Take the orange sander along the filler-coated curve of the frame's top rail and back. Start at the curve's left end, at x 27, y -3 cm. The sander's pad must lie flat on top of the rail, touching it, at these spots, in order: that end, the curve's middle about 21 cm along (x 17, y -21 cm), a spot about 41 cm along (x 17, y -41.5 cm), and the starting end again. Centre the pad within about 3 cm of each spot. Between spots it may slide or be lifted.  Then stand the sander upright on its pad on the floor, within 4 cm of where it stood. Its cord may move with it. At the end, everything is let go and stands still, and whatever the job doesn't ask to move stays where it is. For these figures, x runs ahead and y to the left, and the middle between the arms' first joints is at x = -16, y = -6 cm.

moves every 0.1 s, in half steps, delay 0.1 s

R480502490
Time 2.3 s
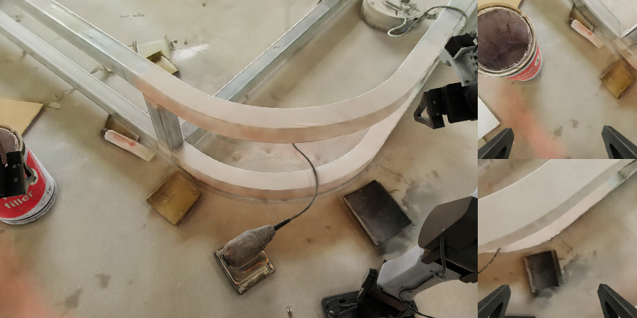C557 R596626360490587547598500521092 L398625322492587549598499518092

R460502478
R437504466502498499500
R421492455507500496500
R418488452512502493500
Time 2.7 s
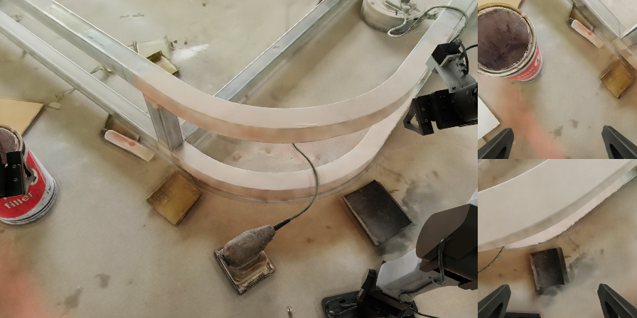C557 R588629357488589545597500524092 L398625322492587549598499518092

R421492457514502494500
R427502463514504496500
R430506468513504497500
R431508470515504498500
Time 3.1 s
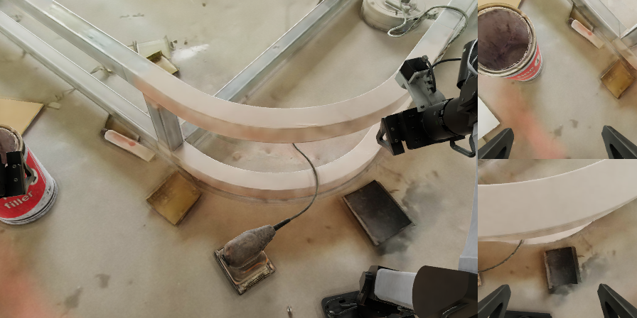C557 R573630349489587548596496529092 L398625322492587549598499518092

R433508471519504499500
R434508469521506500500
R438508470522506502500
R439510472522506504500
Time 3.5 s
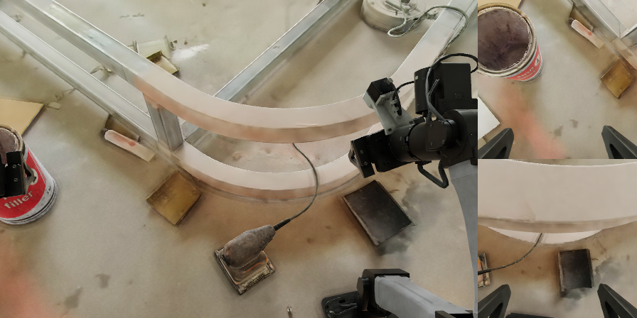C557 R559634342486584552593494535092 L398625322492587549598499518092

R444510476521506506500
R444512476523506508500
R447514475522508510500
R456510479522510510500
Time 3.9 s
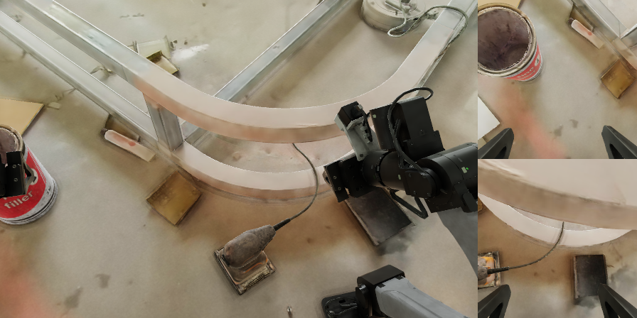C557 R548640334481581555590493542092 L398625322492587549598499518092

R458510480521510514500
R457514477522510517500
R462512481520510516500
R462512479520508518500
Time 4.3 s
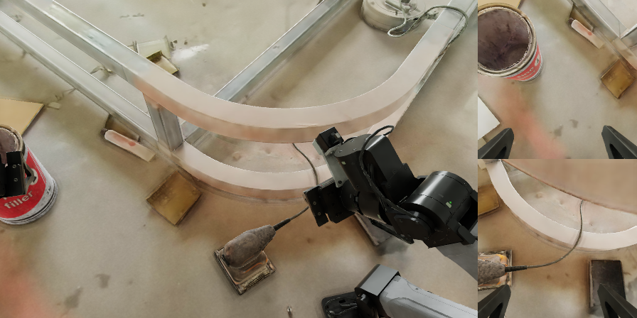C557 R539645328475578558588493547092 L398625322492587549598499518092

R460510478522508519500
R466510482520508518500
R463510477521506521500
R463512477523508523500
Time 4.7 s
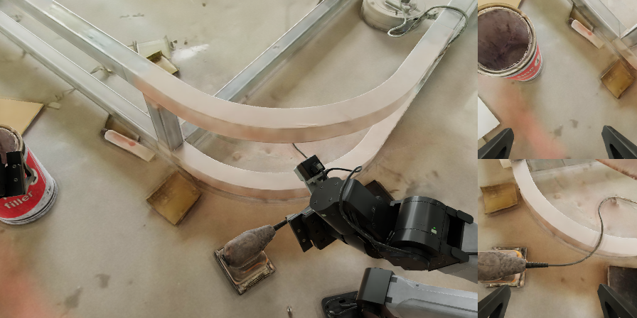C557 R531650321468573560585493553092 L398625322492587549598499518092

R467510478521508522500
R464510473522506527500
R462508473525506530500
R463510471523504527500
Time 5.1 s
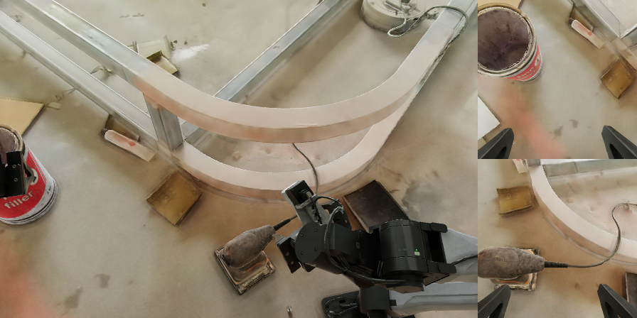C557 R524655314460567563581494558092 L398625322492587549598499518092

R463510469524502532500
R464510467525502536500
R464516465526502534500
R463520463526502534500
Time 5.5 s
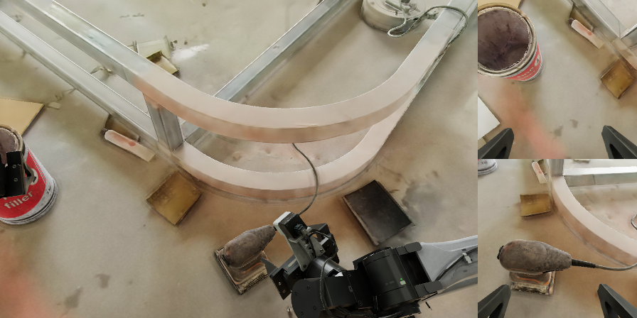C557 R517662303447555564575496566092 L398625322492587549598499518092

R462522464527504539500
R466520467525502538500
R469522479521506537500
R472516490516510538500
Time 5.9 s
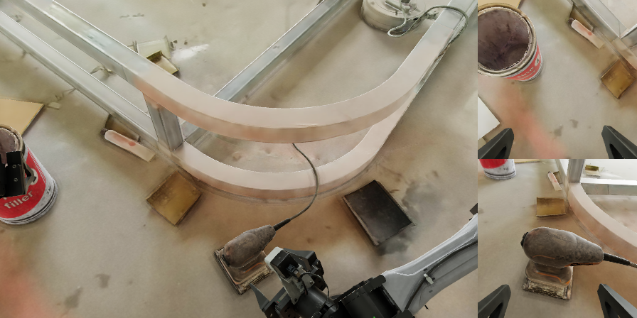C557 R512672296440543567572492569092 L398625322492587549598499518092

R476514495513510535500
R482502497510510530500
R486498504508510525500
R491496510506512523500
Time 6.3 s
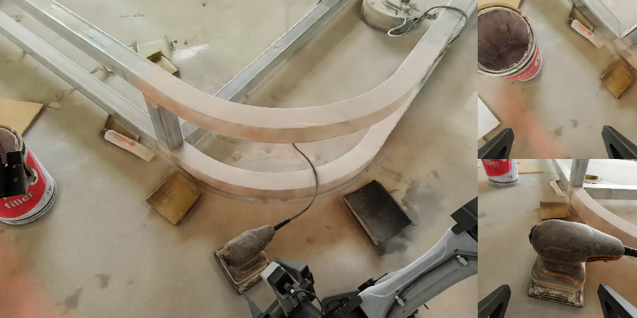C557 R509676294438535570574496568092 L398625322492587549598499518092

R496502513508512517500
R498502514509510513500
R500502516509510511500
R501502519507510510500
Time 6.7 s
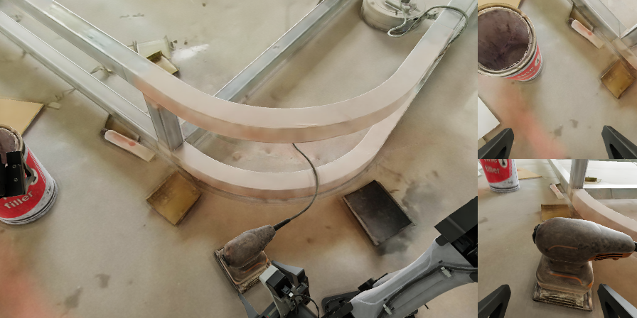C557 R508679294437532571575499567092 L398625322492587549598499518092

R501502519510512507500
R503500519510510507500
R504494516509510505500
R506490516509508505500
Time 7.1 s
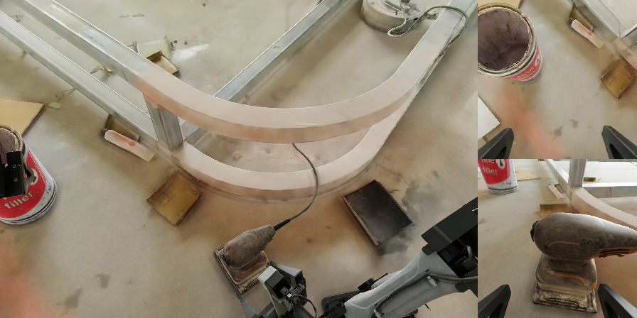C557 R507682295438530572576500565092 L398625322492587549598499518092

R506488514509508505500
R506486514509508505500
R508488517510508503500
R508490515510508501500
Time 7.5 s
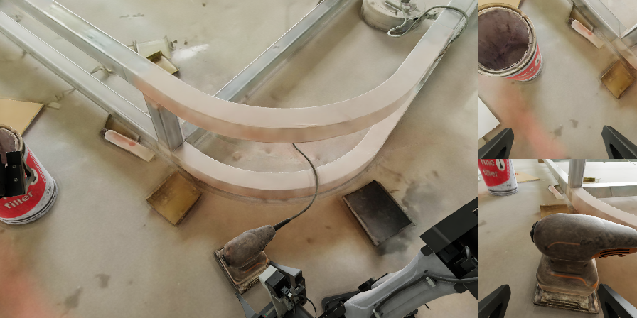C557 R507681295438529573576501565092 L398625322492587549598499518092

R509492513508506500500
R506494508506504500500
R505498505
R503500505
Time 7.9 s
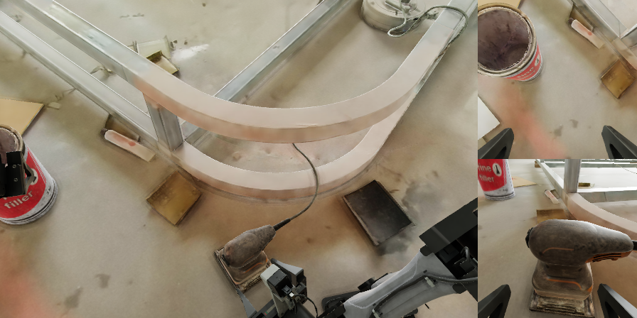C557 R507680296439526575578501563092 L398625322492587549598499518092

R503502503
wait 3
R499506504501502498500
R493510509502504499500
R490512512502506501500
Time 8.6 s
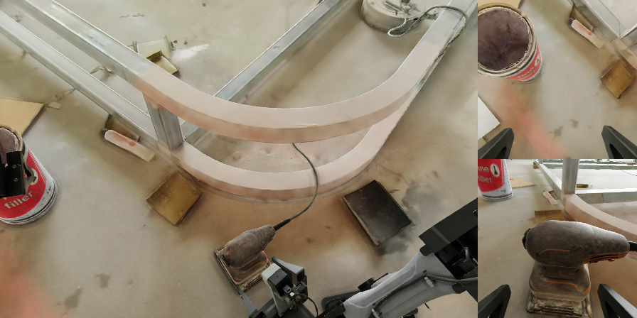C557 R508680297441526577579498561092 L398625322492587549598499518092

R488512513501506504500
R483506510500508508500
R481504509499508510500
R478502511499508510500
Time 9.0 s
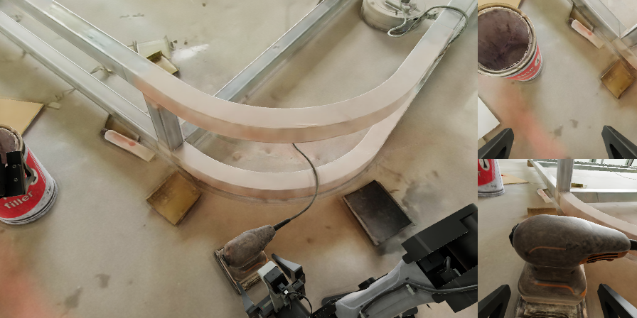C557 R507684300445525580581494558092 L398625322492587549598499518092

R478500511499508512500
R478500512499510512500
R477500514501510513500
R476498518501512513500
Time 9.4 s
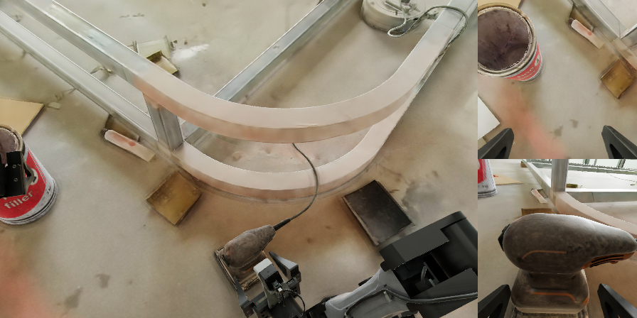C557 R506685303449524582584494554092 L398625322492587549598499518092

R474494520498514514500
R479494515499510510500
R479494515500510508500
R481494515500508506500
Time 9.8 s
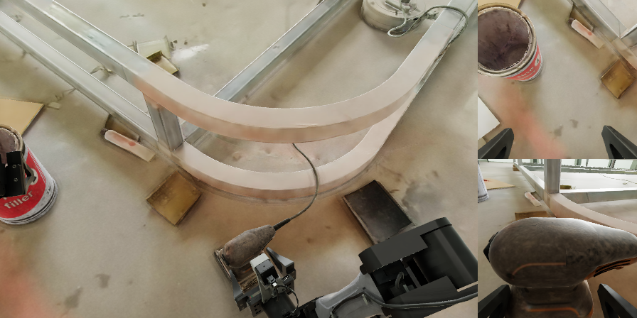C557 R504686306453522585587497549092 L398625322492587549598499518092

R481494517499510504500
R484494514499508504500
R484496512499506502500
R482498512
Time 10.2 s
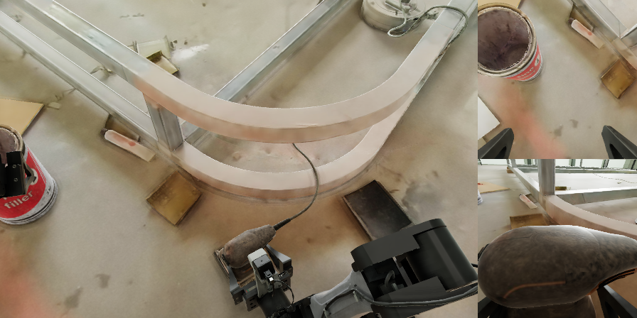C557 R503685308456521587589499545093 L398625322492587549598499518092

R481498515499506502500
R482498512
R486498506
R489500501
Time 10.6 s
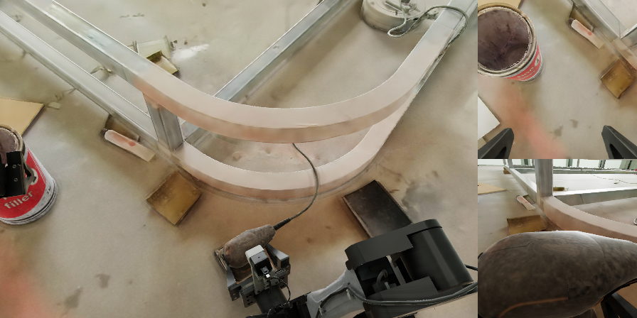C557 R502685310458521588590499543093 L398625322492587549598499518092

R489500501
R489500501
R489500501
R489498501
R492498500
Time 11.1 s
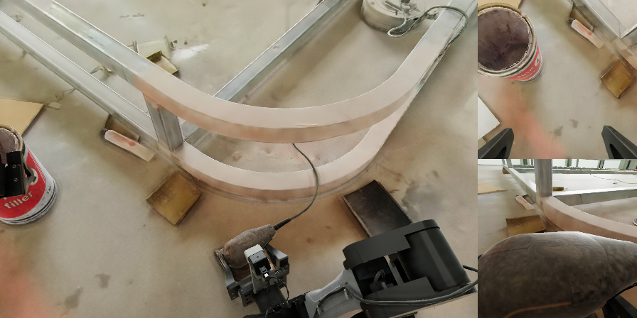C557 R502685310459521589591498543093 L398625322492587549598499518092

R492498498
R493498496
R495498496
R495498496
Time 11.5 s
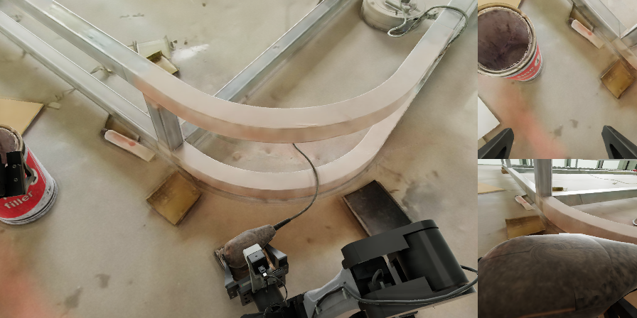C557 R501685311459521589591498542093 L398625322492587549598499518092

R497500497
R497500497
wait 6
R499500498499498502460
R499498498500498500460
R502498501501500498460
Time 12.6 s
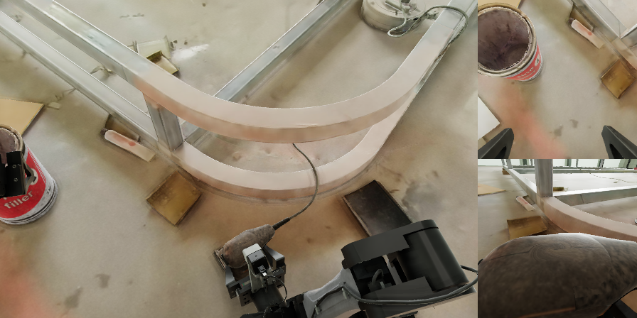C557 R501685311459521589591500542085 L398625322492587549598499518092

R502498501501500498460
R501484502503504505460
R501470504506508514490
R500458506509512521490
R499444510511518528490
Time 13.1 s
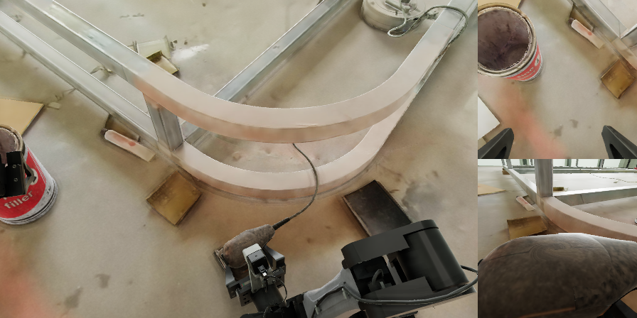C557 R501685311459521589591499543085 L398625322492587549598499518092

R502418509512506524490
R502394507514494518490
R507372504513482514490
R505354504512478516490
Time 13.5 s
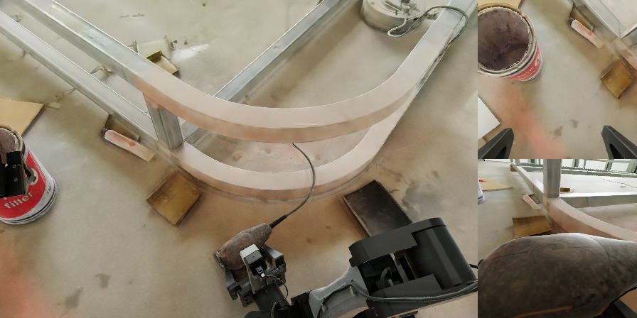C557 R501681309450522584585492552084 L398625322492587549598499518092

R502374507510492524490
R503410513509502521490
R504448514508510517490
R504456514503512519490
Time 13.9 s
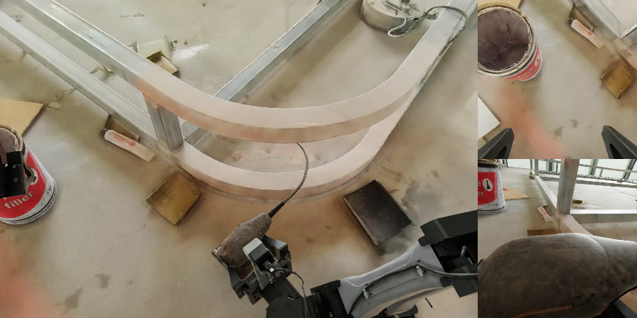C557 R500671309443519580580491560084 L398625322492587549598499518092

R503448513501514527490
R500442515500514531490
R500442515499514533490
R501442513499514533490
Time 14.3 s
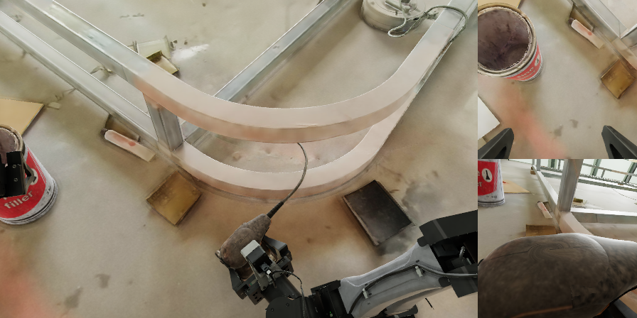C557 R501673309443520580579485560084 L398625322492587549598499518092

R500444508497512534490
R496450505495510532490
R493462502497506526490
R490474499497502520490
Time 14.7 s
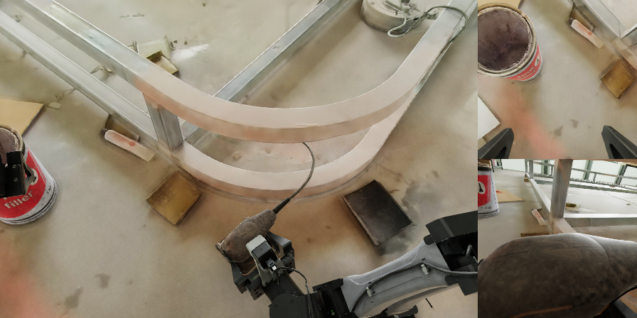C557 R502668311447515583583492555084 L398625322492587549598499518092

R487484496496498513490
R487492494496496507490
R489498495
R489502495
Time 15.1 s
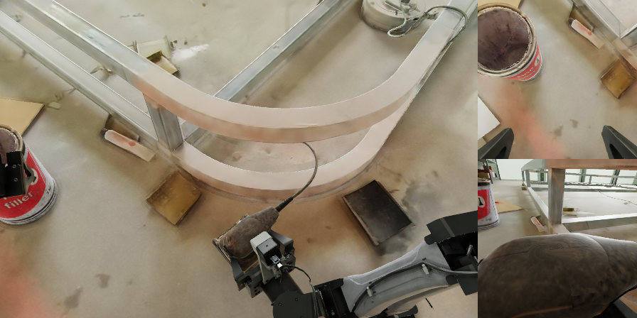C557 R502665311447512584584498554084 L398625322492587549598499518092

R491504495
R493506496
R493506496
R495506496
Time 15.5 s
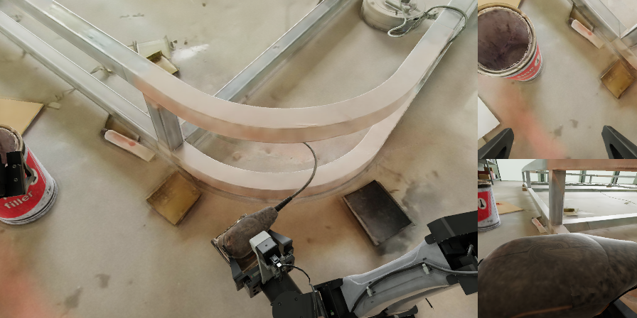C557 R501665311446512584584499554084 L398625322492587549598499518092

R497506497
R499506498
R500506500
R500506500
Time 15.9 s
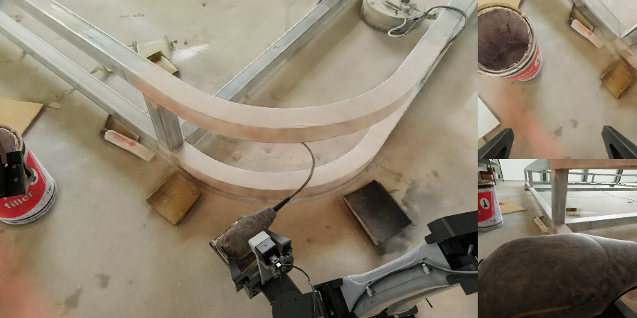C557 R501665310445512583583500555084 L398625322492587549598499518092

R502504501
R502504501
hold
hold
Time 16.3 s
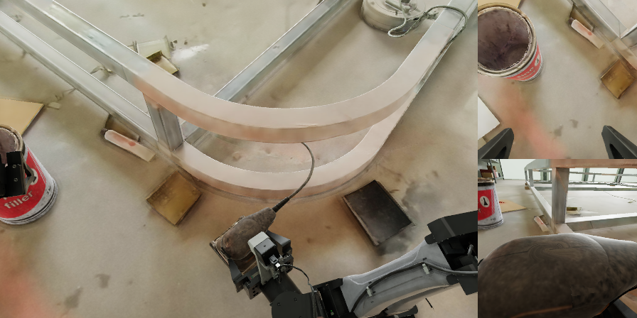C557 R501665310445513583583498556084 L398625322492587549598499518092

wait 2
R479468502500502500490
R457434505498504501490
R440396508497506503490
R437378509495506505490
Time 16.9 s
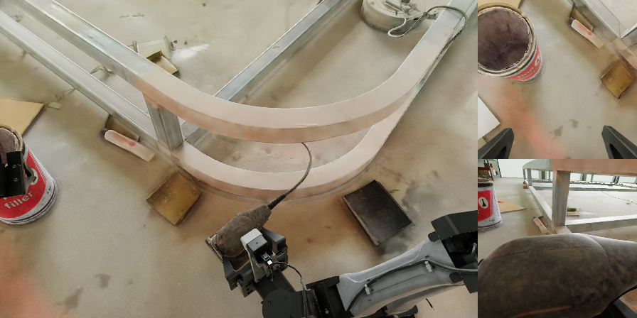C557 R494658311447513584585499553084 L398625322492587549598499518092

R449376513496504501490
R460382516497504497490
R469386520498504493490
R473384522498502493490
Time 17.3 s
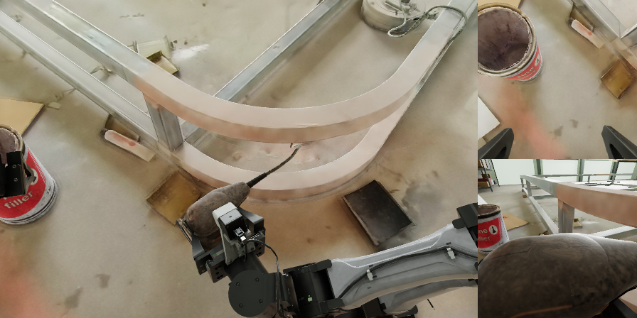C557 R485636313450513585586505550084 L398625322492587549598499518092

R476380525498500493490
R478380527498498493490
R481382532500494492490
R481380536500494494490
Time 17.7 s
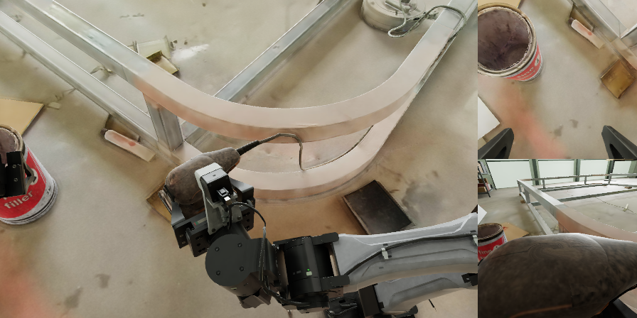C557 R481618318451514586587508548084 L398625322492587549598499518092

R482380543502490494490
R479376546504488495490
R476378556507484498490
R472378563508482500490
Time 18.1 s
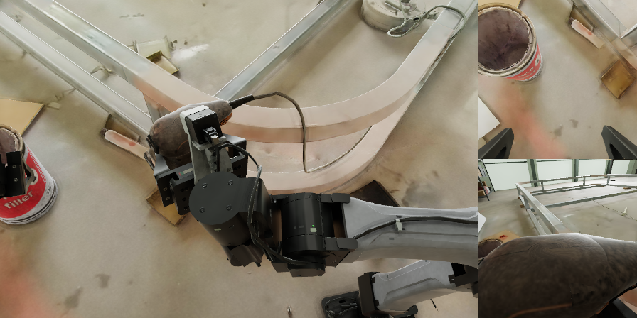C557 R478597328452515586588509547083 L398625322492587549598499518092

R465386573512478503490
R461392580513476506490
R458412575514474508490
R456424567514474510490
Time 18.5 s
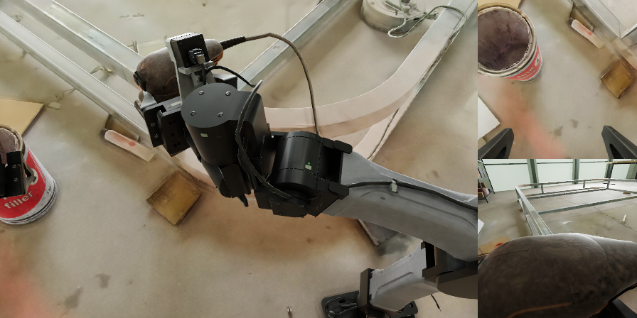C557 R475586345452515586588506548083 L398625322492587549598499518092

R459432551515472515490
R459434549516472517490
R464430552519472522490
R470422548522476525490
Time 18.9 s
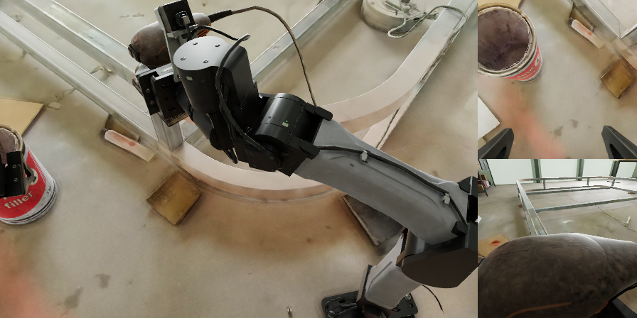C557 R470589359449519584585502552083 L398625322492587549598499518092

R476422549525476530490
R476418549528476533490
R478400527531478538490
R477402514532478540490
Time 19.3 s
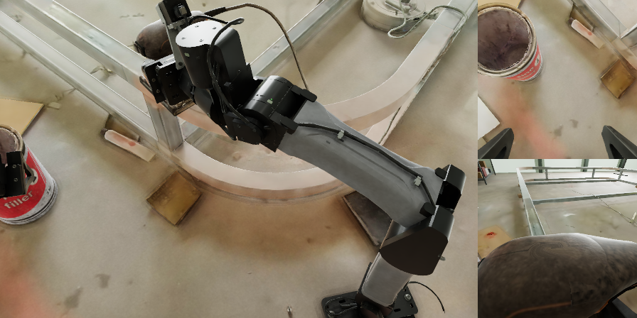C557 R469597371448525582584500554083 L398625322492587549598499518092

R477408502534478541490
R475418493534478541490
R481428486533482536490
R486420482531484536490
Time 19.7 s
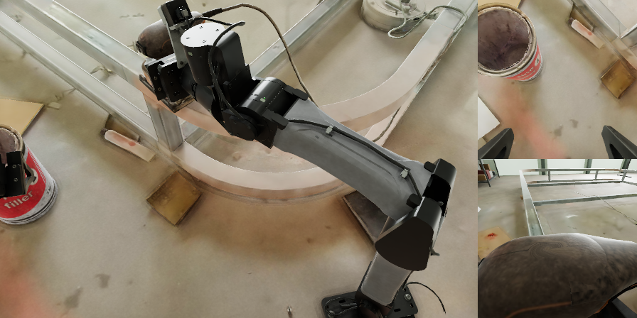C557 R467603374445524580583501556083 L398625322492587549598499518092

R491404479533486538490
R495406480530486535490
R497420481525488530490
R499434481521490522490
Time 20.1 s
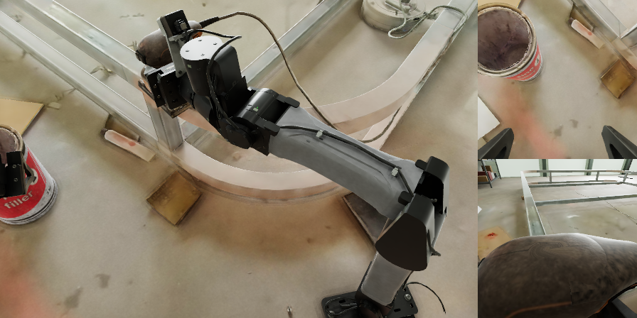C557 R466605374445520581583502556083 L398625322492587549598499518092

R500448484516490517490
R500460484513490514490
R500470485511492511490
R500476485510492509490
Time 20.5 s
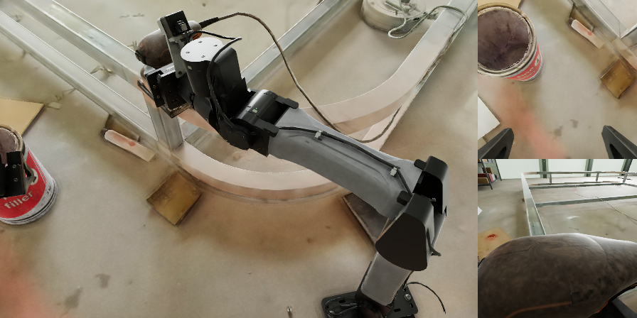C557 R466605375444520581583502556083 L398625322492587549598499518092

R499482487509492507490
R499488487507492504490
R499494489507492504490
R499500489506494502490
R498506491504494501490
R498510491502494499490
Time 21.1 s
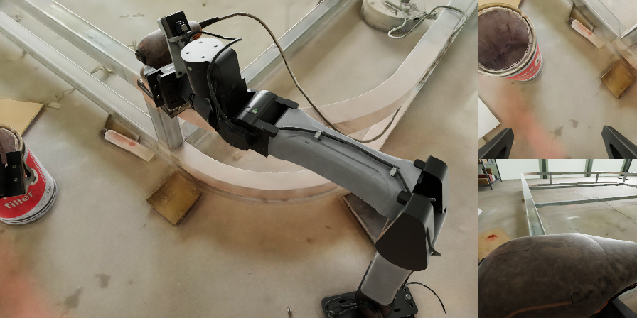C557 R466605375444520581583502556083 L398625322492587549598499518092

R498510491502494499490
R498510491502494499490
R498510491502494499490
R498510491502494499490
R498510491502494499490
R498508493502494499490
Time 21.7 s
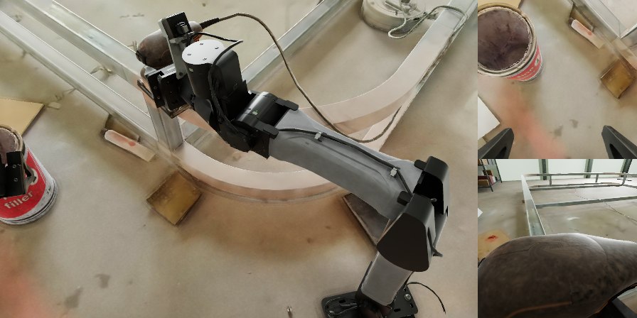C557 R466605374444518581583503556083 L398625322492587549598499518092

R498508493501494496490
R497506495501496496490
R497506495499496496490
R497506495499496496490
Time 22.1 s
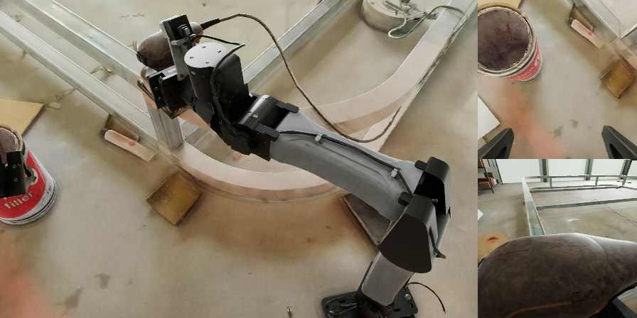C557 R466606374444517581582503556083 L398625322492587549598499518092

R507466490505498505490
R518424482510498515490
R525384476516500523490
R535344470520500533490
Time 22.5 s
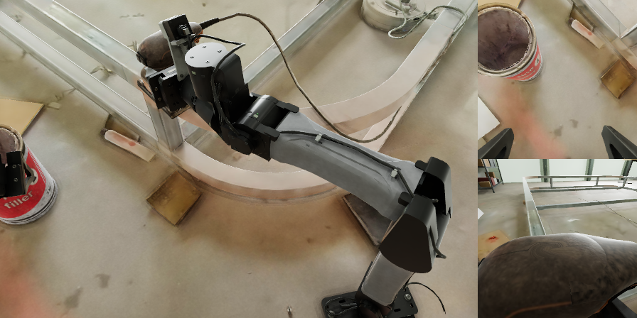C557 R466606374444517581582502557083 L398625322492587549598499518092

R533346472520502533490
R532348474519502535490
R530350475521502535490
R529350477521502537490
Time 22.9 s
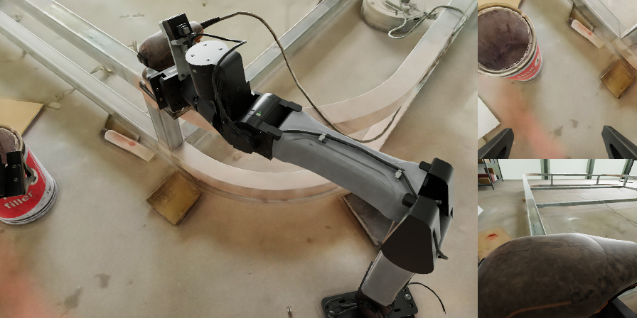C557 R467605374444519580582500557083 L398625322492587549598499518092

R527350477521502537490
R527350477521502537490
R527352478523502538490
R525358484523502538490
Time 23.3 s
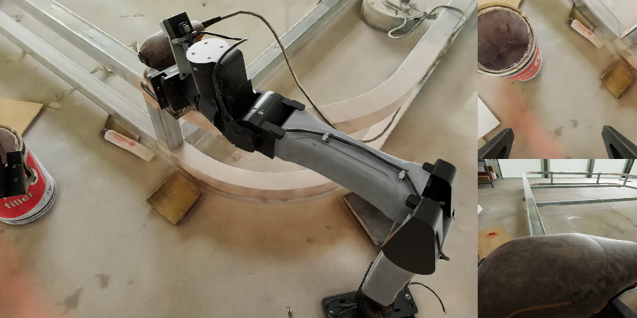C557 R468603373444519580582500557083 L398625322492587549598499518092

R530332481527504545490
R530322481528504549490
R547358474520510539490
R561402467513516529490
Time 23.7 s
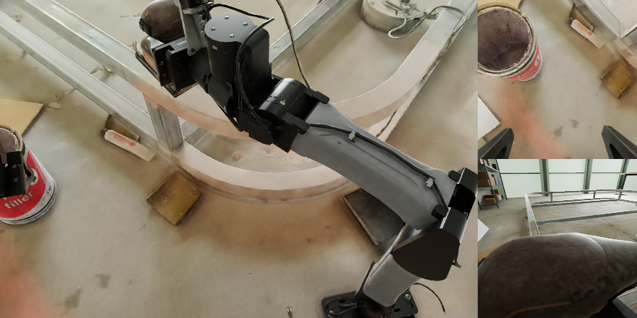C557 R474581370444502583582507556083 L398625322492587549598499518092

R559448469503516518490
R559490475497520510490
R556534485491522502490
R550568491485522496490
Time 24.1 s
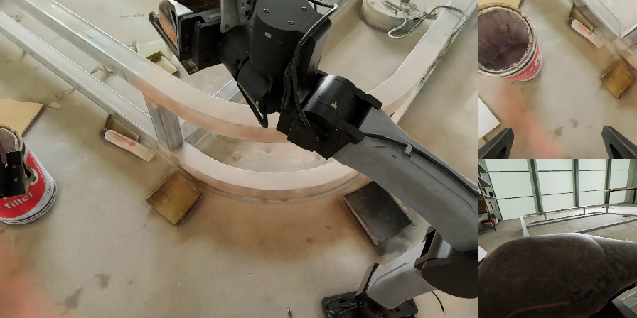C557 R490565361452490587586514548083 L398625322492587549598499518092

R544594500482522489490
R538604506479522486490
R533606509479520486490
R532610513479520486490
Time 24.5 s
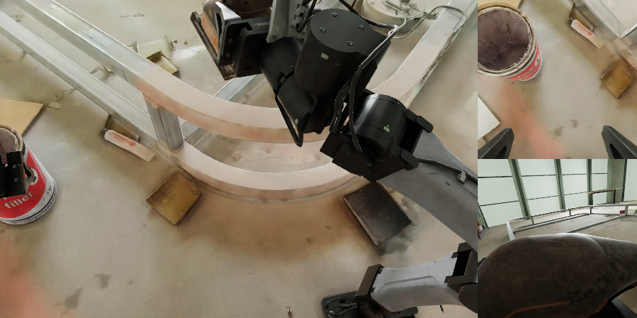C557 R505567357464493593591517537083 L398625322492587549598499518092

R533614516481520486490
R534616518481520486490
R525630524482518484490
R516642532482516484490
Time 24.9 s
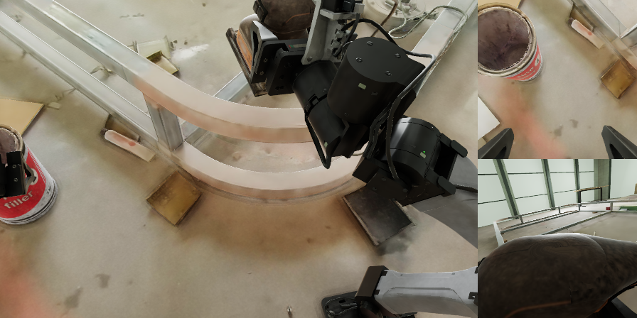C557 R517572353472495596594518528083 L398625322492587549598499518092

R491630539483512485490
R470622541485506487490
R458610540488502490490
R452612538487500488490
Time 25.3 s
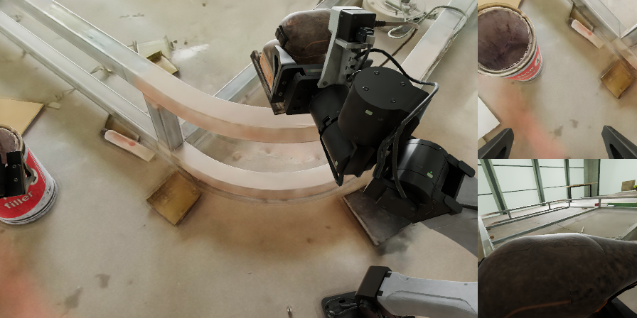C557 R522582353478499597596515522083 L398625322492587549598499518092

R454610537483500485490
R454604537482498482490
R455606535480498482490
R455614535479498478490
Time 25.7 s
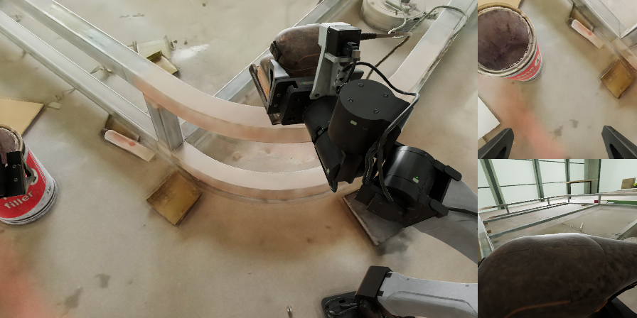C557 R522588354478502598597513522083 L398625322492587549598499518092

R453622535478498475490
R453624535476498475490
R455614533477498477490
R456612531477498477490
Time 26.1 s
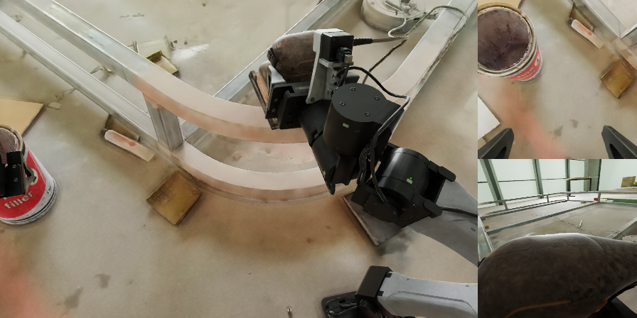C557 R521592354478505597597510521083 L398625322492587549598499518092

R455614533477498477490
R455618533476498475490
R455624533476498475490
R455626533475498472490
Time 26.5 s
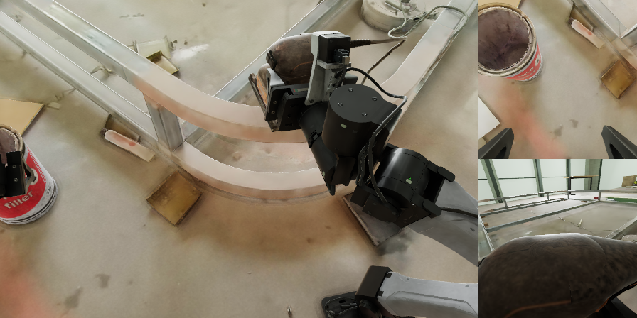C557 R521593354478506597597509522083 L398625322492587549598499518092

R455622533476500475490
R457614534478500475490
R459608534479500478490
R459608534479500478490
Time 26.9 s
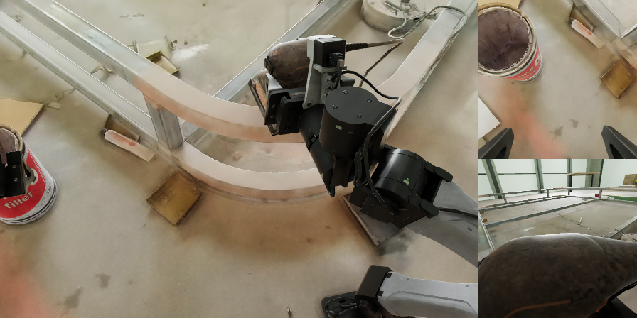C557 R521595354477508597597507522083 L398625322492587549598499518092

R457608534479500478490
R457608534479500478490
R460600530481500480490
R466578526483500485490
R479544515490500491490
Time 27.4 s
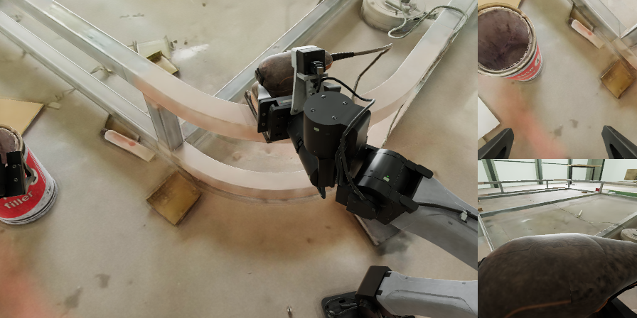C557 R516606358478517596597501523083 L398625322492587549598499518092

R494514507
R497512503
R497512503
R503480503502502499490
R510450503506504502490
R516420500509506505490
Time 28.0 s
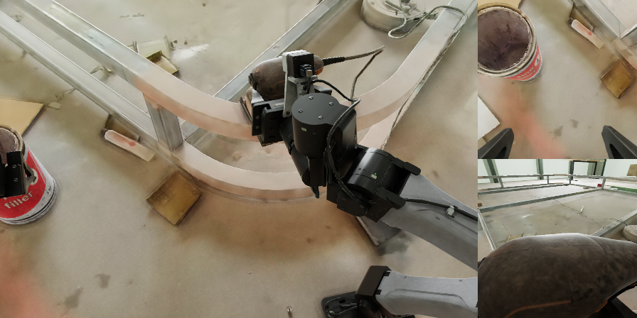C557 R516607358478518596597502522083 L398625322492587549598499518092

R525390499514508510490
R555364497514514510490
R583346494514520510490
R577374493512518508490
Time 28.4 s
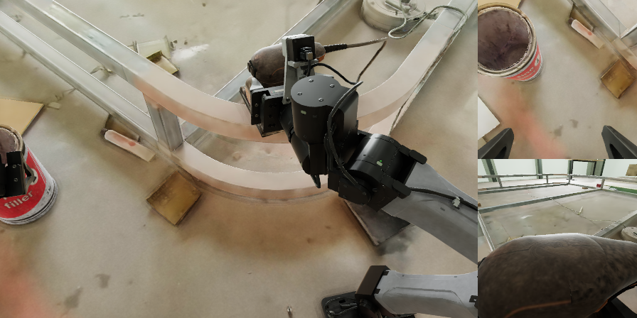C557 R518595360480517597598502520083 L398625322492587549598499518092

R589412494511520505490
R593452495507520498490
R601470495504520495490
R613460490507520498490
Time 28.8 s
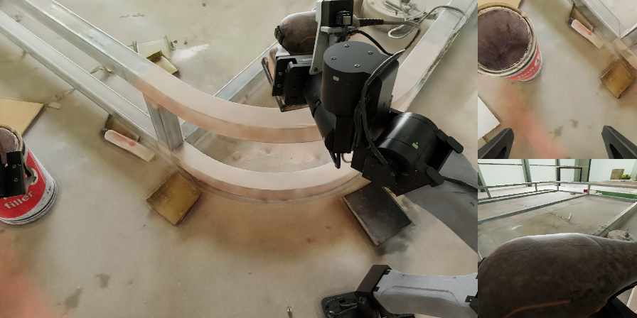C557 R529590363491517598600503509083 L398625322492587549598499518092

R616446485514516502490
R613438482517514505490
R610440485520514503490
R600450493518512501490
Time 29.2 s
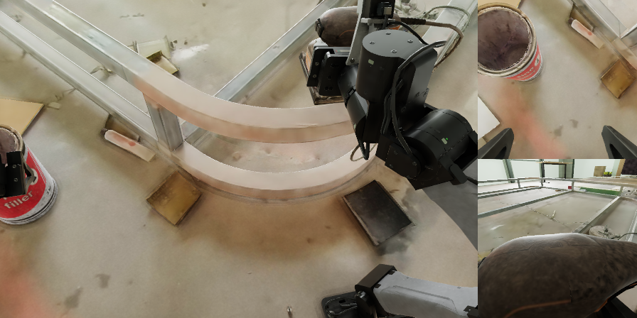C557 R546587365502516599600504497083 L398625322492587549598499518092

R586460497518510497490
R572482502516506496490
R562496503518504495490
R550492500522500496490
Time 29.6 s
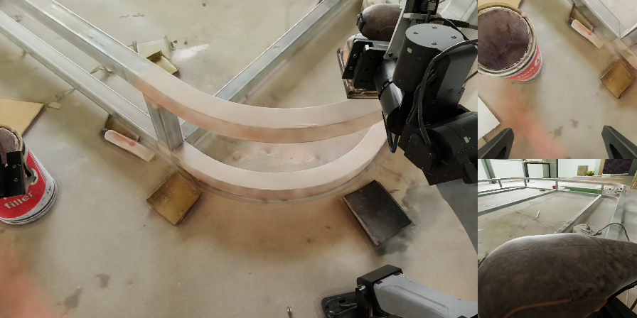C557 R561593369513520597599502486083 L398625322492587549598499518092

R534488497530498498490
R524476494535496500490
R510444486541496501490
R507426483546496500490
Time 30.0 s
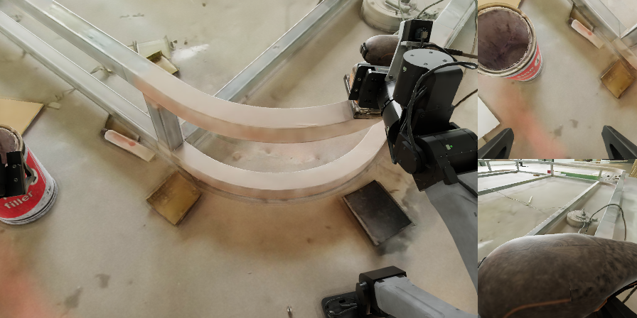C557 R566607371514525596599501485083 L398625322492587549598499518092

R506436485542498499490
R504446485534498499490
R504458487523498498490
R504466487517498499490
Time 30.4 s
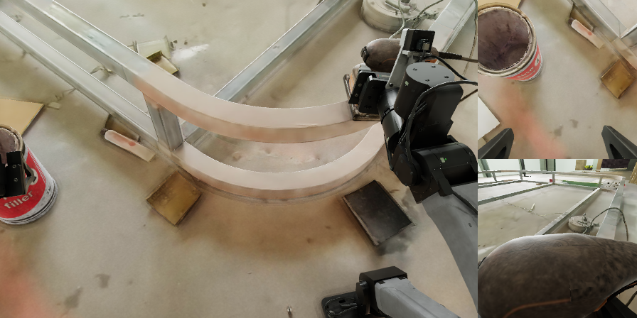C557 R566607370513521597599502486083 L398625322492587549598499518092

R501476488513498497490
R501482488511498497490
R503482488511498497490
R501488488507498496490
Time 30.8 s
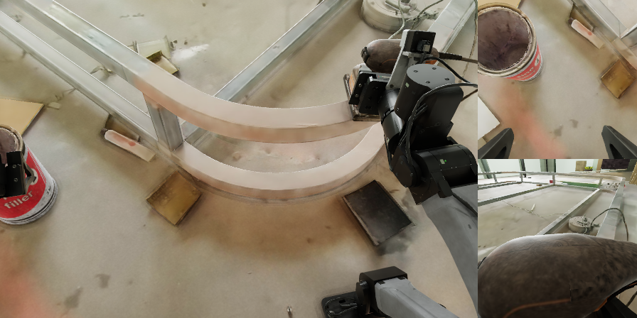C557 R566608370513519597599503486083 L398625322492587549598499518092

R501492488505498497490
R501498488503498497490
R501504488501498496490
R501506488
R501506490
R501506490
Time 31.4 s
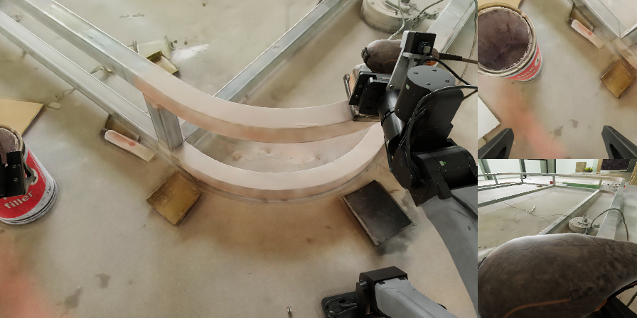C557 R566608370513519597599503486083 L398625322492587549598499518092

R501506490
R501506490
R501506490
R501504490
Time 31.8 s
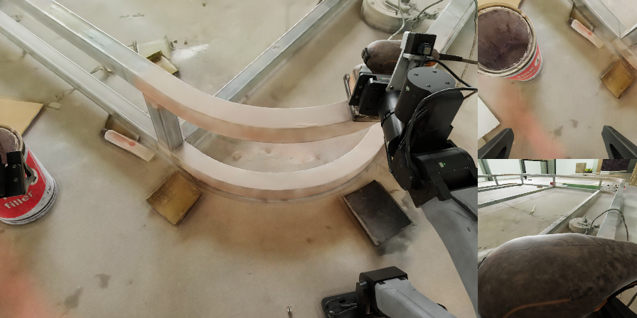C557 R567608370513518598599503487083 L398625322492587549598499518092

R500504492
R502504494
R502504494
R501504496
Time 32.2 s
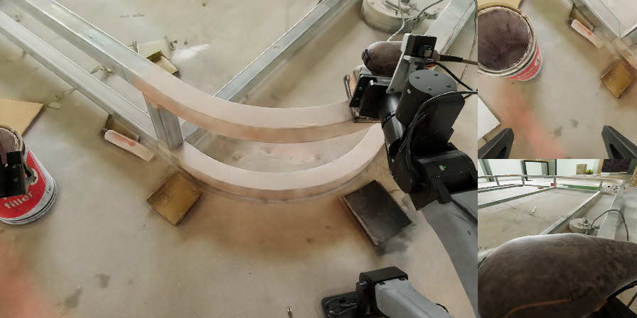C557 R567608369512518598599503487083 L398625322492587549598499518092

R501504496
R496464493506500500490
R493424490516498502490
R487384486526498505490
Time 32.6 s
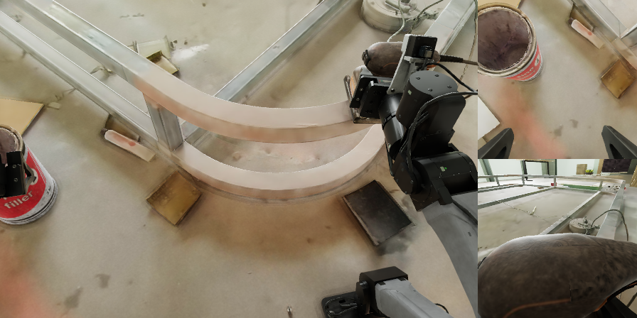C557 R567608369512518598599503487083 L398625322492587549598499518092

R488346482536498506490
R489350489539500509490
R464338481540496511490
R471358486537498510490
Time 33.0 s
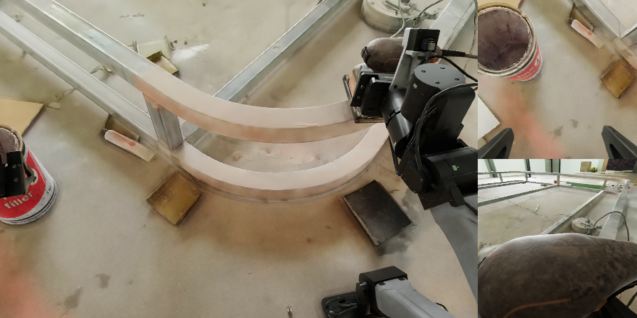C557 R564601366509518598600502490082 L398625322492587549598499518092

R448360477530494513490
R440382477527494514490
R430398474523496515490
R430414476522494517490
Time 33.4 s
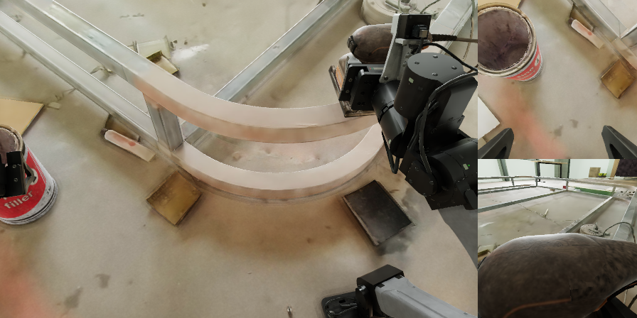C557 R551594362499516599600500501082 L398625322492587549598499518092

R435426482520496518490
R437428487519500522490
R441426490518500524490
R434418492520498526490
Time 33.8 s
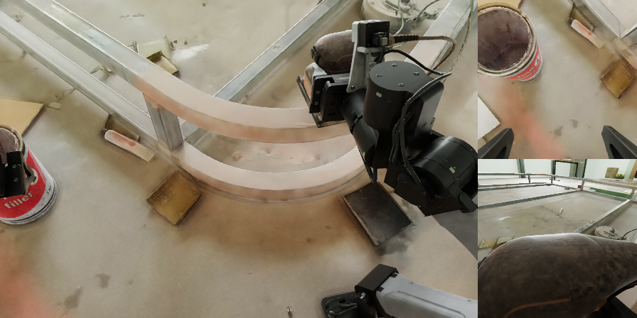C557 R537595358489519598599497512082 L398625322492587549598499518092

R431416495520498526490
R432414498519498528490
R427412502520496531490
R424410506520494533490
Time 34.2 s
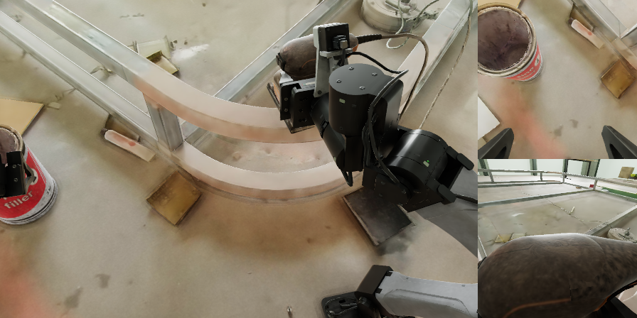C557 R524596357481521596598495520082 L398625322492587549598499518092

R423406507522494533490
R418396512523492538490
R413390513526490541490
R413384515525488542490
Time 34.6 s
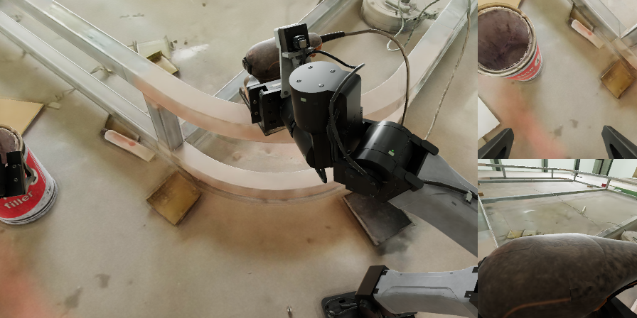C557 R511596358474522594596494528082 L398625322492587549598499518092

R408382516525486542490
R404380517525482542490
R404378517526478541490
R401378518526476541490
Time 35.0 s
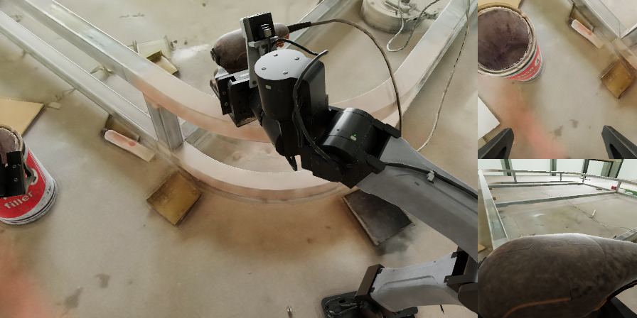C557 R498594362467520592594497535082 L398625322492587549598499518092

R401374518526474541490
R403370519528474541490
R404380523528474541490
R408386526528474541490
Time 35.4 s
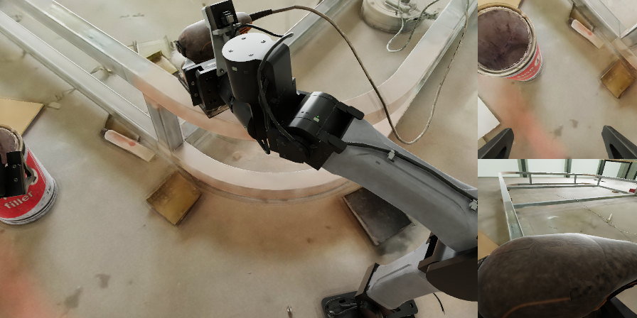C557 R484594366456520587589497545082 L398625322492587549598499518092

R414390524527474543490
R428406521529478544490
R442418521529482544490
R462420516529488545490
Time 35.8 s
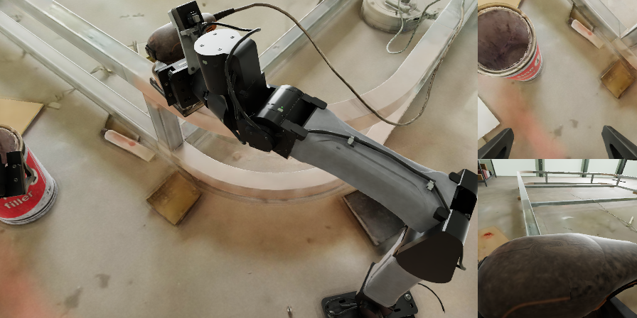C557 R471598369446520582583498556082 L398625322492587549598499518092

R476426512529492544490
R480438511523496538490
R483440508520496533490
R483438508517498530490
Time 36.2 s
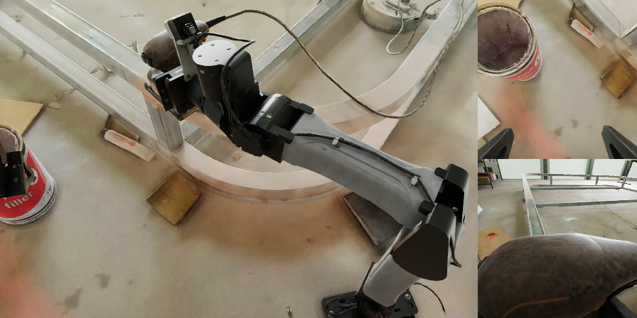C557 R469604371444520580582498557082 L398625322492587549598499518092

R483438510517498528490
R482452512514498525490
R480464513511498522490
R480466513511498520490
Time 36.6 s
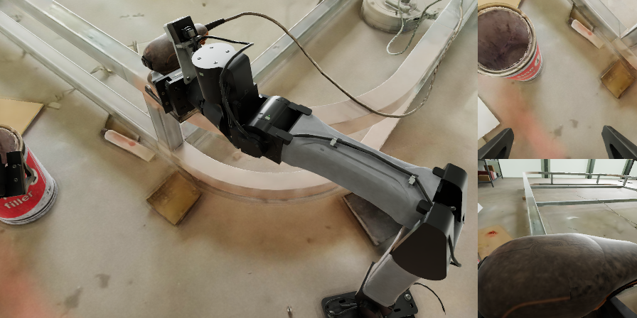C557 R469605371444519580582499558082 L398625322492587549598499518092

R480474513510498517490
R479482515508500515490
R477488514506498514490
R477492516505500512490
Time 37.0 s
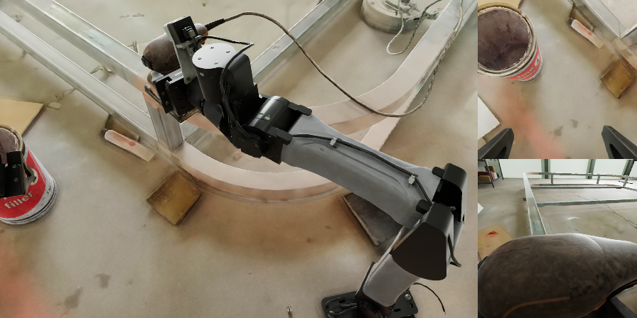C557 R469605371444519580582499558082 L398625322492587549598499518092

R477498516503500511490
R476504518504500509490
R474510518502500509490
R474508518502500509490
R476508518502500509490
R476508518502500509490
R477508516502500507490
R477508516502500507490
R477508516502500507490
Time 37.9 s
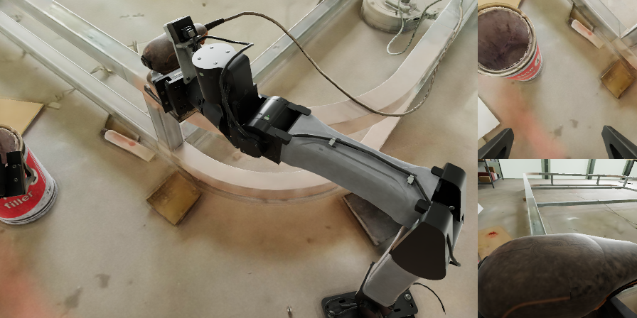C557 R469605371443518580582499558082 L398625322492587549598499518092

R479508515500498506490
R482508512
R485506508
R489506503
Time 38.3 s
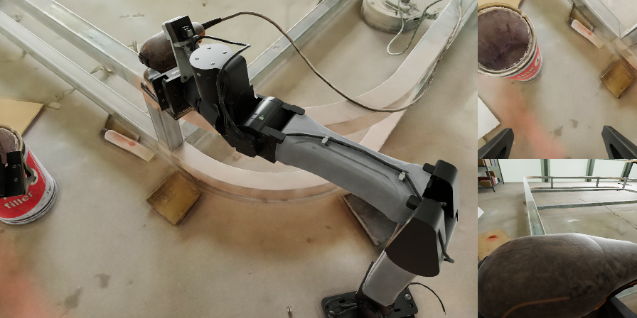C557 R467605373443516581582501557082 L398625322492587549598499518092

R494506500
R494504498
R497504497
R497504497
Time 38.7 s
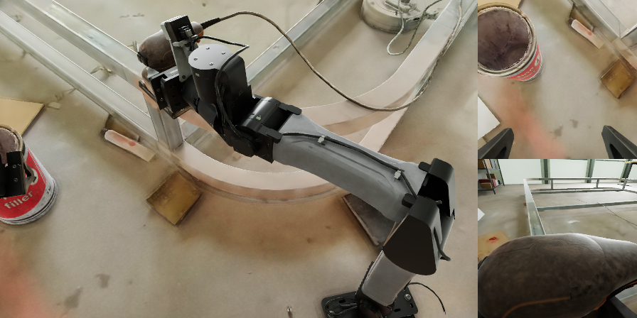C557 R466605374443515581582501557082 L398625322492587549598499518092

R504454493504500507490
R512404487512500516490
R519356483518502526490
R522360481518502526490
R530314475525504536490
R532316474527504539490
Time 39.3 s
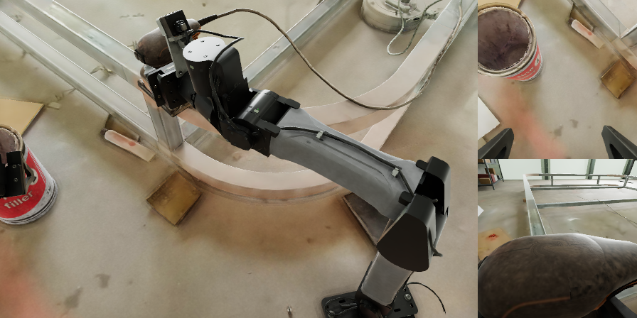C557 R466604374443519580582500558082 L398625322492587549598499518092

R534324476528504541490
R538340477527504539490
R535358479525504536490
R534360476523504536490
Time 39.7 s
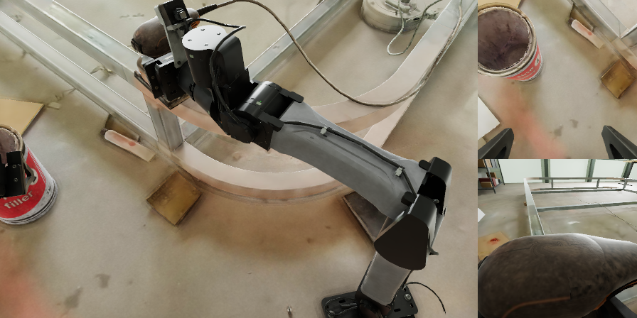C557 R466599374443517580582501558082 L398625322492587549598499518092

R534360476523504536490
R540348453521506535490
R540360455520506533490
R542368433515506527490
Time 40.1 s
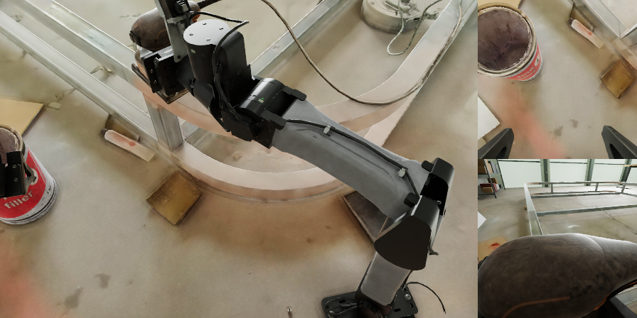C557 R466592373443511581582503557082 L398625322492587549598499518092

R544386431512504524490
R550404418507506519490
R555420407503508518490
R555432414502510515490
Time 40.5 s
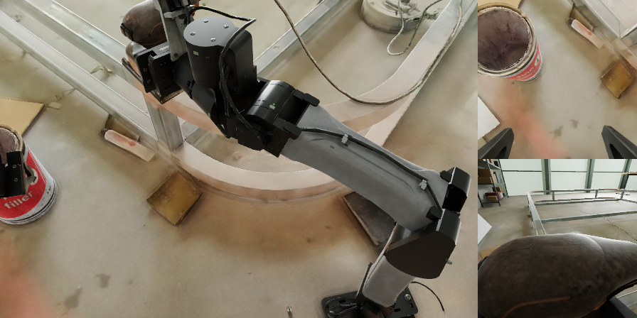C557 R467584362442509581582503557082 L398625322492587549598499518092

R556452412500510515490
R554474418499512512490
R554496428495514509490
R546528432493516502490
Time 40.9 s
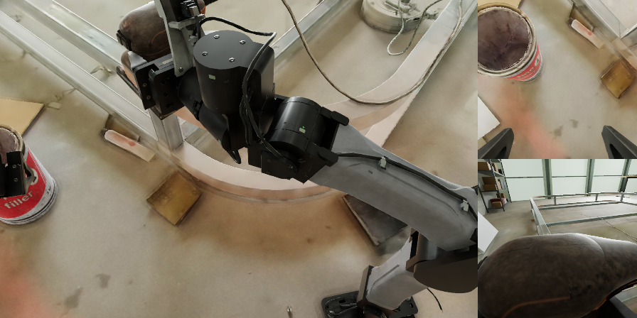C557 R472576346442504581581507558082 L398625322492587549598499518092

R537552436490516497490
R530570438489516495490
R526582443490516493490
R527588447491516493490
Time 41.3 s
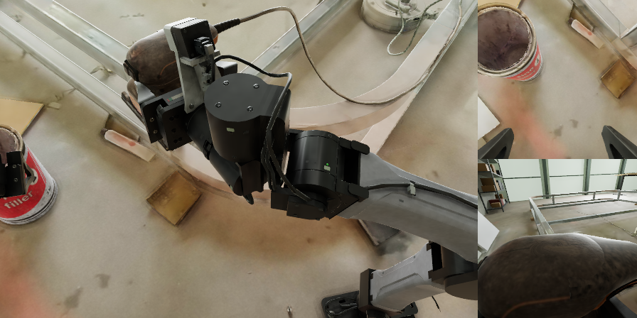C557 R475581334444507582582507556082 L398625322492587549598499518092

R532592451491518493490
R530566473494518498490
R531564480496518501490
R533570480497520503490
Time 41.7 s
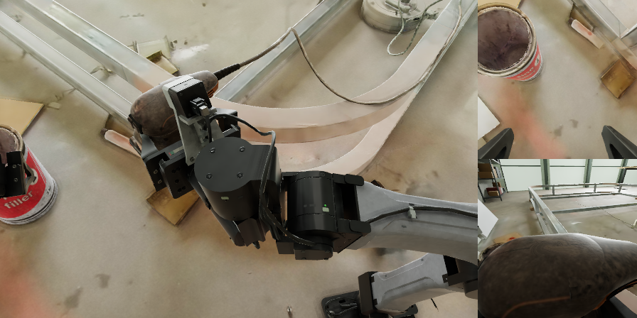C557 R475590325444512582583504556082 L398625322492587549598499518092

R536586475498522501490
R536598477498522499490
R531602480498520499490
R533604486500520500490
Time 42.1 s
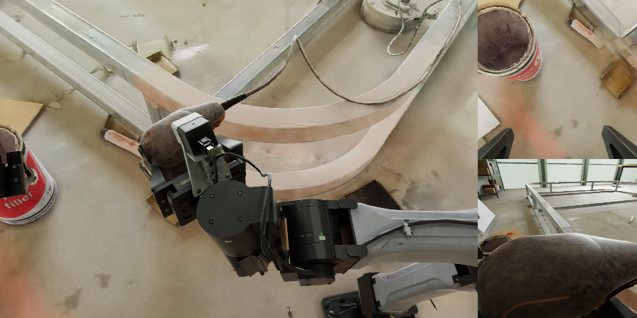C557 R477603319446513583584503554082 L398625322492587549598499518092

R538604492499522502490
R541604495499522502490
R544600498499522502490
R548600499501522502490
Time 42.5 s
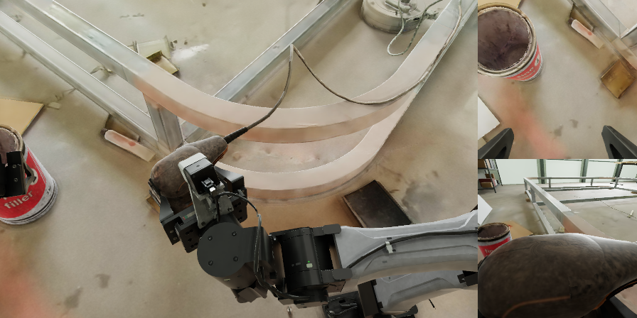C557 R478615316447515584585502553082 L398625322492587549598499518092

R553602503501522502490
R555604503502522501490
R557604506502522501490
R557606504502520501490
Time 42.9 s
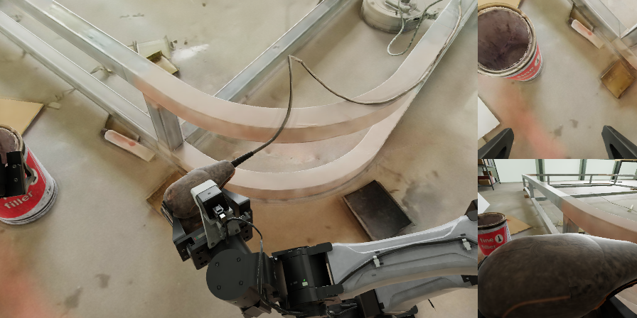C557 R481629314448515584585502552082 L398625322492587549598499518092

R557606504502518501490
R561608505502518499490
R563606505501518498490
R564608508501518498490
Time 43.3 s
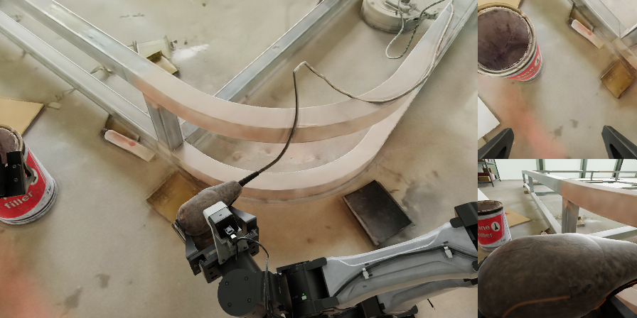C557 R484644312447516584585503553082 L398625322492587549598499518092

R566612508501518496490
R568618509504518495490
R571624507505518491490
R561604511505518489490
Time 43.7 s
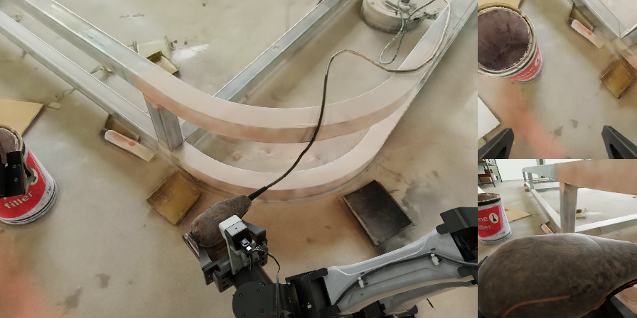C557 R489655310446516583584508553082 L398625322492587549598499518092

R563604512506516485490
R565600512506516487490
R570604511506516485490
R569604513507516481490
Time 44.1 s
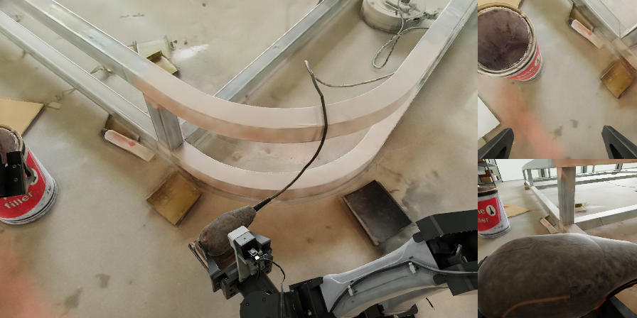C557 R491665309446517582584509553082 L398625322492587549598499518092

R567586515507516483490
R564576516506516485490
R562570515508516488490
R564572516509516484490
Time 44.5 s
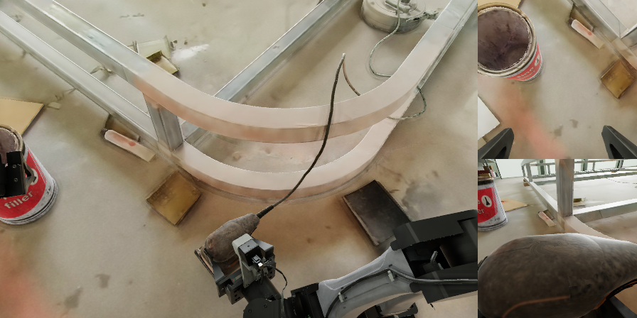C557 R492670308446517582584511553082 L398625322492587549598499518092

R569574520510516478490
R571568520511516476490
R573566523513516477490
R571568522513516475490
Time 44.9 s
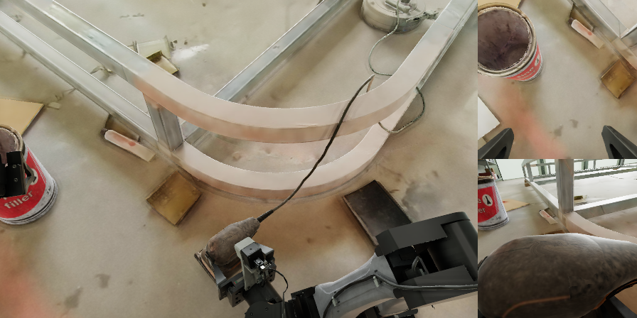C557 R493673308445517582583513554082 L398625322492587549598499518092

R573568523513516475490
R573560523514518473490
R571550522513518475490
R571548522513518475490
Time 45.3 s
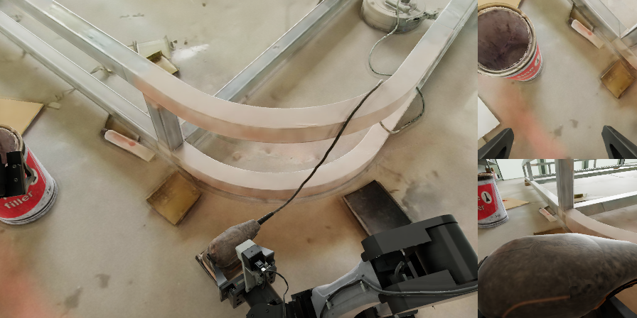C557 R493676308445518581583513554082 L398625322492587549598499518092

R570548524514518473490
R572548526514518473490
R568544525514518473490
R558534523513516477490
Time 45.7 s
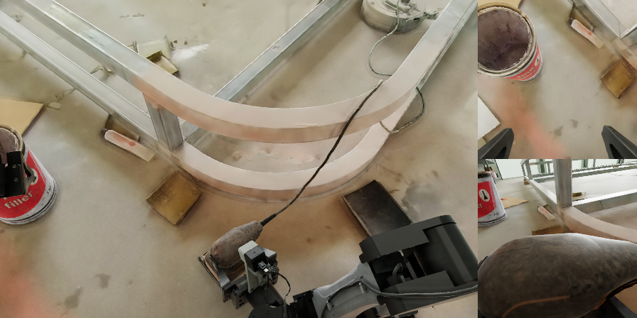C557 R496679308446519582584510553082 L398625322492587549598499518092

R543518518511514482490
R527506514510510488490
R520502510508508492490
R514500508506506493490
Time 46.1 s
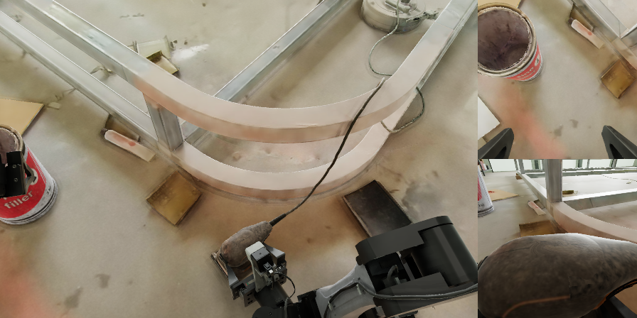C557 R501681310451519585587504549082 L398625322492587549598499518092

R509502505506504493490
R505502504504502495490
hold
hold
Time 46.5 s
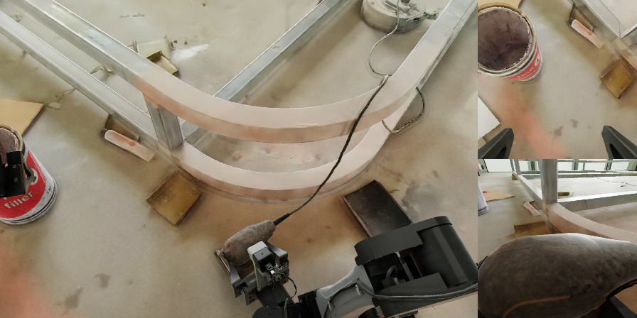C557 R502681311453518586588502548082 L398625322492587549598499518092

hold
R500506500
R500512500
R500516500
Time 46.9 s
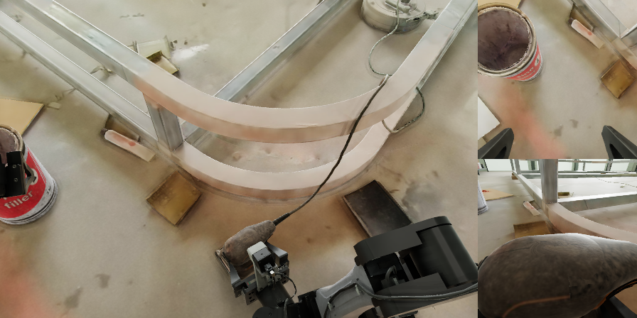C557 R502682311453519586588499548082 L398625322492587549598499518092

R498514499
R496510499498500506490
R496514499
R496518499
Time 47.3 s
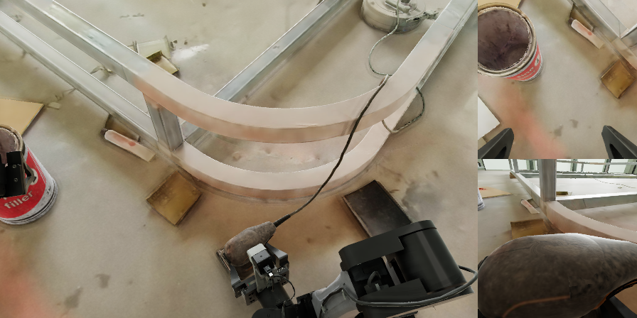C557 R502684311455517587589500546082 L398625322492587549598499518092

R500500500500500500490
R500500500500500500490
hold
hold
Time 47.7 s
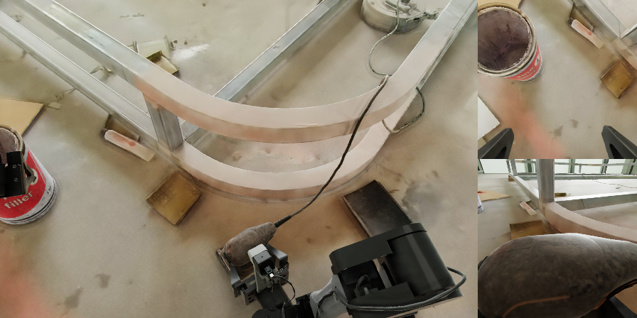C557 R502684311455517588589501545082 L398625322492587549598499518092

R501522496494494484490
R503546490487488471490
R503554490485486465514
R503564488485484458511
R502562486487482459510
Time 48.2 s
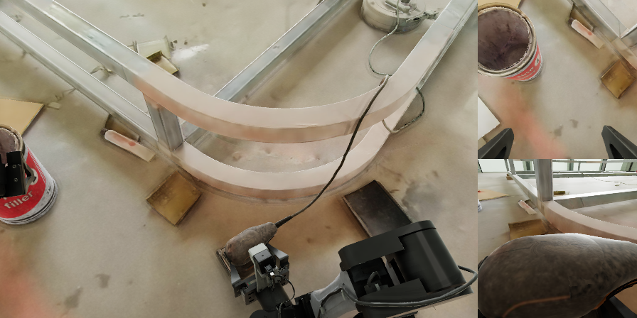C557 R503685311456519588589500545086 L398625322492587549598499518092

R500556485488482468500
R510554472487480471500
R518550457487476473500
R530544446485472471500
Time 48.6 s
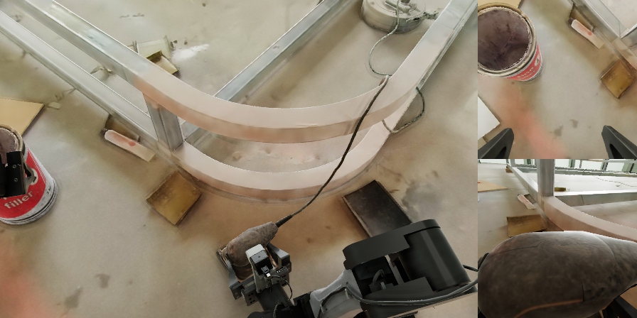C557 R503685310455521587589496546091 L398625322492587549598499518092

R541538443486472469500
R549530451487474465500
R553526459488476461500
R550508464492480462500
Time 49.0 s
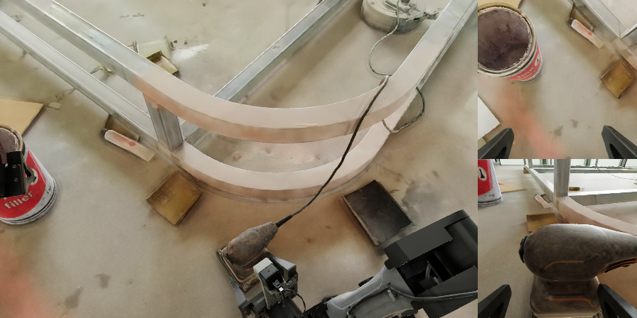C557 R505682301445523580582500557091 L398625322492587549598499518092

R547494467493482465500
R544484475493486465500
R547480486492490462500
R546474492487494457500
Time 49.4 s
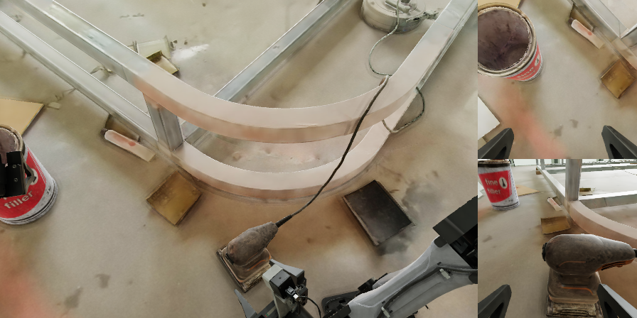C557 R506670293437524574577507563091 L398625322492587549598499518092

R543470494484496454500
R543476495481498451500
R545488496479496448500
R546518500483496450500
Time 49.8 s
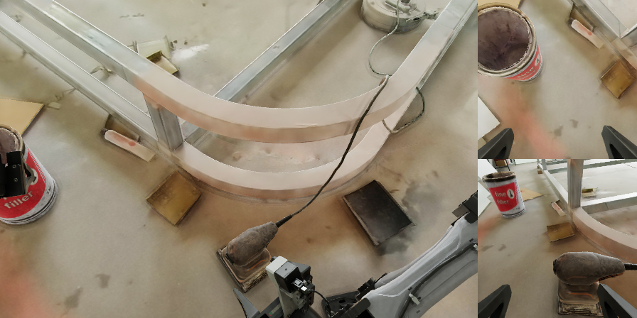C557 R506657291437529572577512562091 L398625322492587549598499518092

R547540503489496451500
R545556504492496454500
R539554503494496457500
R534550499492494460500
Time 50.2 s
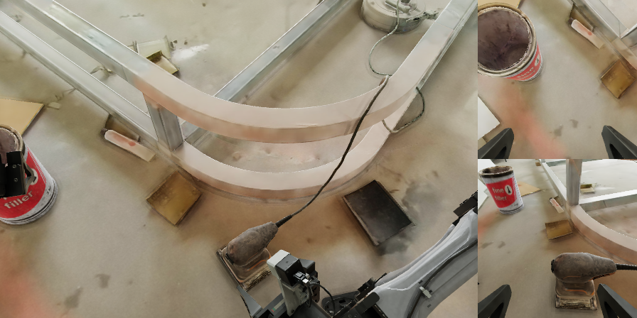C557 R508654291439534571578510562091 L398625322492587549598499518092

R532550498492496462500
R529546500493496465500
R527538499494496469500
R523532500497496472500
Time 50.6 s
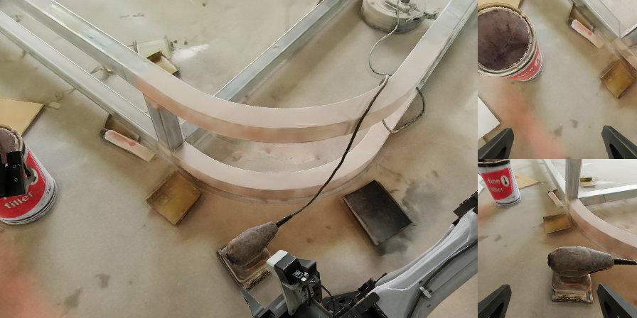C557 R509657291440539570578507562091 L398625322492587549598499518092

R518526501500496477500
R514518502501498482500
R512510503501498488500
R508504502502500494500
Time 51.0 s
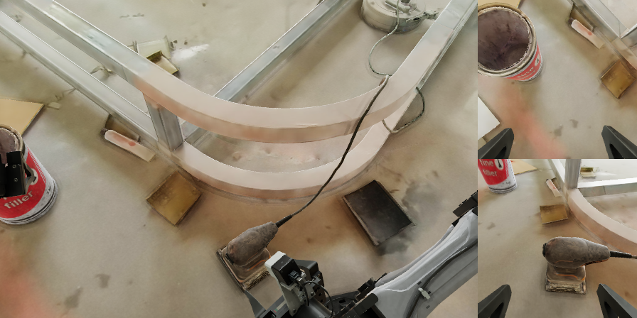C557 R511660291443546568577501563091 L398625322492587549598499518092

hold
hold
hold
R498498501
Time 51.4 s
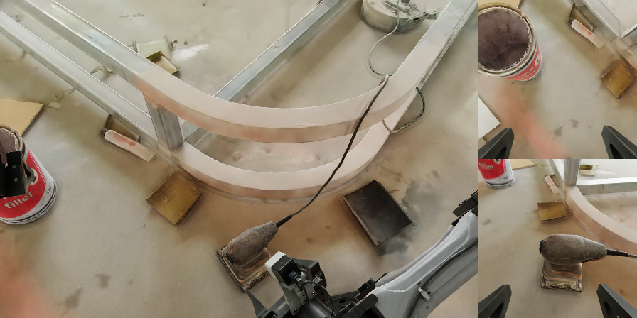C557 R512661291444547568577499564091 L398625322492587549598499518092

R498498501
R498498501
R498498501
R498498499
R498498499
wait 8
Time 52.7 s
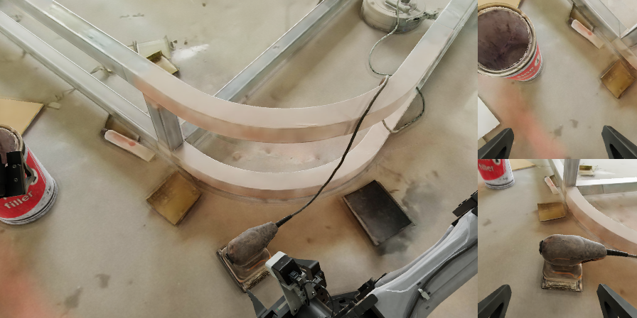C557 R512661291444547569577499563091 L398625322492587549598499518092

hold
hold
hold
hold
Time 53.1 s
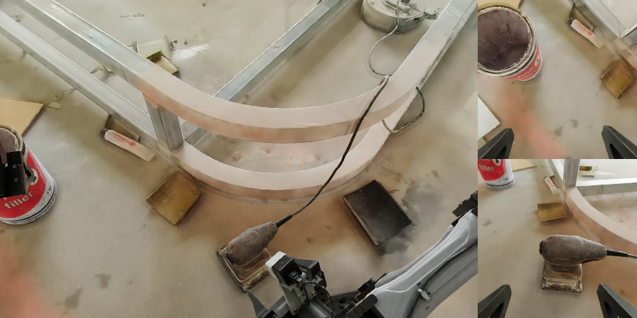C557 R512661291444546569577499563091 L398625322492587549598499518092

hold
hold
hold
hold
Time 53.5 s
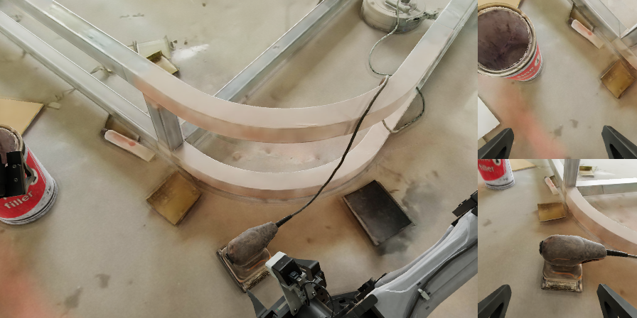C557 R512661291444546569577499563091 L398625322492587549598499518092

done
